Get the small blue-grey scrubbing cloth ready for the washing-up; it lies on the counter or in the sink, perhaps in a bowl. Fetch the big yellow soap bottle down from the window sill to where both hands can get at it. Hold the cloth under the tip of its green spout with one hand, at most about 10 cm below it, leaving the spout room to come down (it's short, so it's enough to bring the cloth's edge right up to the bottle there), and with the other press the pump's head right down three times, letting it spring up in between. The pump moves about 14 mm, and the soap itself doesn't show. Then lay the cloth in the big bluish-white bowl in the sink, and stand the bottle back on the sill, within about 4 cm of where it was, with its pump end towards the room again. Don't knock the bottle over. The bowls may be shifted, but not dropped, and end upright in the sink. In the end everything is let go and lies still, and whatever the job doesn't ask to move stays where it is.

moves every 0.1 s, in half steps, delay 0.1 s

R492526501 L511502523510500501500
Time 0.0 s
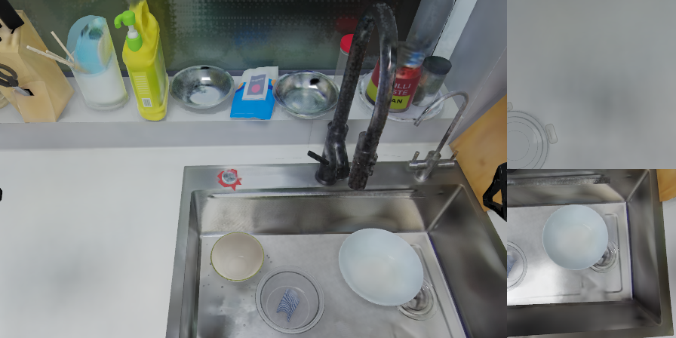C550 R591601321503590544600498497095 L407601320498586551600501502095

R484552500 L523502549520500500500
R476574499502502500500 L530502570528500501500
R475570503506506499500 L533490584538498500500
R477562509512508499500 L530480590544496501500
R478560516514508500500 L528476592546496501500
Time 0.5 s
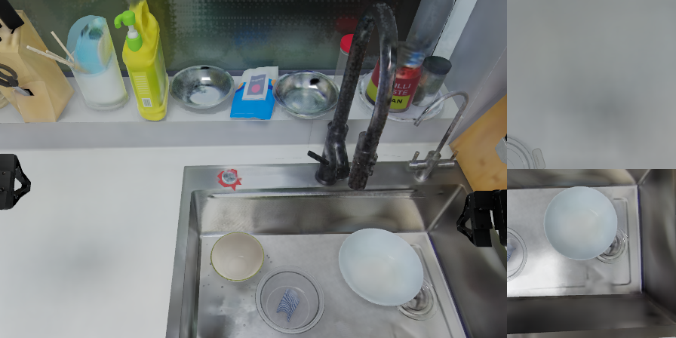C550 R587615319502592540600499498095 L413605329500582557600500500095

R480562516514508500500 L527472594548494500500
R480562518514508500500 L527470596548494500500
R480562518514510500500 L529468596550494500500
R480560518514510500500 L529466598550496500500
R480560518514510500500 L529468598550496500500
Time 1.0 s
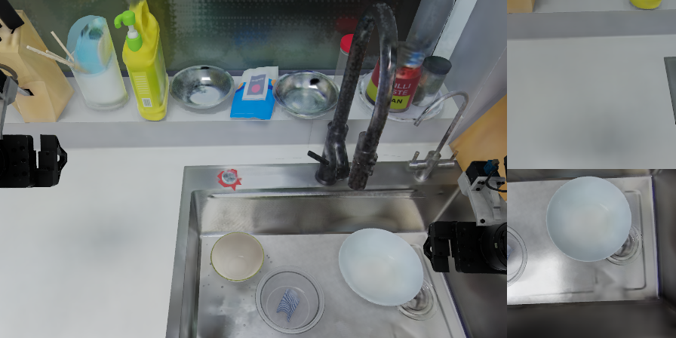C550 R581632318502592540600499497095 L420607344500568573600501499095

R480560520514510500500 L529470600548496500500
R476562519512510499500 L531472600548496500500
R474560519512512499500 L531472600548496500500
R469560521512514501500 L531470598549496498500
R467562520512514501500 L531466596549496498500
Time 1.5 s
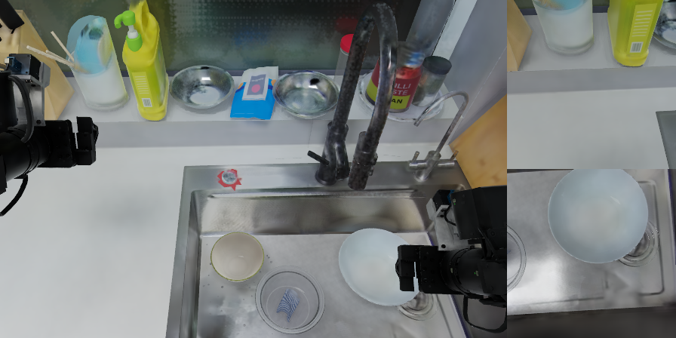C550 R575648318504591541600498495095 L426608361500551586600502499095

R465566520510516501500 L531464594549496498500
R463564520510518501500 L534464592551496498500
R459560521510520501500 L534464590551496498500
R457558523510522503500 L534464589551496498500
R453556523510524503500 L532462586551498498500
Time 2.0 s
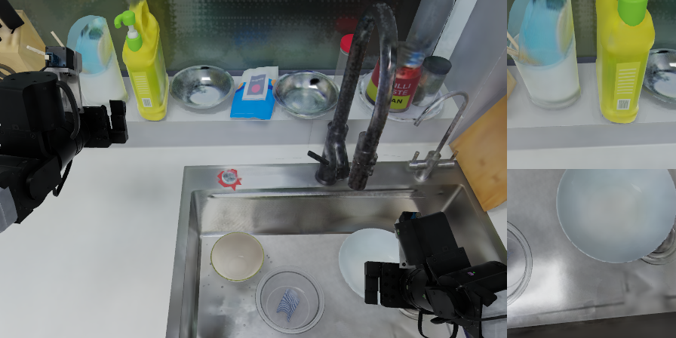C550 R566663318506591540600498490095 L434610378500531595600503499095

R453554521508526503500 L533460584551498498500
R450552518508528503493 L533456582551498498500
R448550518508530503493 L535448581551498498500
R444548518508532503493 L524436557544498499500
R441542523507532505500 L513432530534498498500
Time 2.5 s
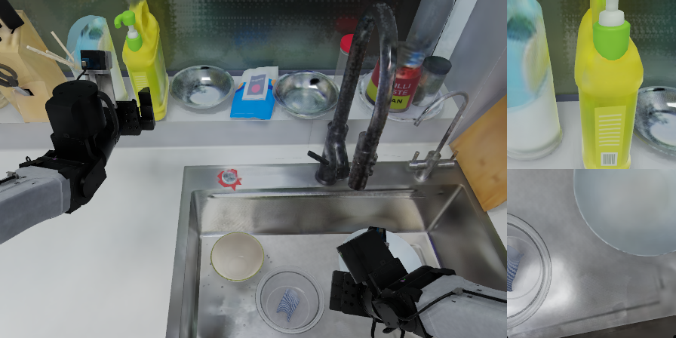C550 R555677318510592537598497481088 L440614393500513599600502500095

R434534531509532505495 L503434510526498499500
R432532530509534507500 L503442506520500498500
R433534524505532505495 L503452506516500500500
R436538517504532502500 L503458506514500500500
R438540513502532502495 L504464504512500501500
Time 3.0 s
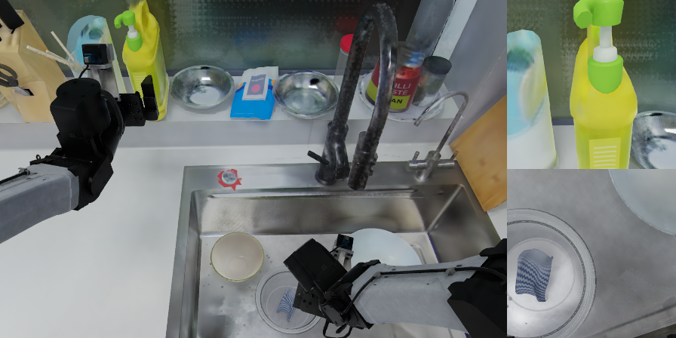C550 R540687321512593535595500467081 L441609396500504600600502500095

R441542509500532500500 L502482502506500501500
R467528504500526498500 L502496500
R476526501498524496500
R480524498499522494500 L502504500
R476528499497520494500
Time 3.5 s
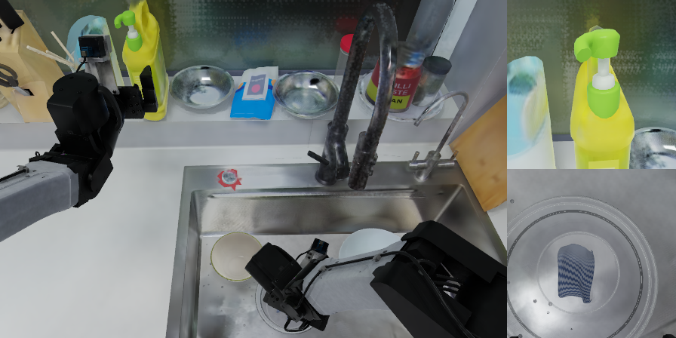C550 R527694323513593533589504455077 L441605396500499600600502500095

R486522496497516492500
R495518495497514492495
R499516494497512492495
R497518494497510492500 L500504500
R499516492497508490500 L500504500
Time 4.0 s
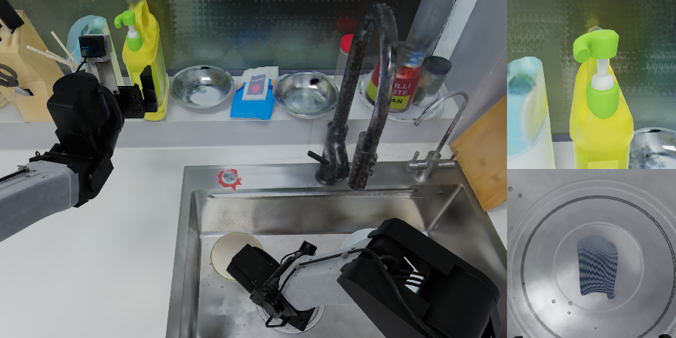C550 R520698324514594532585505448073 L441605396500499600600502500095

R501514494497508490500 L500504500
R501514494497508490500 L500504500
R501514494497508490500 L500504500
R503514494497508490500
R509510493497506490500
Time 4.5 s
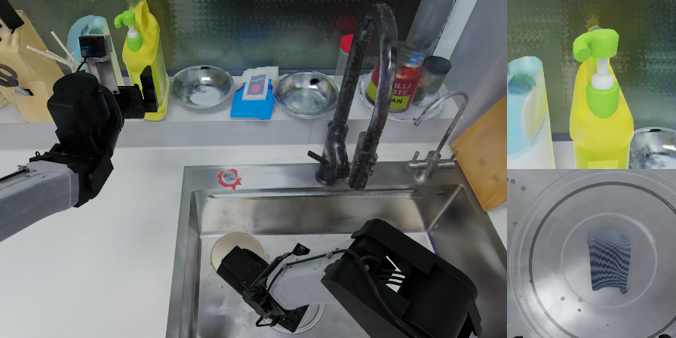C550 R517700324515594531584504445073 L441605396500499600600502500095

R515508492497504490500
R517506492497502490500
R517506492497502490500
R517506492497502490500
R517506492497502490500
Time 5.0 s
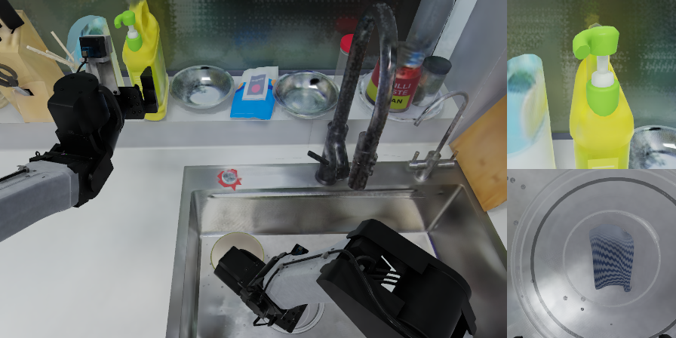C550 R516700324516594530583504444073 L441606396500500600600502500095

R515504494499502492500
R510502497501500494500
R504500500
hold
hold
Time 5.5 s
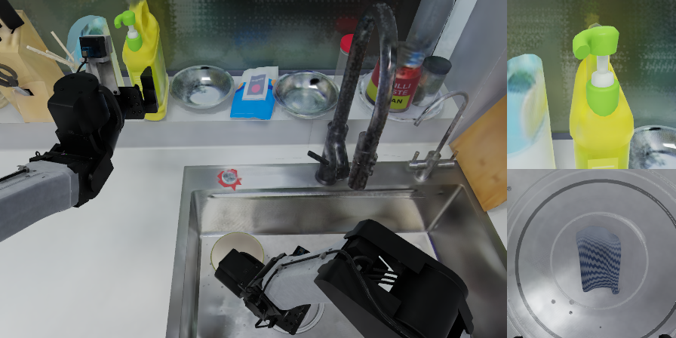C550 R518701323519594529582501443073 L441606396500500600600502500095

hold
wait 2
R509522509496498500500 L502520516
R516544518494498499500 L504542531
R523562527492496501500 L507562543
R524568533490496503500 L509572547
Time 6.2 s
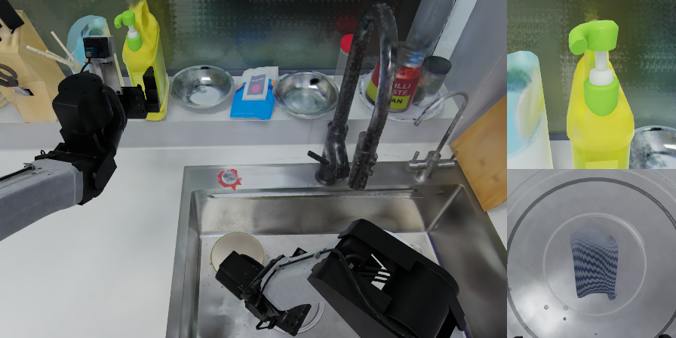C550 R520705323522594528583498444073 L442609399500501600600502500095

R514560532491496505500 L508562549
R503554529495494509500 L506544551508498499500
R493546521497494510500 L504528553510498497500
R492542517497494510500 L502518553510498497500
R490528515499496508500 L498506534508500499500
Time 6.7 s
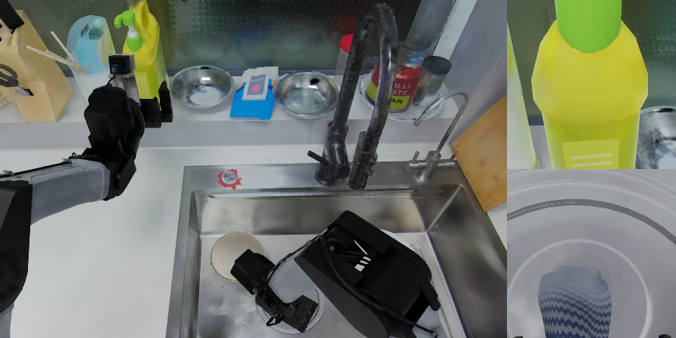C550 R525717328523594524583494444073 L444624410499503600600503501095

R492526513499496508500 L496502532506500499500
R495526509497496508500 L492500531
R495530509497496508500 L496504538
R496526504497496508500 L495514526
R494520497495496505500 L494522519
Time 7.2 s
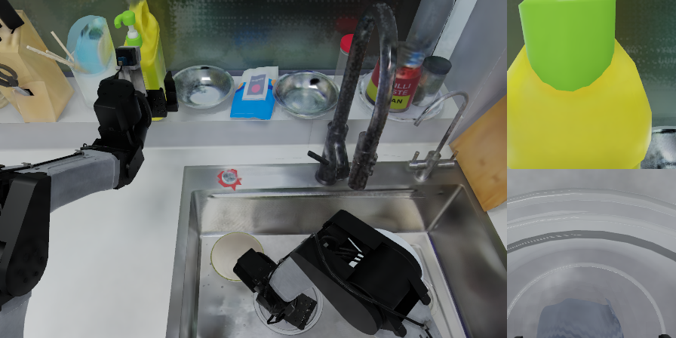C550 R526721330522594525583495444073 L445623417499498600600502501095

R495514493495496505500 L492524519
R495512493495498505500 L492522521
R497512494495498505500 L490524521
R497512494493498505500 L488526521
R497512492493498505500 L487526523
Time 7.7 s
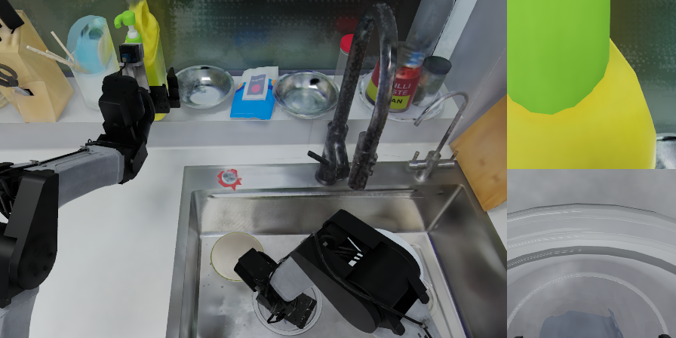C550 R525721331521594526583496445073 L446623420499498600600501501095

R497510492494498503500 L488524519
R499508492 L489524511
R503506494 L489524505
R505502495 L489522505
L489522505
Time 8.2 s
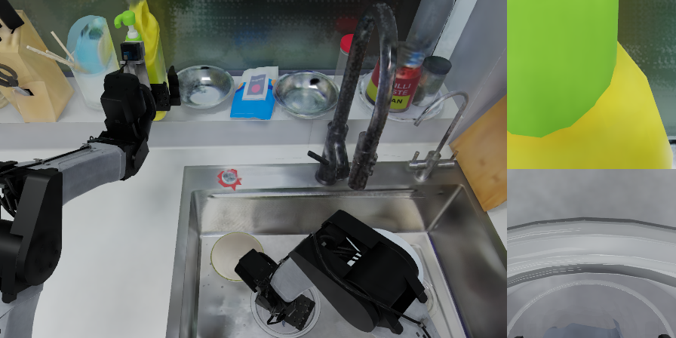C550 R524723330519595524584497446073 L446624422499498600600502501095

L487522505
L490518503
L494512501
R502500498 L500506500
R502498498 L504504498
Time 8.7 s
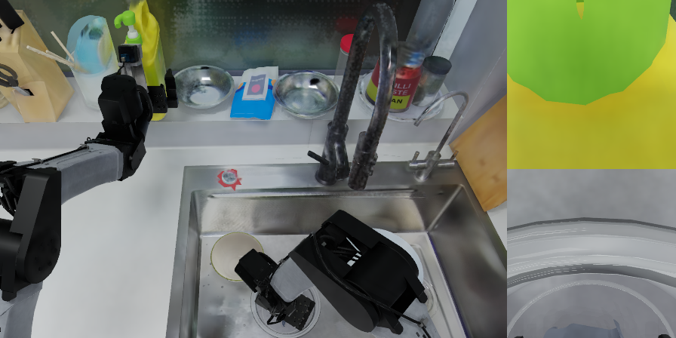C550 R524723330519595524584497446073 L444626423499500600600502501095

L502504498
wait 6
R504498498
R502498498
hold
hold
hold
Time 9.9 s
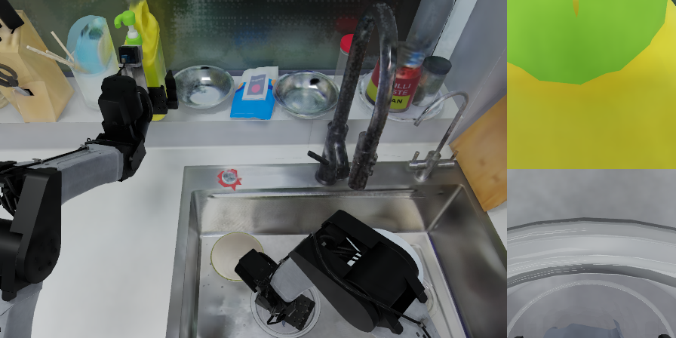C550 R524723330519595524584497446073 L444627422500500600600502500095

hold
R500494496500500498480
R499490494500500498480
R499492492500502498489
R497492488
R497492488
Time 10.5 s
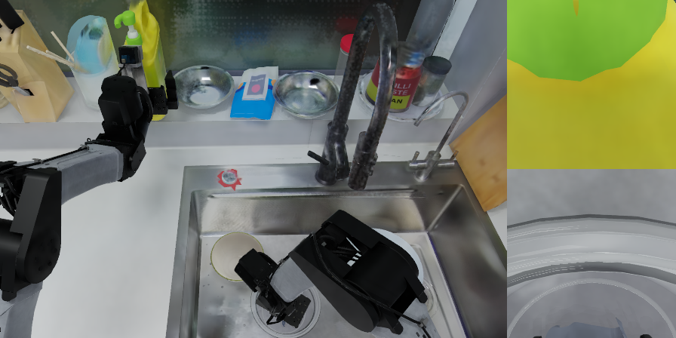C550 R524723330518595524584498446053 L444627422500500600600502500095

R496492485
R499492490
R501492492
R503492494
R503492494
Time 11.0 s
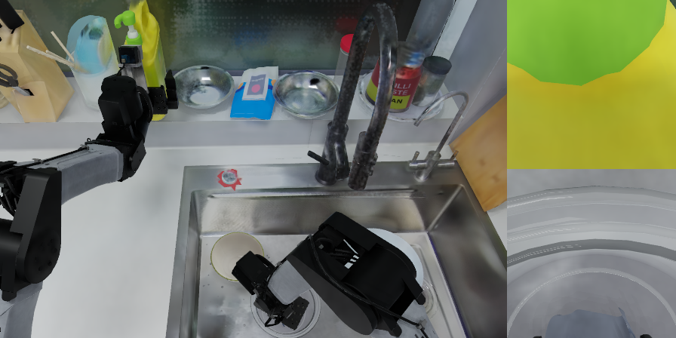C550 R523723329518595524584497446053 L444626422500500600600502500095

R503492494
R503492494
R503492494
R504492496
R504492496
R504494498
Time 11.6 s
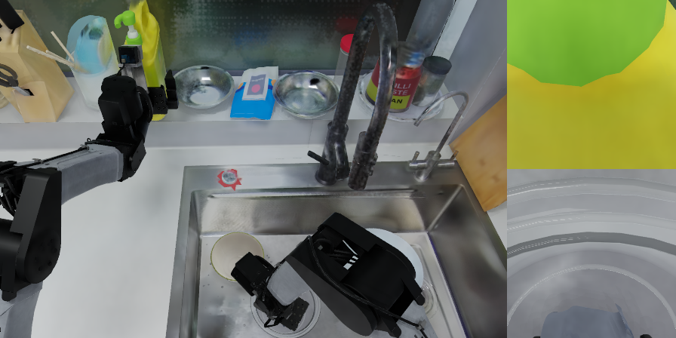C550 R523723329519595524584497445053 L444626422500500600600502500095

R502494498
R502494500
R502494500
R500494502
R500494504
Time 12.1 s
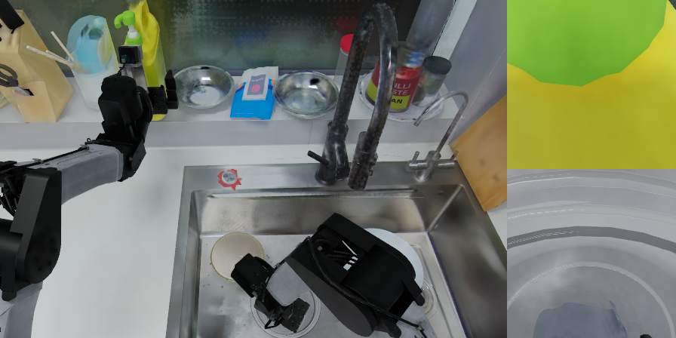C550 R524723328520595523584495445053 L444626422500500600600502500095

R497494508
R495494507
R495496509
R495496509
R495496509
R493496507
R493496507
R493496507
R495496507
R495498505
R495498505
R495500505
R497500506
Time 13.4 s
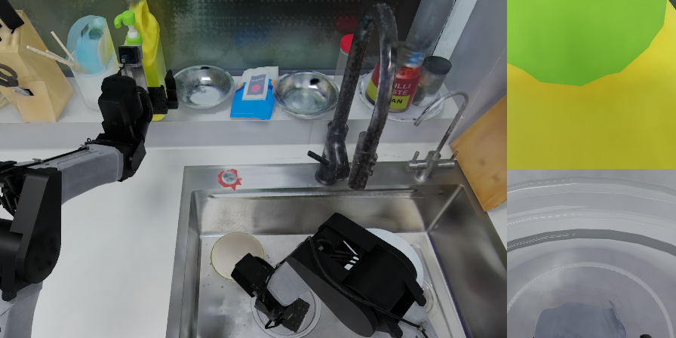C550 R524722328520595523584495445053 L444626422500500600600502500095

R498500504502500500460 L500498500500500500460
R498500502502498500460 L500498500500500500460
R498500502500498500464 L500498500500500500460
R500500502500500500465 L502498500500500500460
R500500502500500500465 L502500500500500500460
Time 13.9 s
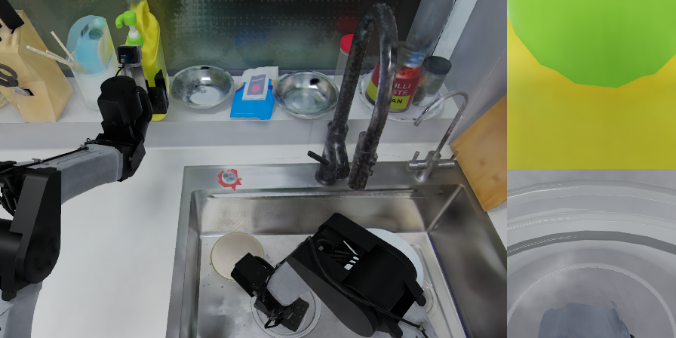C550 R523722328519595523584496445036 L443626422499500600600502501056

L500500500500500500460
L500498502500500500460
L500500502500500500460
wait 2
R496462496 L500464500504500500490
R495424491 L500426498506500501490
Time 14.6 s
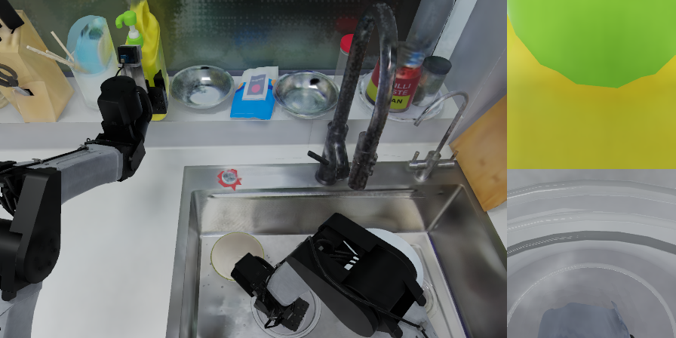C550 R523722328519595523584496445036 L443626422499500600600502501054

R489382489506494499490 L499384488510500499490
R486362480510486499490 L499344478514500500490
R497408475507488495490 L497348475516500500490
R513464475499492490490 L497350477520500498490
R527508479495498487490 L496352481527500497490
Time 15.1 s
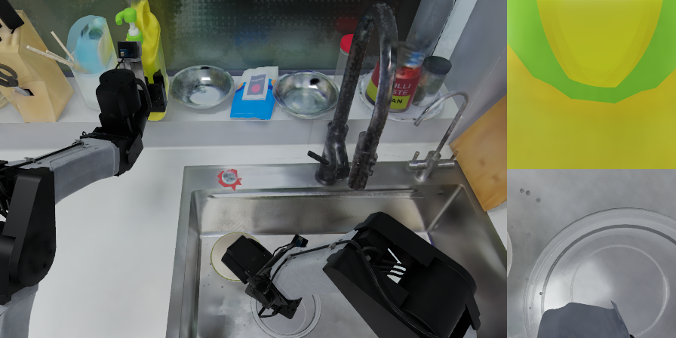C550 R517699329512594532587506450036 L443626422499506600600503501054

R531522477492500485490 L498354484529500497490
R528522481493500487490 L498354486530500497490
R526520485495500489490 L498354486530500497490
R522520486495500491490 L498356486530500497490
R508490487507488493490 L498346462533500496490
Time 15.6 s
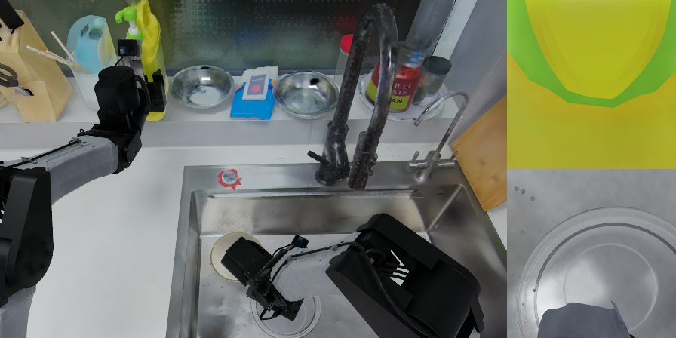C550 R519699327515594531587502451036 L443625421499509600600504501054

R501484490507488495490 L498350464535500494490
R496480500508490499490 L497356470537500494490
R471444511519482506490 L501346456543500493490
R470442517519484508490 L500352462543500491490
R470446517517488510490 L502354466543500491490
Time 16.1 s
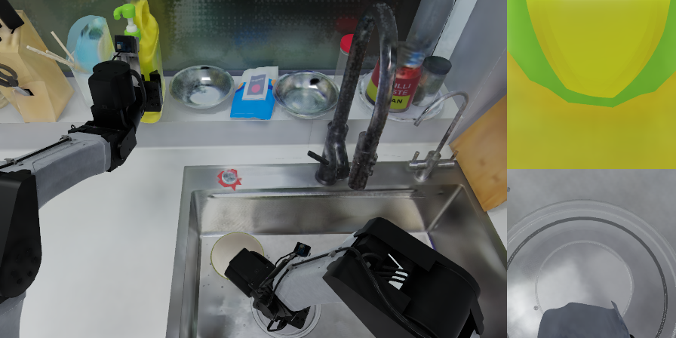C550 R522700324519593532590496457036 L443623417499514599600506500054

R474462519513494510490 L504348482548500489490
R482476516509498509490 L504352484548500489490
R484478512507500509490 L504354486548500489490
R482478512507500509490 L504356486547498491490
R482476512507498507490 L502358484547498491490
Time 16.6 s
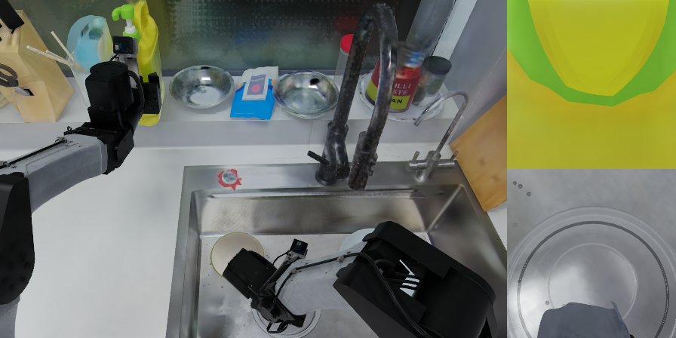C550 R521697324517592536592499460036 L443622415499514599600506500054

R477454509517486506490 L501368460545498491490
R473436503526472505490 L499388437541498491490
R468422500532462504490 L495412423535498492490
R461414506536458504490 L495426421531498494490
R458414511538458502490 L495434423531496494490
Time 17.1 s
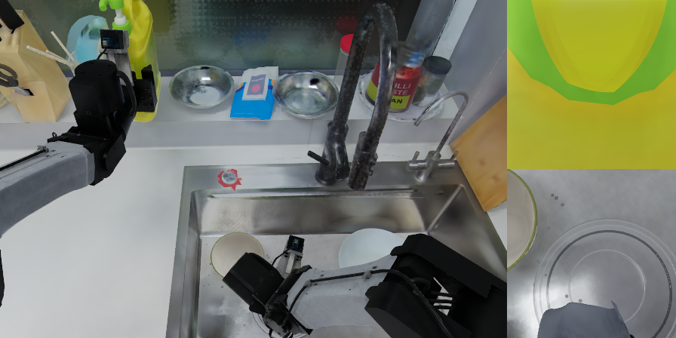C550 R518687324508587548596506473036 L444611404500508600600505499054

R458416511538458502490 L495436425531494494490
R459416509540458503490 L495436425531490494490
R459414507540456503490 L492436427531488494490
R457412505540456503490 L490440426531482494490
R455410505540456505490 L486444428531480494490
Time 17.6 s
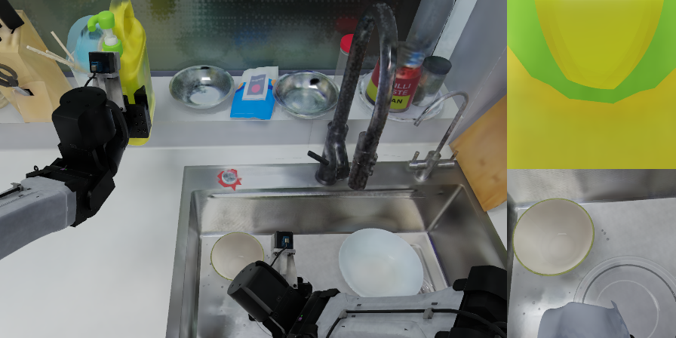C550 R513672323492575566600509502036 L444609386498508600600506501054

R453410503542456505490 L482460431529474493490
R454410499542454505490 L476478433525470493490
R450408496541454507490 L470504446523466493490
R448406494541452507490 L467526456519464494490
R445404490539450509490 L465546474517464494490
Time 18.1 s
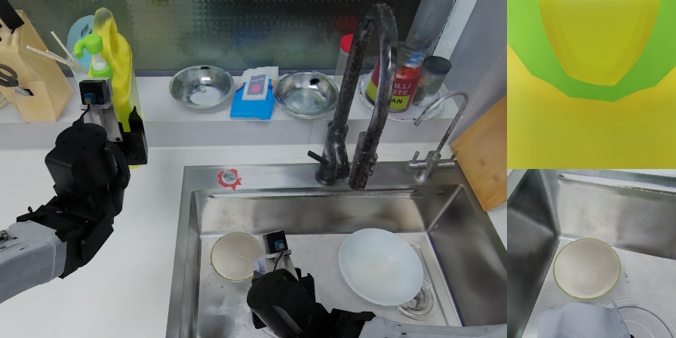C550 R510658323474558577596504529036 L443609370486503599599507514054

R443404485539448509490 L464558484515464494490
R451428488529460509490 L465564492515464494490
R459452493519472510490 L468576496515464494490
R468474496509482509490 L472594497509466495490
R474484497505488509490 L473606493505468495490
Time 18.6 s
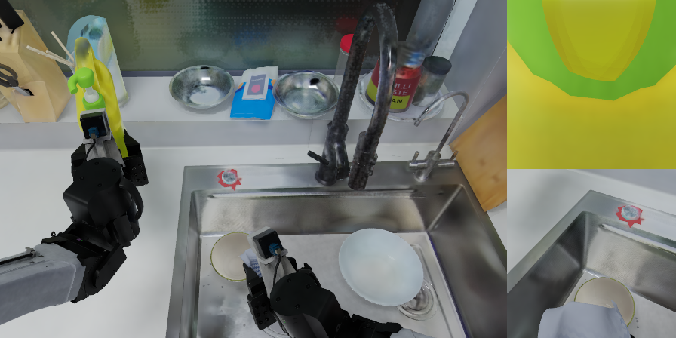C550 R505647322458545579588497548035 L438618364468500595594506532054

R478486497503490508490 L473610489503470494490
R480486498503492510490 L471610487505470495490
R484490498501494508490 L475604489505474495490
R488494499499496506490 L481600490505480495490
R494500499 L485594490503486494490
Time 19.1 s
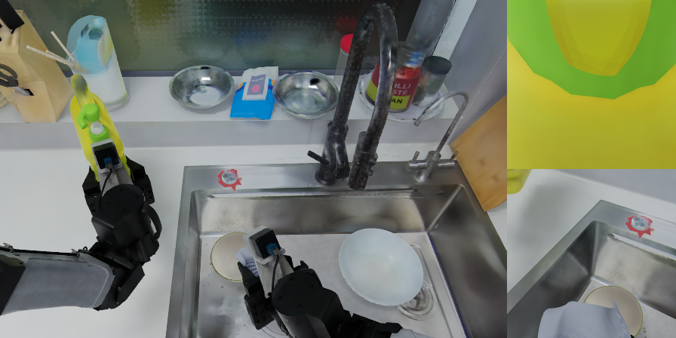C550 R503645322453542578586499552035 L435633362454500589588507546054

L489590491503492494490
L491582493500494496490
L493580493
L493580493
L493580491
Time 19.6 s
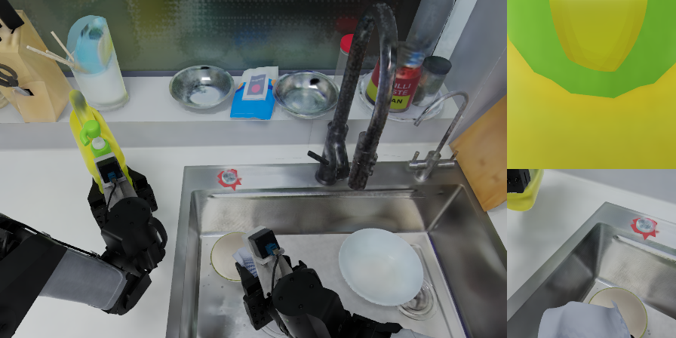C550 R502645321452542577585500553035 L434640362450498587587503550054

L493576491494498501490
L495574491492498501490
L495576491492498501490
L495580491492498501490
L495584491492500503490
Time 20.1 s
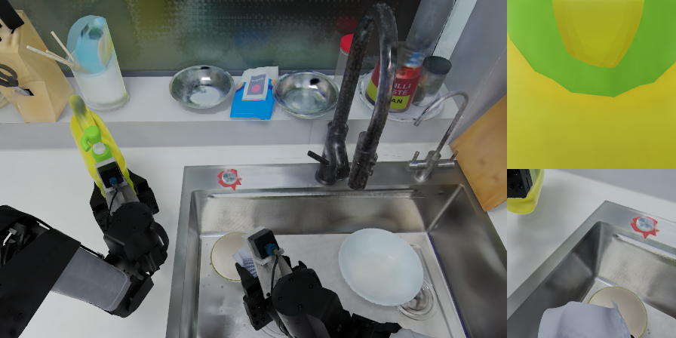C550 R502645321452542577585500553035 L434642362449497586586501551054

L493578491490500503490
L495568491492500503490
L495560491492500501490
L493560491492500503490
L493562491492500503490
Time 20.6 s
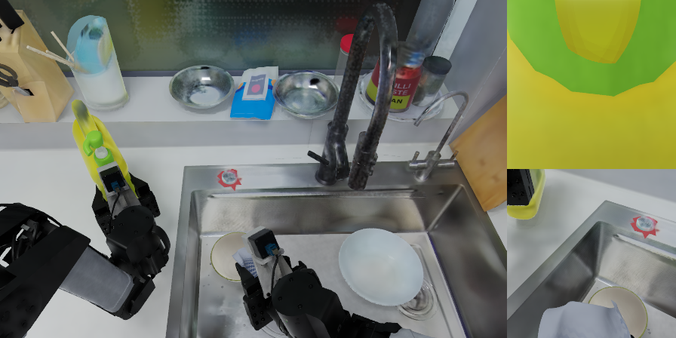C550 R502645321452542577585500553035 L434644362449497586586501551054

L493562491490500503490
L495560491490500503490
L495546493494500503490
L496528498
L498516498
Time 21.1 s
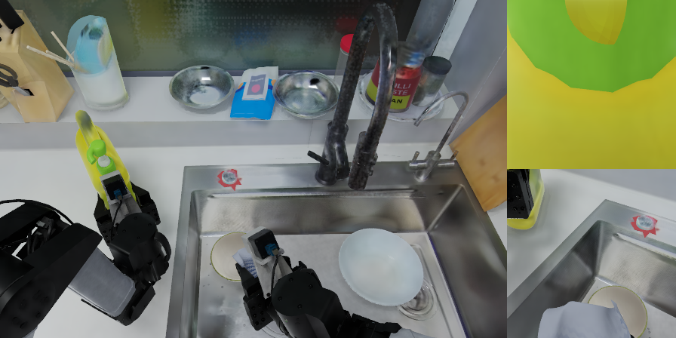C550 R502646321452542577585500553035 L434650361449499586586503551054

L498514498
L498514498
L498514498494500501490
L500514500494500503490
L500514498494500503490
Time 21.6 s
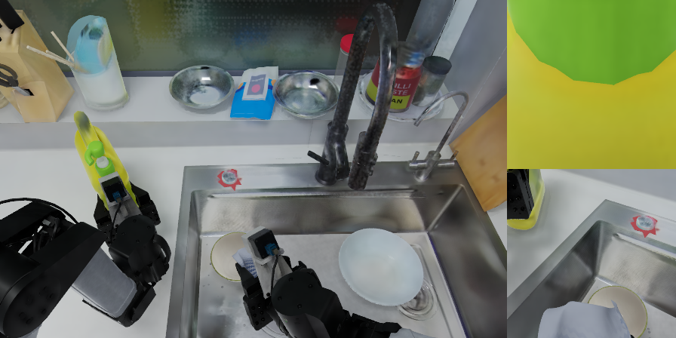C550 R502645321452542577585500553035 L433650361449498586586501551054

L500514498494500503490
L500514500494500503490
L498514500492500503490
L500514500492500503540
L500514500492500503540
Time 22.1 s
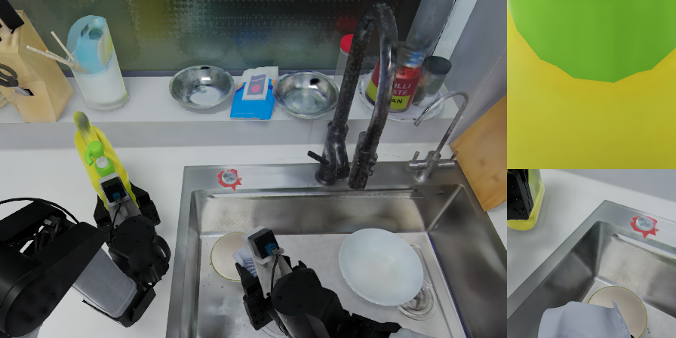C550 R502645321452542577585500553035 L433650361449497586586501551057

L500516500492500503534
L500524500485500506500
L500526500485500506500
L500526500485500508500
L500522500485500506500
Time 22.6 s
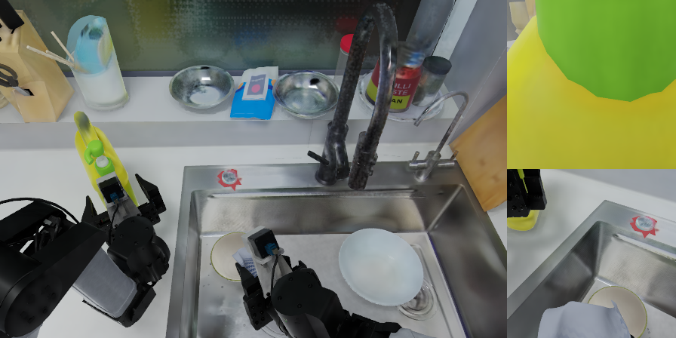C550 R502645322452542577585500553035 L433649361449496586586498551094

L500520500487500507500
L506508487491500505500
L513492475
L518482464
L519472458
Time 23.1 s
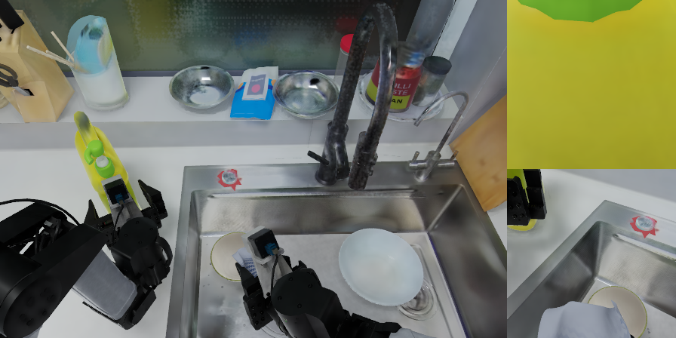C550 R502645322452542577585500553035 L435651360450500587586504550094

L513470455
L509472455
L510466449498498500500
L512456445496502500500
L511442443492510497500
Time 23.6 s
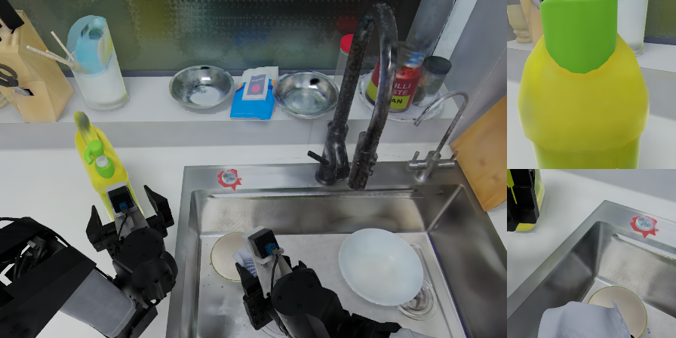C550 R502645322452542577585500553035 L440645352452500588588503548094

L510436445488514497500
L508442445484518498500
L507450455475528503490
L504462464469538506490
R473490505504504502490 L499468474463546510485
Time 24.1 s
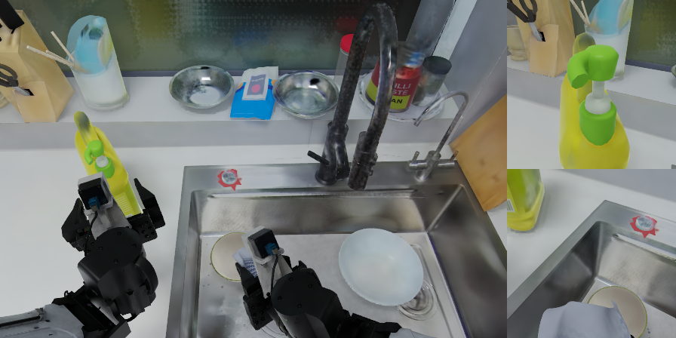C550 R502645322452542577585500553035 L442625342463502593593497537087

R447482510508508503490 L498476482460550512490
R424474515511512505490 L501476488460552512486
R422468517513516508490 L511472489461556510490
R427464520513520508490 L513472489461558510486
R431462522513522508490 L516470488463560510491
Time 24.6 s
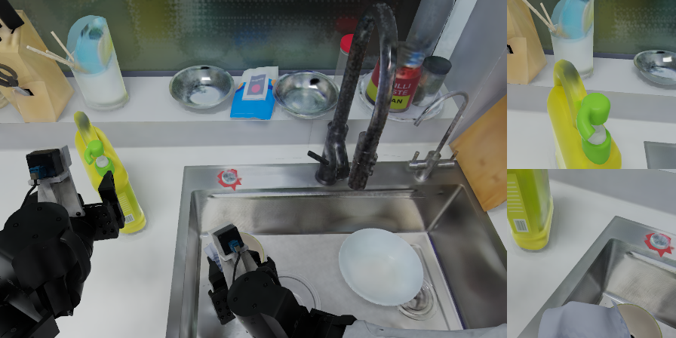C550 R489643324455538581587498549035 L438612339489516598599500511064

R431462522513520508490 L515476490465562510486
R433470520511520505490 L517480490467564510490
R435478519510520503490 L517484494469566510486
R434482516510520501490 L518486498471568511491
R434482514510520501490 L518496504475568511488
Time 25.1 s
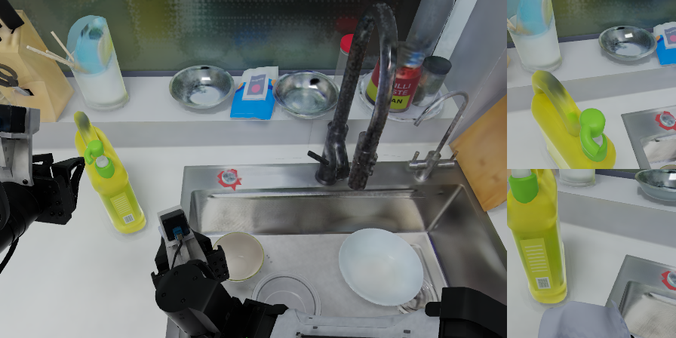C550 R472635328462528588592500540035 L434603340516534593598503482042

R434484514510520499490 L515500506477568511492
R434484514510520499490 L513502510481568512487
R434486516510520497490 L511500511482568512491
R436488515510520497490 L509500513487568511488
R440492513509518495490 L507500509489562511492
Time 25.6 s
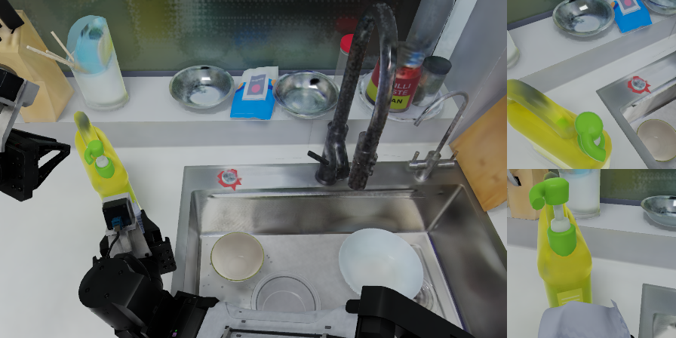C550 R454628332471519594596503529035 L431602346543550576587502450023

R459500507505514491490 L508502501491550507495
R467504506505512489490 L509504495493544507492
R473506505503510488490 L507502493493540505493
R471506505503508490490 L502500498494534503500
R476512501503506488490 L502504500494530503500
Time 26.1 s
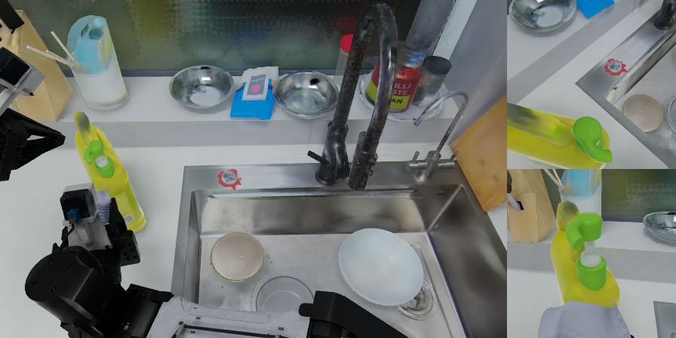C550 R444624334478513597598505521035 L430601349557557559571502429009

R478514499501504488490 L502506496494526501500
R486516496501504488490 L505504495496520500500
R492518497499502488490 L500502498496520500492
R496520496499500490490 L498502502496522502492
R496520496499500490490 L495500509494526501500
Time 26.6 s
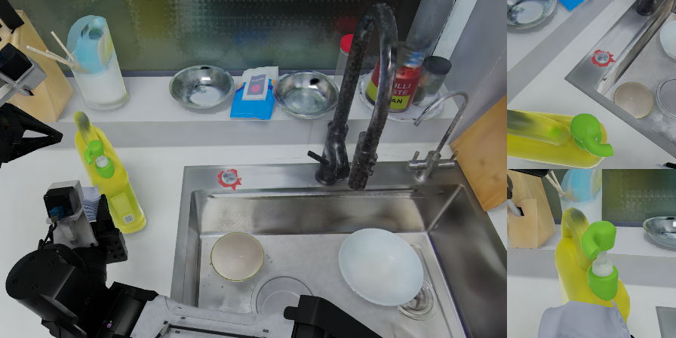C550 R441623335481512598598504518035 L430601350562561550562501421000

R496518496499500492490 L495506507492528501500
R496518496499500492490 L498508502492524499500
R496516496499498492490 L503510490492518497500
R496512496499498494490 L506506487495512495500
R498506498 L505502491497508494500
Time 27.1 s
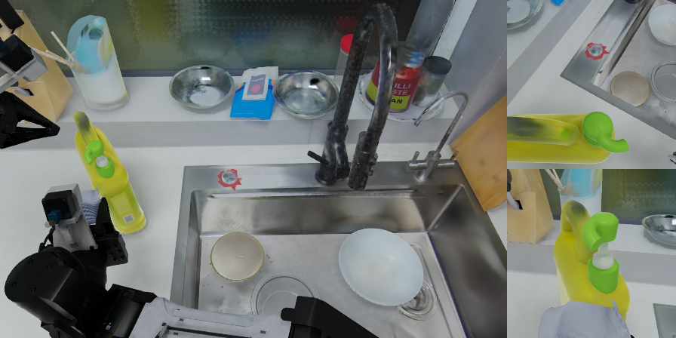C550 R441625334482513598598501518035 L428601353565564540552501415000

L504500496499506494500
L502502500499504494500
hold
hold
hold
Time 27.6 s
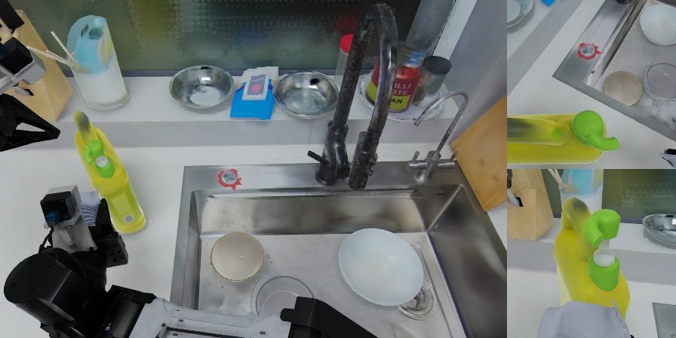C550 R441625334482513597598499519035 L429602352567563538550498413000

hold
hold
hold
hold
R496512518 L515508510
R492524535500496500490 L528516519
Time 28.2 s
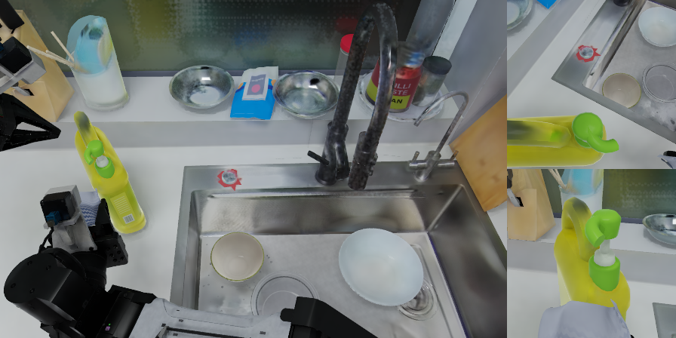C550 R441626334481513597598499519035 L429602352568563538550498413000

R488530549 L541524529
R487526559502494502490 L550530534
R489506557503496506490 L540528533
R490488549503496508490 L529528530502494504500
R487474539503498510490 L512532521502494504500
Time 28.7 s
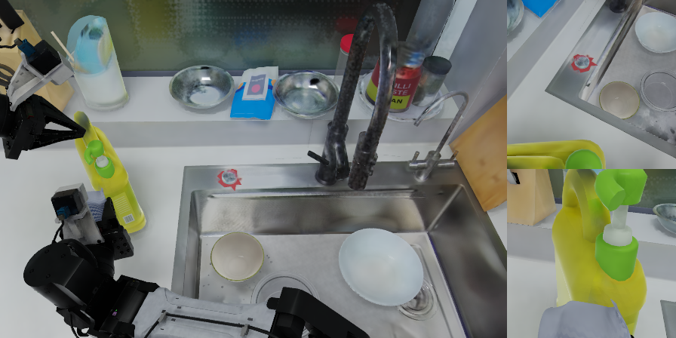C550 R439634342479516597598496521035 L436605356570562536548497412000

R486472535503498508490 L504534515501494506500
R491480525503498506490 L501532510503494506500
R498492518 L499530506505496507500
R503500510 L502516502507496507500
R503498508 L502514500507498507500
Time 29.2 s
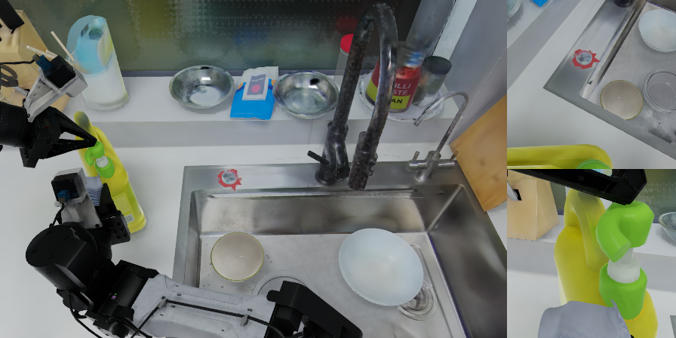C550 R437631346478513597597499522035 L437613358570562536549496413000

R503498508 L500520500503498506500
R503498508 L500526500499498506500
R503498506 L500530498497496506500
R502496504 L498532496497496508500
R500496500 L497534494497496508500
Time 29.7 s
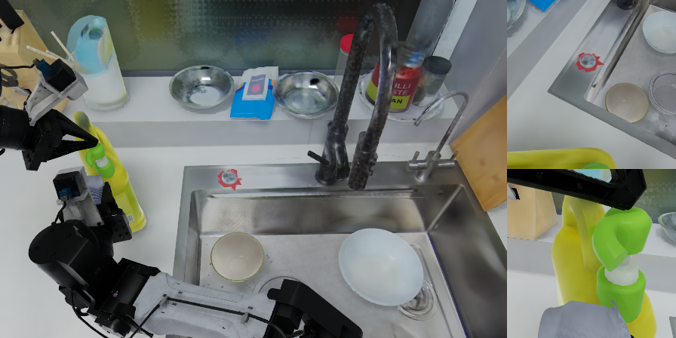C550 R438632347478513597597499522035 L437614359570560538549498413000

R498496500 L495532491497496508500
L497526492497496508500
L497522492495496507500
L497522492493496507500
R500496498 L495522491493496507500
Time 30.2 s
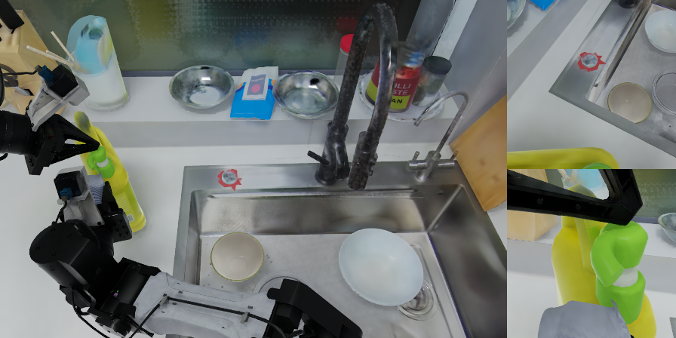C550 R438632347478513597597499522035 L437615359570560539549500413000

R500496498 L495524491493496507500
R500496498 L497522492493496507500
R500496498 L497522492493496507500
L495522493491496507500
L496520496491496505500
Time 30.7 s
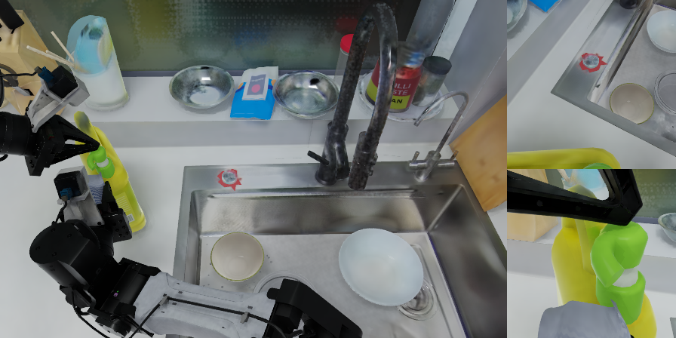C550 R438632347478513597597500522035 L437615359570559540549502413000

L496520496491498505500
L496520496491498505500
L496520496491498505500
L496520496491498505500
L496520496491498505500
L500490498491498505500
L504462498491498505500
L504446500492498503500
L504442500
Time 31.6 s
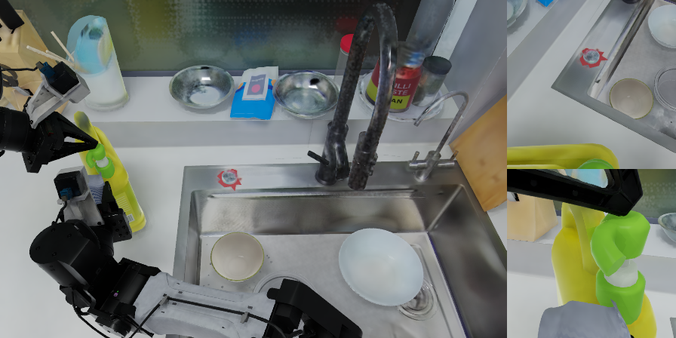C550 R438632347478513597597500522035 L437612358567562540550501414000

L504464498494500497500
L506478499
L508502499
L507516505505502495500
L509524507507502495500
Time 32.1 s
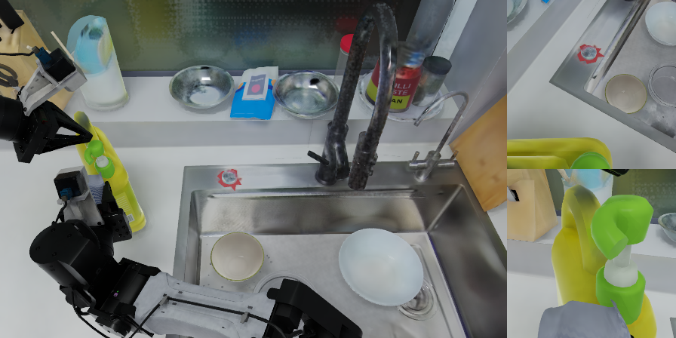C550 R438632347478513597597500522035 L437611357566566537551497414000

L509504511511502495500
L507494509513502495500
L505494507513504495500
L504500502511504495500
L502504500507504495500
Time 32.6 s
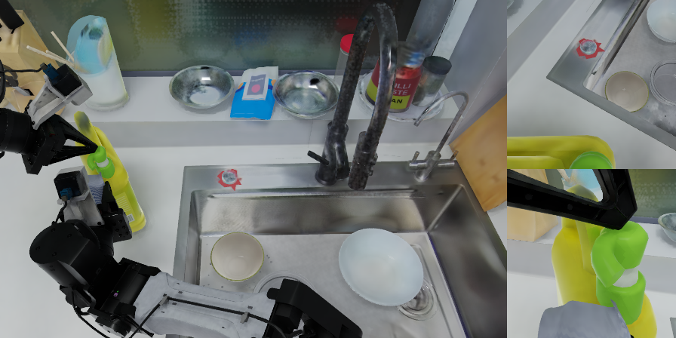C550 R438632347478513597597500522035 L437615357566565538551498414000

L502510498505502495500
L500514498
L500520496
L498518500
L500518498
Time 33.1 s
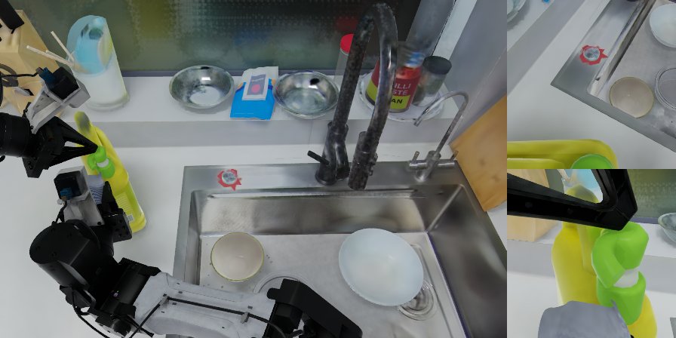C550 R438632347478513597597500522035 L437615357567562541551501414000

L498518500
L498518498
L498520498494502501500
L498518498494502499500
L498518498
L498518500
L504490504
L509462509
L507444509
L507438505
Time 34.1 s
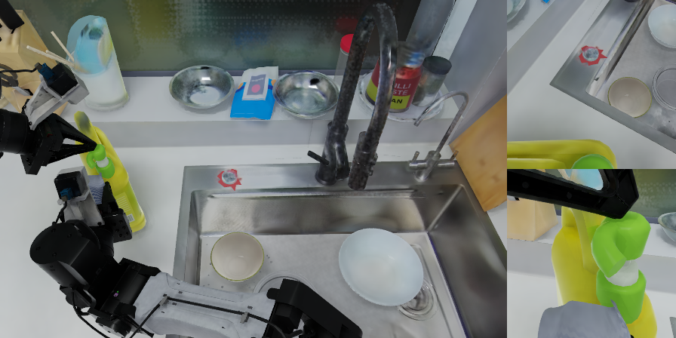C550 R438632347478513597597499522035 L437613358567563540551500414000

L506460499
L508476499
L508502501
L509516507504504496500
L509526509507504495500
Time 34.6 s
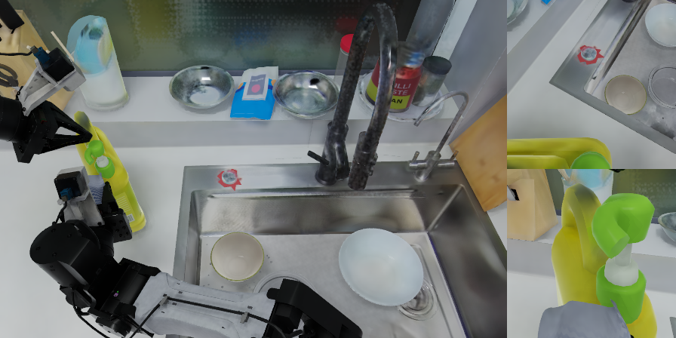C550 R438632347478513597597499522035 L437610357566566537552497414000

L509508511511504495500
L507498509513504495500
L505494507512504497500
L504498502512504497500
L504502502508502497500
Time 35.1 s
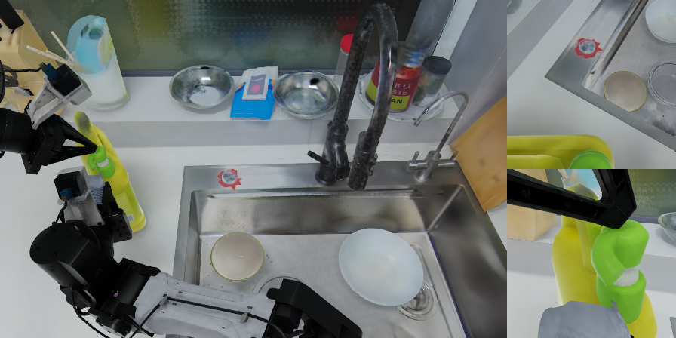C550 R438632347478513597597499522035 L437615357566565537552497414000

L502508500506502497500
L500514500502502496500
L500520498
L500518500
L500518500
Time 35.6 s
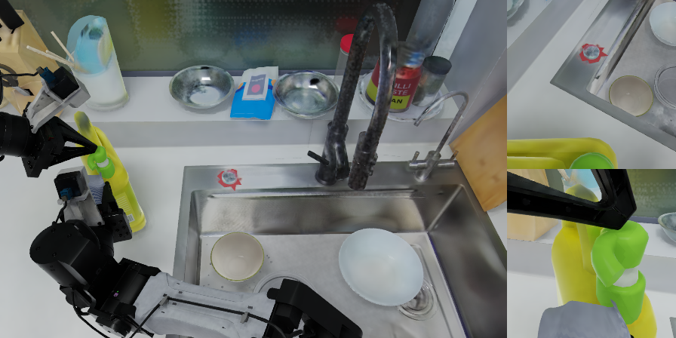C550 R438632347478513597597500522035 L437615357567563540551501414000

L500518500
L500518498
L500518498
L500518498
L500518498
L500518498
R507500473 L495498495
R514500445 L491478495
R530504435498502500490 L485450494
R538502430497504506490 L483426490498502498500
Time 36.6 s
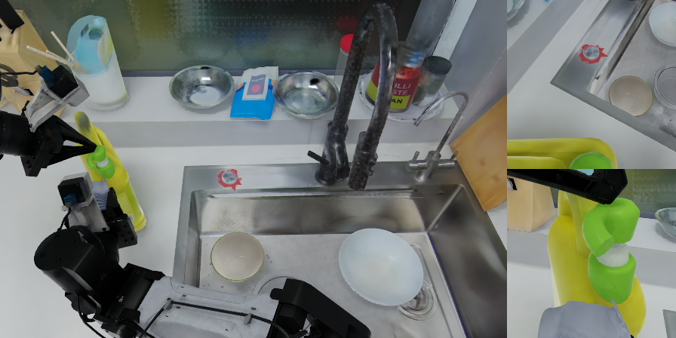C550 R440634344478515596597496523035 L437614357567563540551500414000

R553512456493506509490 L486432482503492494514
R570524486491508509490 L495444475507482491508
R578534505489510509490 L507458473512476487510
R581542515487510509490 L512452479521472488500
R579544517485510508490 L513444491529470489510
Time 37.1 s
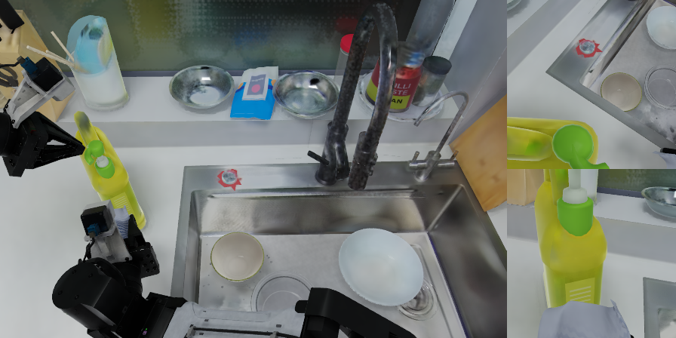C550 R452638335478521595597495523035 L435610351564565542559494419011

R573544514485508508490 L512446501533468490506
R571544510485506508490 L513450506534468488510
R571548510483504506490 L513450508534468488507
R571552510483504504490 L513446510534466488510
R571552510483504504490 L513442510536466488506
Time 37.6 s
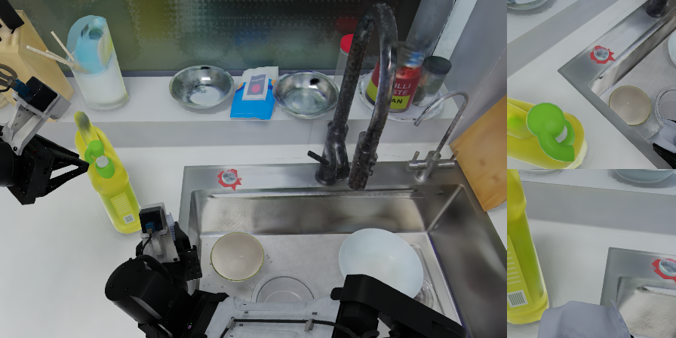C550 R468646336482530594598498519035 L437610344555559559574497433027

R569552510483504504490 L511440507536466488510
R570552508483504504490 L509440507536466488507
R569548510483506504490 L507440507535466490510
R571548510483506504490 L507442507535466490506
R571548510483506504490 L505444507535464490510
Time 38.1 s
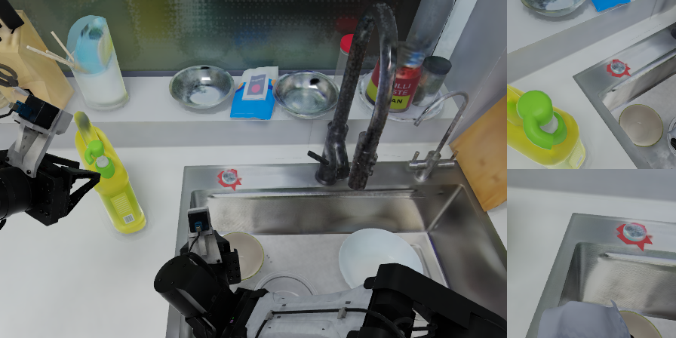C550 R484655337486541590599499516035 L440611340543552573586500449042

R572550508481504504490 L505446507536464488507
R572550508481504504490 L503448508537462490510
R570548508483504504490 L503448510537462490507
R570546508483504504490 L501448512537462490508
R570546508483504504490 L499450512539460490505
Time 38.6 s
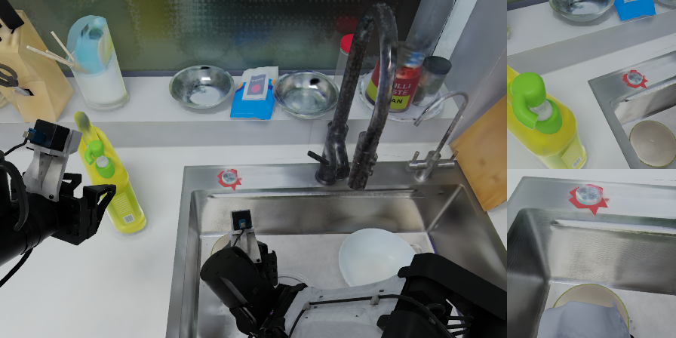C550 R500664339489551585599500513035 L443614337528546584594503467057

R571544510481504504490 L497452512539460490507
R571544510481504504490 L499454512539460490505
R572544508482502502490 L496454516542458489507
R570544506482502502490 L496456516542458489505
R570544506482500500490 L494460515542458489507
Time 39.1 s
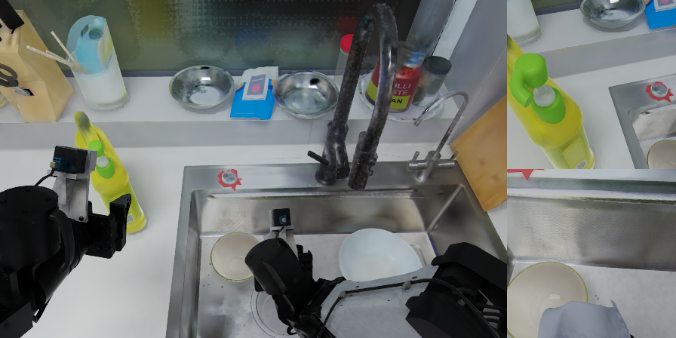C550 R517671340492561579600502509035 L445618335510537592599509486068

R570544508482500500490 L496464518542458489505
R572542508482500498490 L496468516540458488507
R572542506480500498490 L498468514540458488500
R572542504480498498490 L499468512540460486507
R572544504478498497490 L499468512542460487505
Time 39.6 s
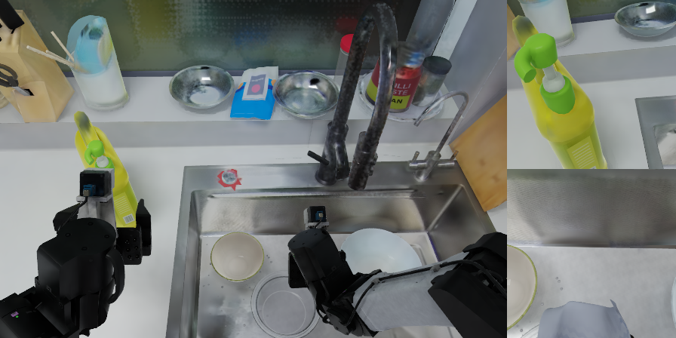C550 R533677342495570572600503504035 L447624335489525596599515508079

R574546501478498495490 L499472510540460486507
R573548498476496495490 L501474508540460485500
R575552495474496495490 L504474504540462485506
R577554495472496495490 L504478502538462482500
R577556493472496495490 L504482500538462484507
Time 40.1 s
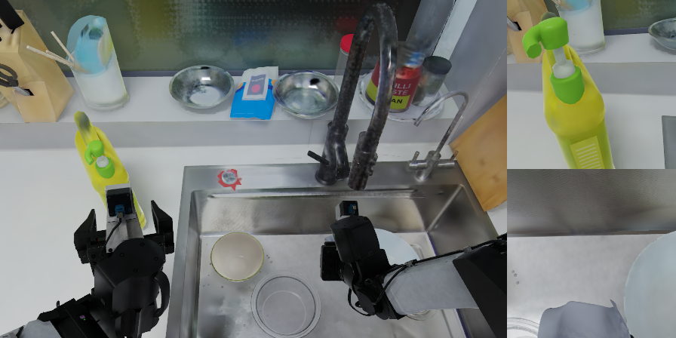C550 R550682345497576564600503500035 L449630336468511594594516530089

R576560489471494493490 L504484500536464484505
R574564488468494494490 L502474500530474485500
R574568490468494494490 L500462502526484483500
R547556491474494495490 L500452502522492482500
R539552492476494497490 L505462505518496484500
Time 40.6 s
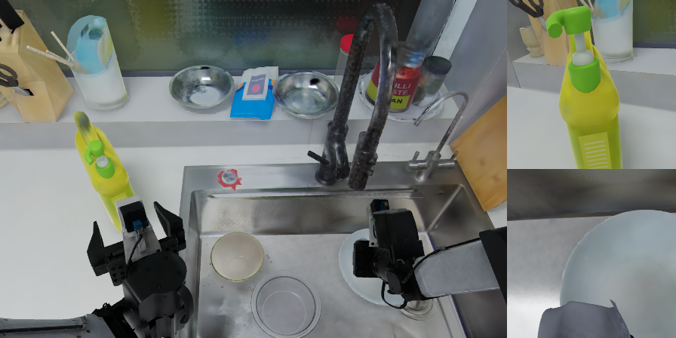C550 R567687346501583555600501496035 L449632335453501588587511547094

R537548492476494497490 L509472507511500489500
R539550494476494497490 L511476507509500491500
R533546492480496498490 L511480507507502493500
R525546489480496498490 L509484507507502495500
R520544486480496500490 L505494505
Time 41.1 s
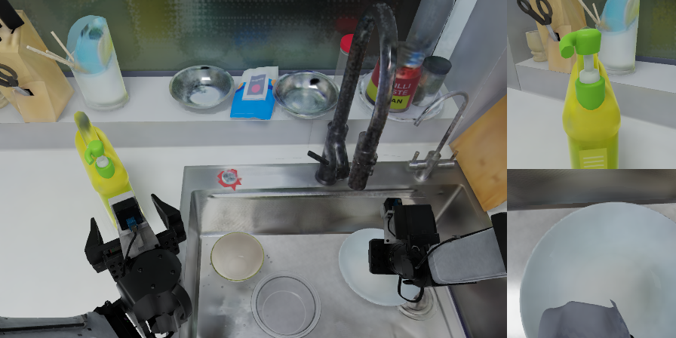C550 R575690347502587550600499497035 L449629335451498587587504549094

R519542490482496500490 L504498502
R521540490482498500490 L504500502
R518542488484498500490
R516542488484498500490
R516540488484498500490
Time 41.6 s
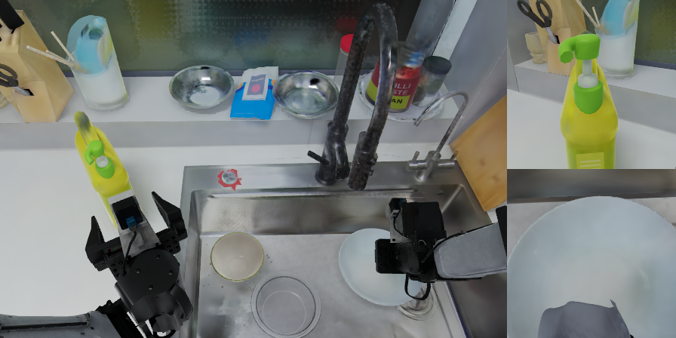C550 R579692347503589546600499497035 L449628336451497587587503549094

R513538489484498500490
R509536491486498500490
R503536488486498500490
R500536486486498500490
R500534486486498502490
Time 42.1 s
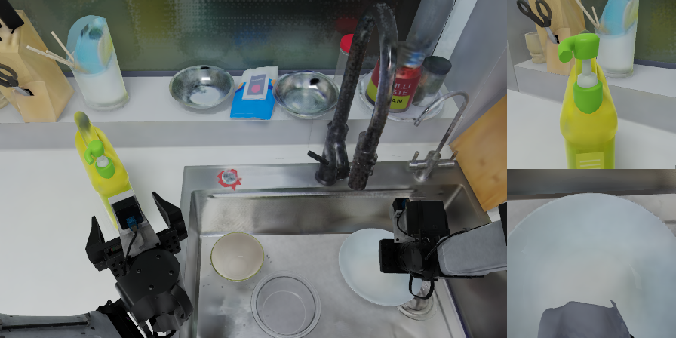C550 R581693348503589545600498497035 L449628336451497587587503549094

R499534488488498501490
R499532488488498501490
R501528488490498501490
R501516490492498501490
R500506498
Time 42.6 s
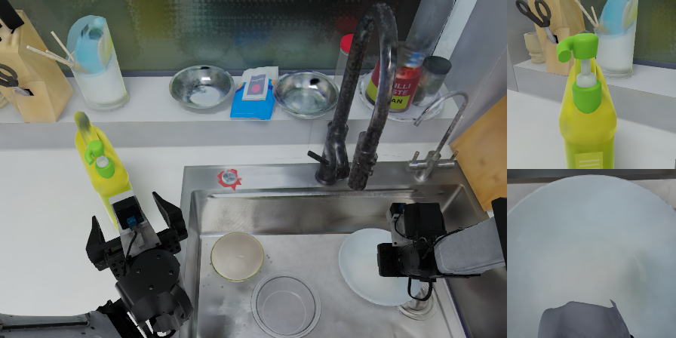C550 R581696346503591540600498498035 L450628336451497587587503549094

hold
hold
hold
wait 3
R502520504 L490522515
R503540512 L480542530500496500500
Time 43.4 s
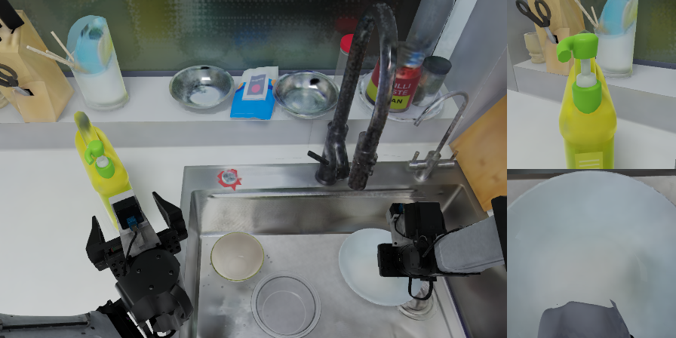C550 R581697346502592539600498498035 L450629336451497587587503549094

R504554519502502500490 L471560543
R507554527 L464562550502494496500
R508548537510504499490 L464552550507496493500
R509544543512504499490 L468548553509496491500
R507542541512504499490 L467538555509498491500
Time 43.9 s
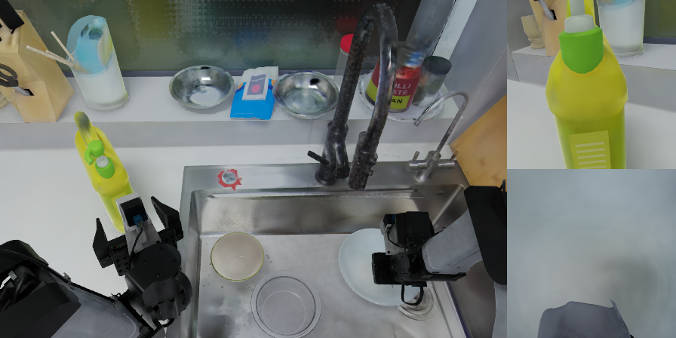C550 R581710347502594535600498498035 L445643344448499586585509551094

R508538535510504499490 L467528555509500491500
R507522527508502499490 L476510537509500491500
R508516521508502499490 L478502534509502493500
R506512517508502499490 L478502532507502495500
R506514515508502501490 L476504535507500495500
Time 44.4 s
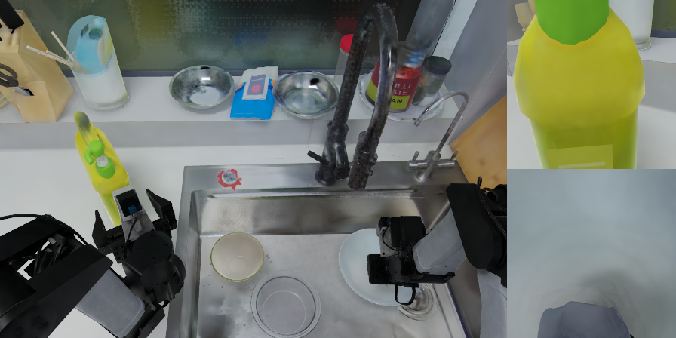C550 R582717350502593537600498498035 L440649353448499585585506552094

R505510511 L479504524
R505506511 L484502520
R503504512506502499490 L484502516
R503506512 L482502518
R503508508 L480502516
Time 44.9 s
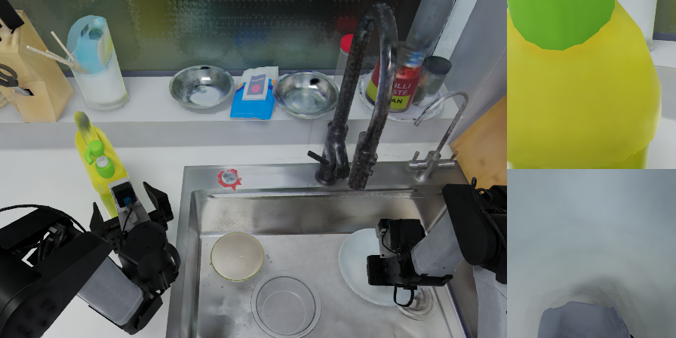C550 R582720351502592538600499497035 L437650358448499585585505552094

R503508506 L482502516
R503506506 L482504516
R503504508 L484504514
R503502508 L487504509
R503502508 L489502505
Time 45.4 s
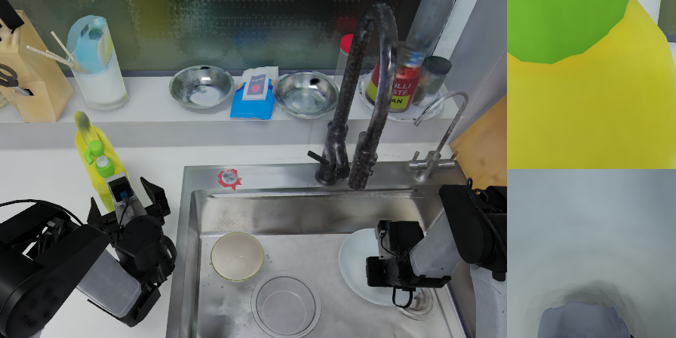C550 R582721351502592538600499497035 L435650361448498585585504552094

R502502504 L490502503
R502502502 L488502501
L488502501
L488504501
L490502499
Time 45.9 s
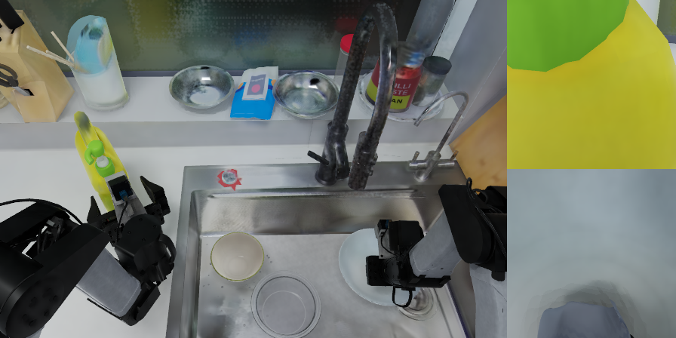C550 R582721352502592539600499497035 L435650361448498585585504552094

L494502499
R502502496
R502502496
R500502496
R500502496
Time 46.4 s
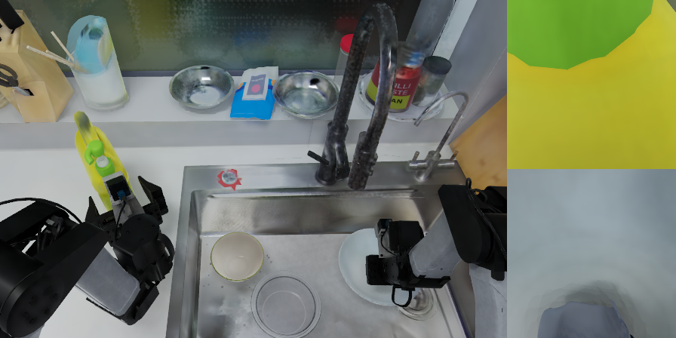C550 R582721352502591540600499497035 L434650361448498585585503553094

R501502494
R500502496
R500502496
R500502496
R500502496
R500502496
R500502496
R500502496
R500502496
R500502496
R500502496
R500502496
R500502496
R500502496498500502530 L500500500500500500460
R498502496498500502530 L500500500500500500460
R498502496498500502527 L500500500500500500460
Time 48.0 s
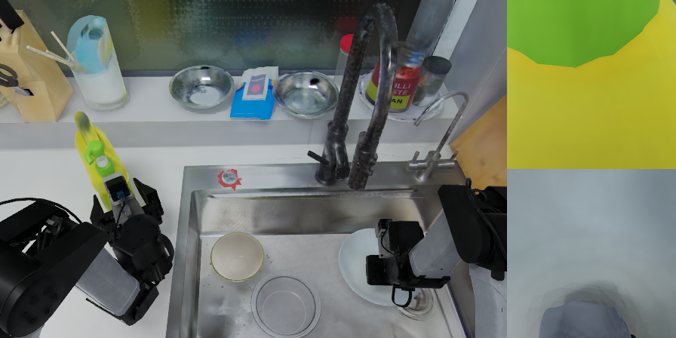C550 R582722352503592540600499497050 L434650361447498585585503553067

R500496502 L502500500498502502460
R499492510 L502500500498502502460
R499492510 L502500500498502500460
R501492510 L502500500498502500460
R501492510 L502500500498502500460
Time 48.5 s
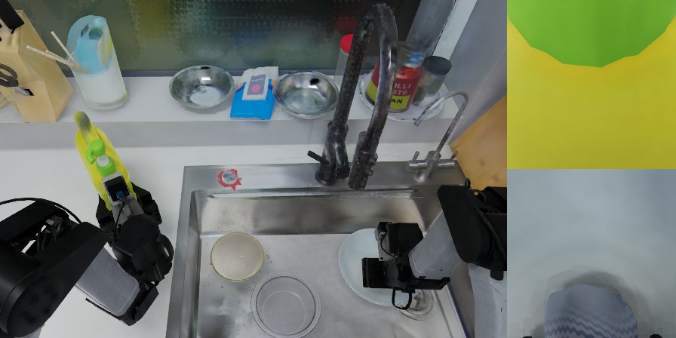C550 R582723350503592538600499496064 L434650361447498585585503553054

R501492510
R501492510
R500466500 L502464500500504502490
R501438490 L504428500502508502490
R501402478 L511384505504518502490
R501378478 L521342510510528499490
R500410486 L516350514521522494490
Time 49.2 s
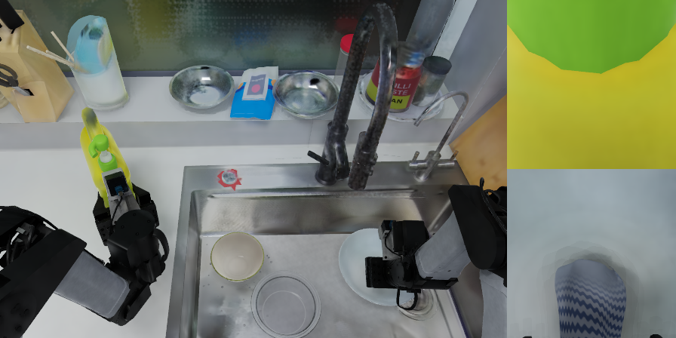C550 R582714348503592538600499496064 L434649360454506589588512545054

R498416480 L524316521534528488490
R499458474 L518330520542516483490
R499478470492500499500 L510336517546508483490
R500492484 L504338517553498480490
R500498486 L498338518557494478490
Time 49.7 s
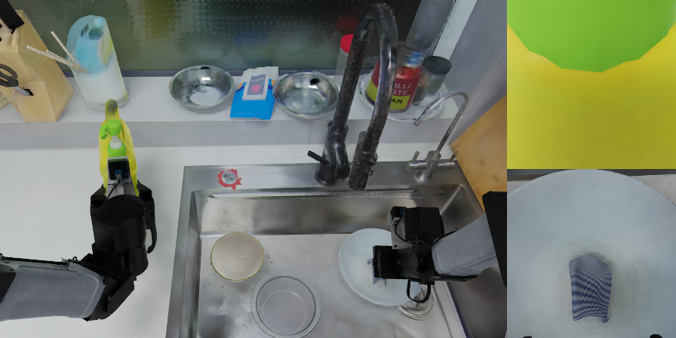C550 R582701347503591541600499496064 L438645361470519593594520527054

R499498490 L494334517561490479490
R499496492 L494334517561490479490
R498494496 L494336517561490477490
R500492502 L494342517559490477490
R498452496 L506320521553508476490
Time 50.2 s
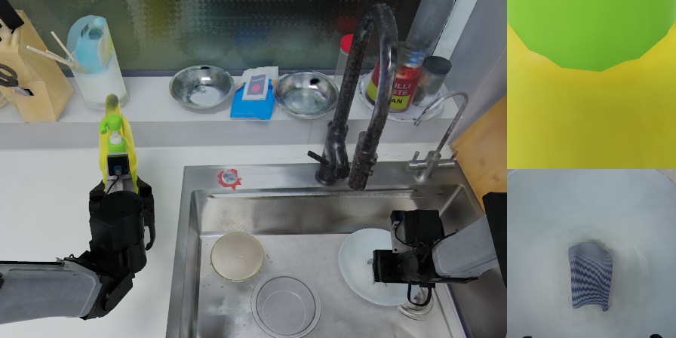C550 R582701345503592538600499496064 L438640361470515594594519527054

R498456496 L506354515545510479490
R499440490 L519362526536526484490
R500440484 L535376544526540487490
R499464478494498501500 L545408568517546492490
R498484482494498501500 L551428580515548494490
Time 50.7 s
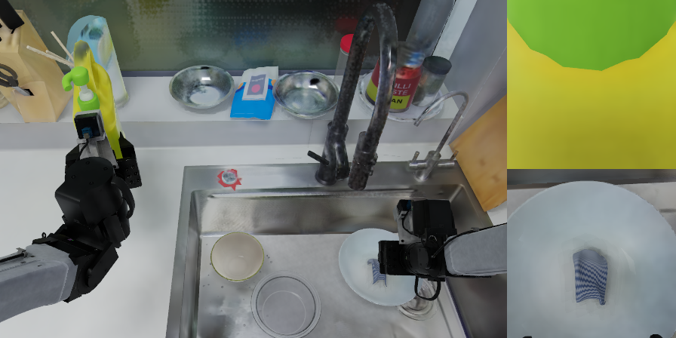C550 R582689345503591542600499496064 L436617367473503596596507526054

R498508484492498501500 L552452589517544494490
R500516484492500499500 L551472597517540494490
R499512490 L547492602515534494490
R499512492 L543496600515532494490
R500510496 L541486597519528494490
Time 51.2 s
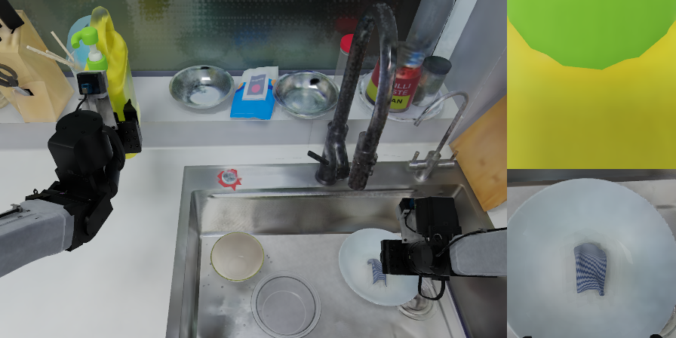C550 R582688343503591541600499496064 L438614383488506599599507512054

R500508496 L537470597523524491490
R500508496 L533454598529520491490
R500508496 L529446598531518490490
R500508496 L527446598533516490490
R500506498 L523450595531514490490
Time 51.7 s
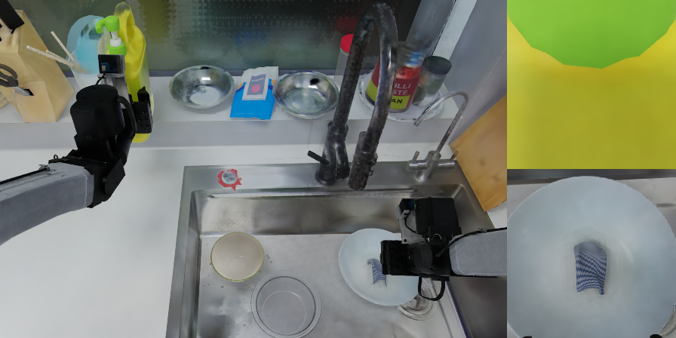C550 R582688343503592540600499496064 L440619401493511599600507506054

L523458595529514491490
L523462595529514491490
L525478581527514493490
L525490565525514493490
L523502541521514492490
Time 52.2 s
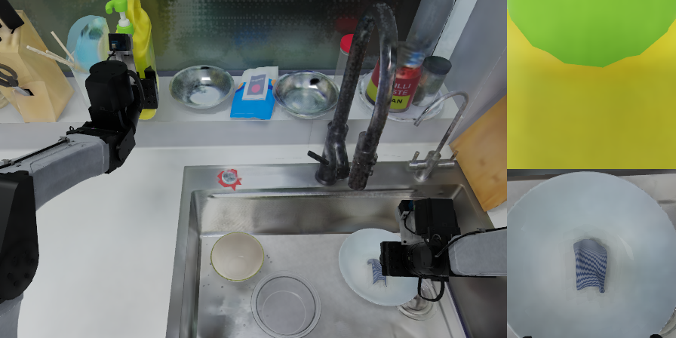C550 R582689343503592540600499496064 L440621418494509599600506506054

L525504525521514492490
L524494517523514491490
L524504515521514492490
L524512515521514492490
L522518515521512492490
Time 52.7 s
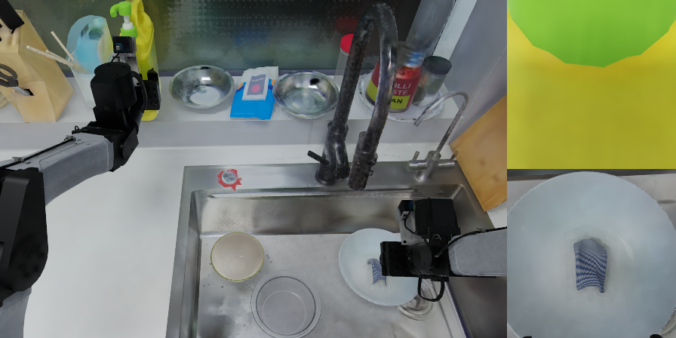C550 R582689343503592540600499496064 L440624420494510599600506506054

L523518513519512492490
L523524511519512492490
L523528511517514492490
L523534511517514492490
L523538509515514494490
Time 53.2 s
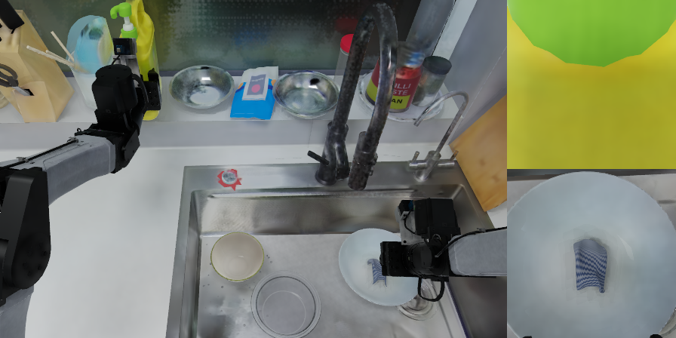C550 R582689343503592540600499496064 L440624421494508599600506506054

L521538508515512494490
L521536507513512493490
L521536507513512493490
L522536505511514493490
L522536505511514493490
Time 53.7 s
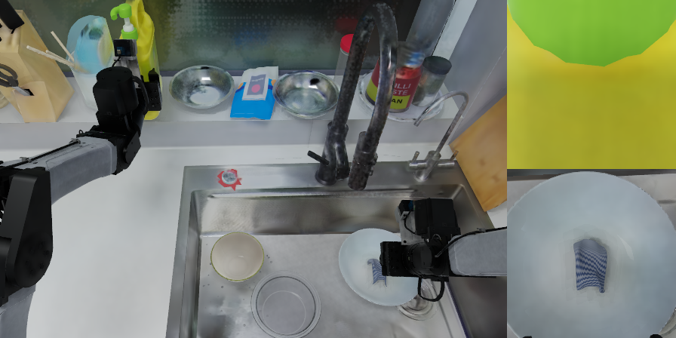C550 R582689343503592540600499496064 L440625421494506600600505506054

L522536505511514493490
L522532505511512495490
L520528502506510497490
L518524500502508498490
L514522500498506498490
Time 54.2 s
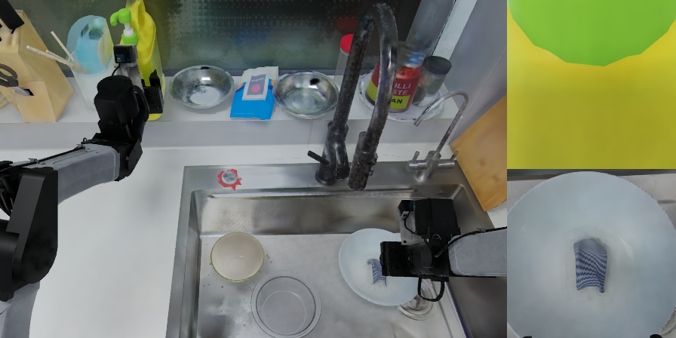C550 R582689343503592540600499496064 L441626422496500600600503504054

L510518499496504500490
L506518501494502499490
L504516500494502501490
L504518500494502501490
L504516500494502501490
L504516500494502499490
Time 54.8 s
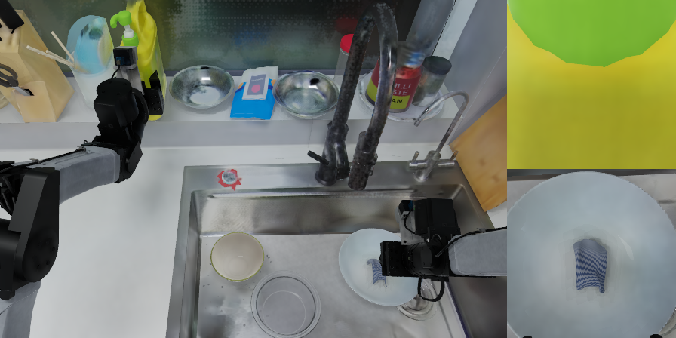C550 R582689343503592540600499496064 L441627422498498600600502502054

L504516500
L504516500
L504516500
L502514500
L502514500
L502514500
L502514500
L502514500
L502514500
L502514500494500501540
L502514500494500501540
L500514500496500502535
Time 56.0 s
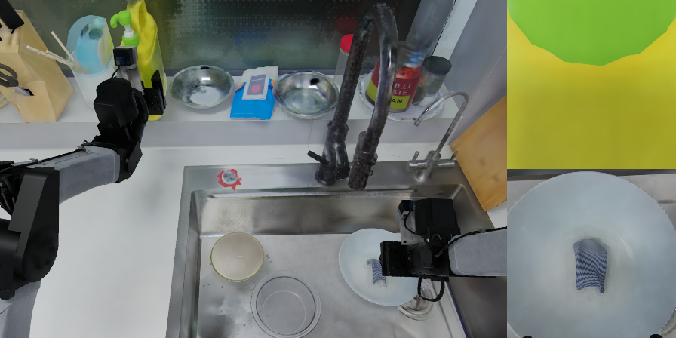C550 R582689343503592540600499496064 L442627422500499600600501500075

L490508499498494504500
L486504500499492506500
L486504500499492506500
L486504500500492504500
L488504501500494504500
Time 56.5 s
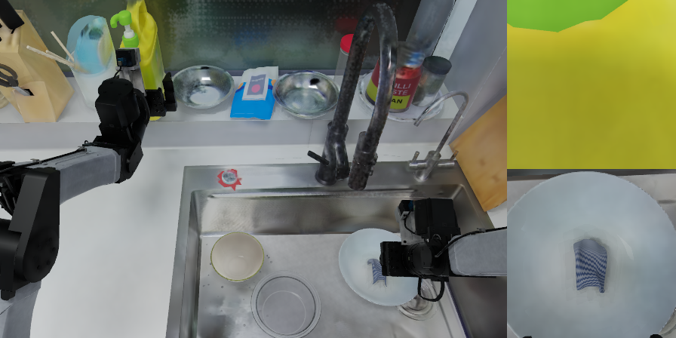C550 R582689343503592540600499496064 L443628422502500600600500498094

L491492477500496504500
L495480455
L497464435
L502420428510500499500
L507378422518500498500
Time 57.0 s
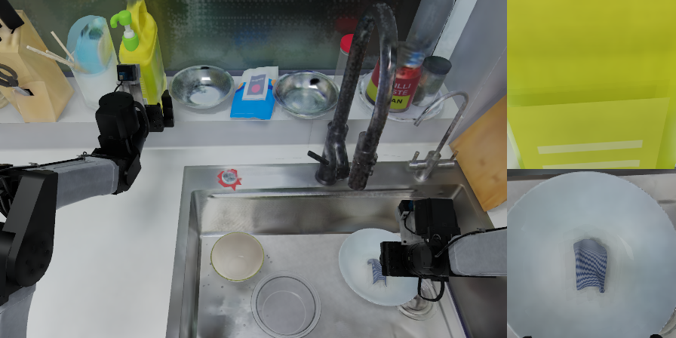C550 R582689343503592540600499496064 L441635416499509600600503501094

L508366416521500496500
L506362410519500496500
L507364406516500498500
L506374412512500497500
L507392418508500499500
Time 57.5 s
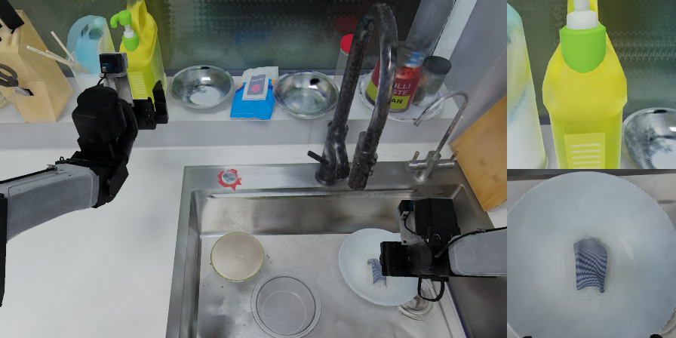C550 R582689343503592540600499496064 L443615400499502600600502501094

L504434446
L500474468
L498500486
L497508490
L499498490
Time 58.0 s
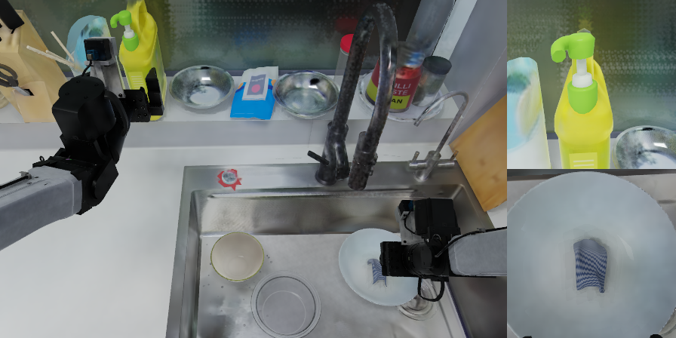C550 R582689343503592540600499496064 L444605393499499600600502501094

L499494490
L499490490
L499484492
L499480494
L500484496
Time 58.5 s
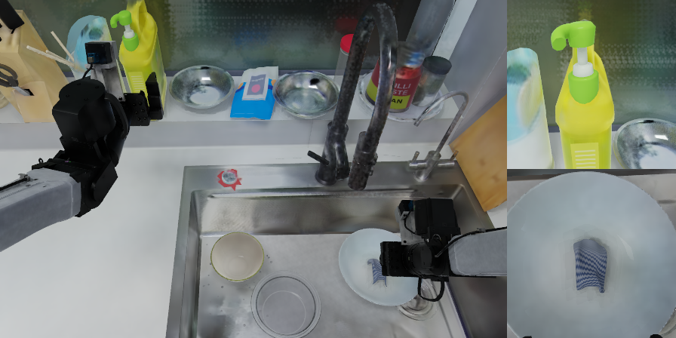C550 R582689343503592540600499496064 L444605392499501600600502501094

L502494500
hold
hold
hold
hold
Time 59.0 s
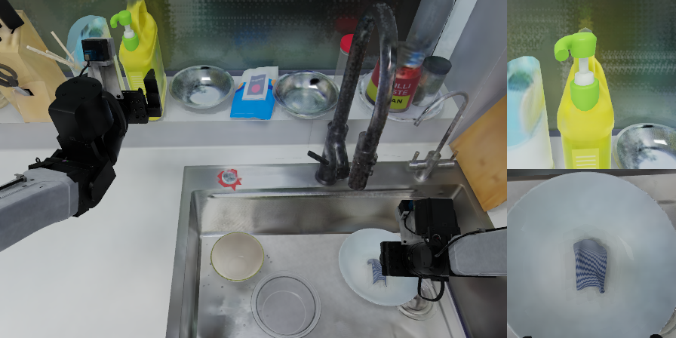C550 R582689343503592540600499496064 L444604392499499600600502501094

hold
hold
hold
hold
hold
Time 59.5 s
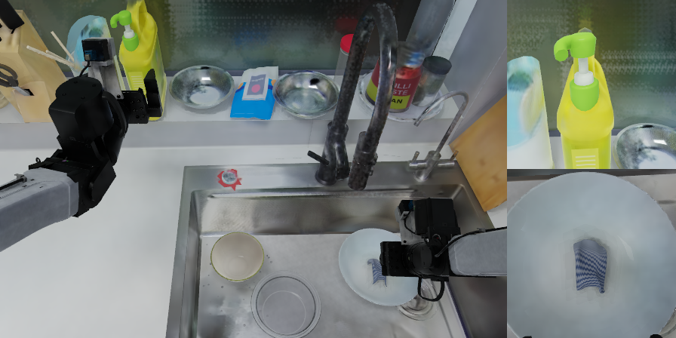C550 R582689343503592540600499496064 L444604392499499600600502501094

hold
hold
hold
hold
hold
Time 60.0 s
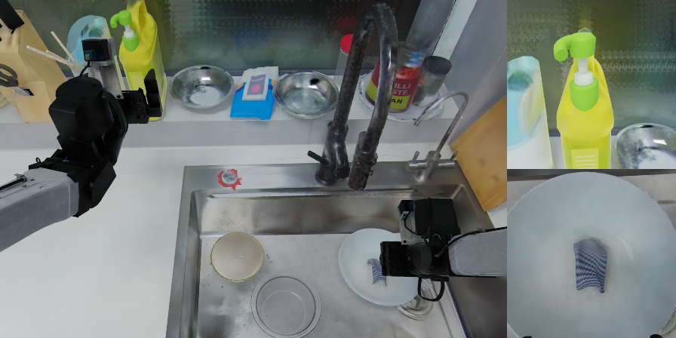C550 R582689343503592540600499496064 L444604392499499600600502501094

done
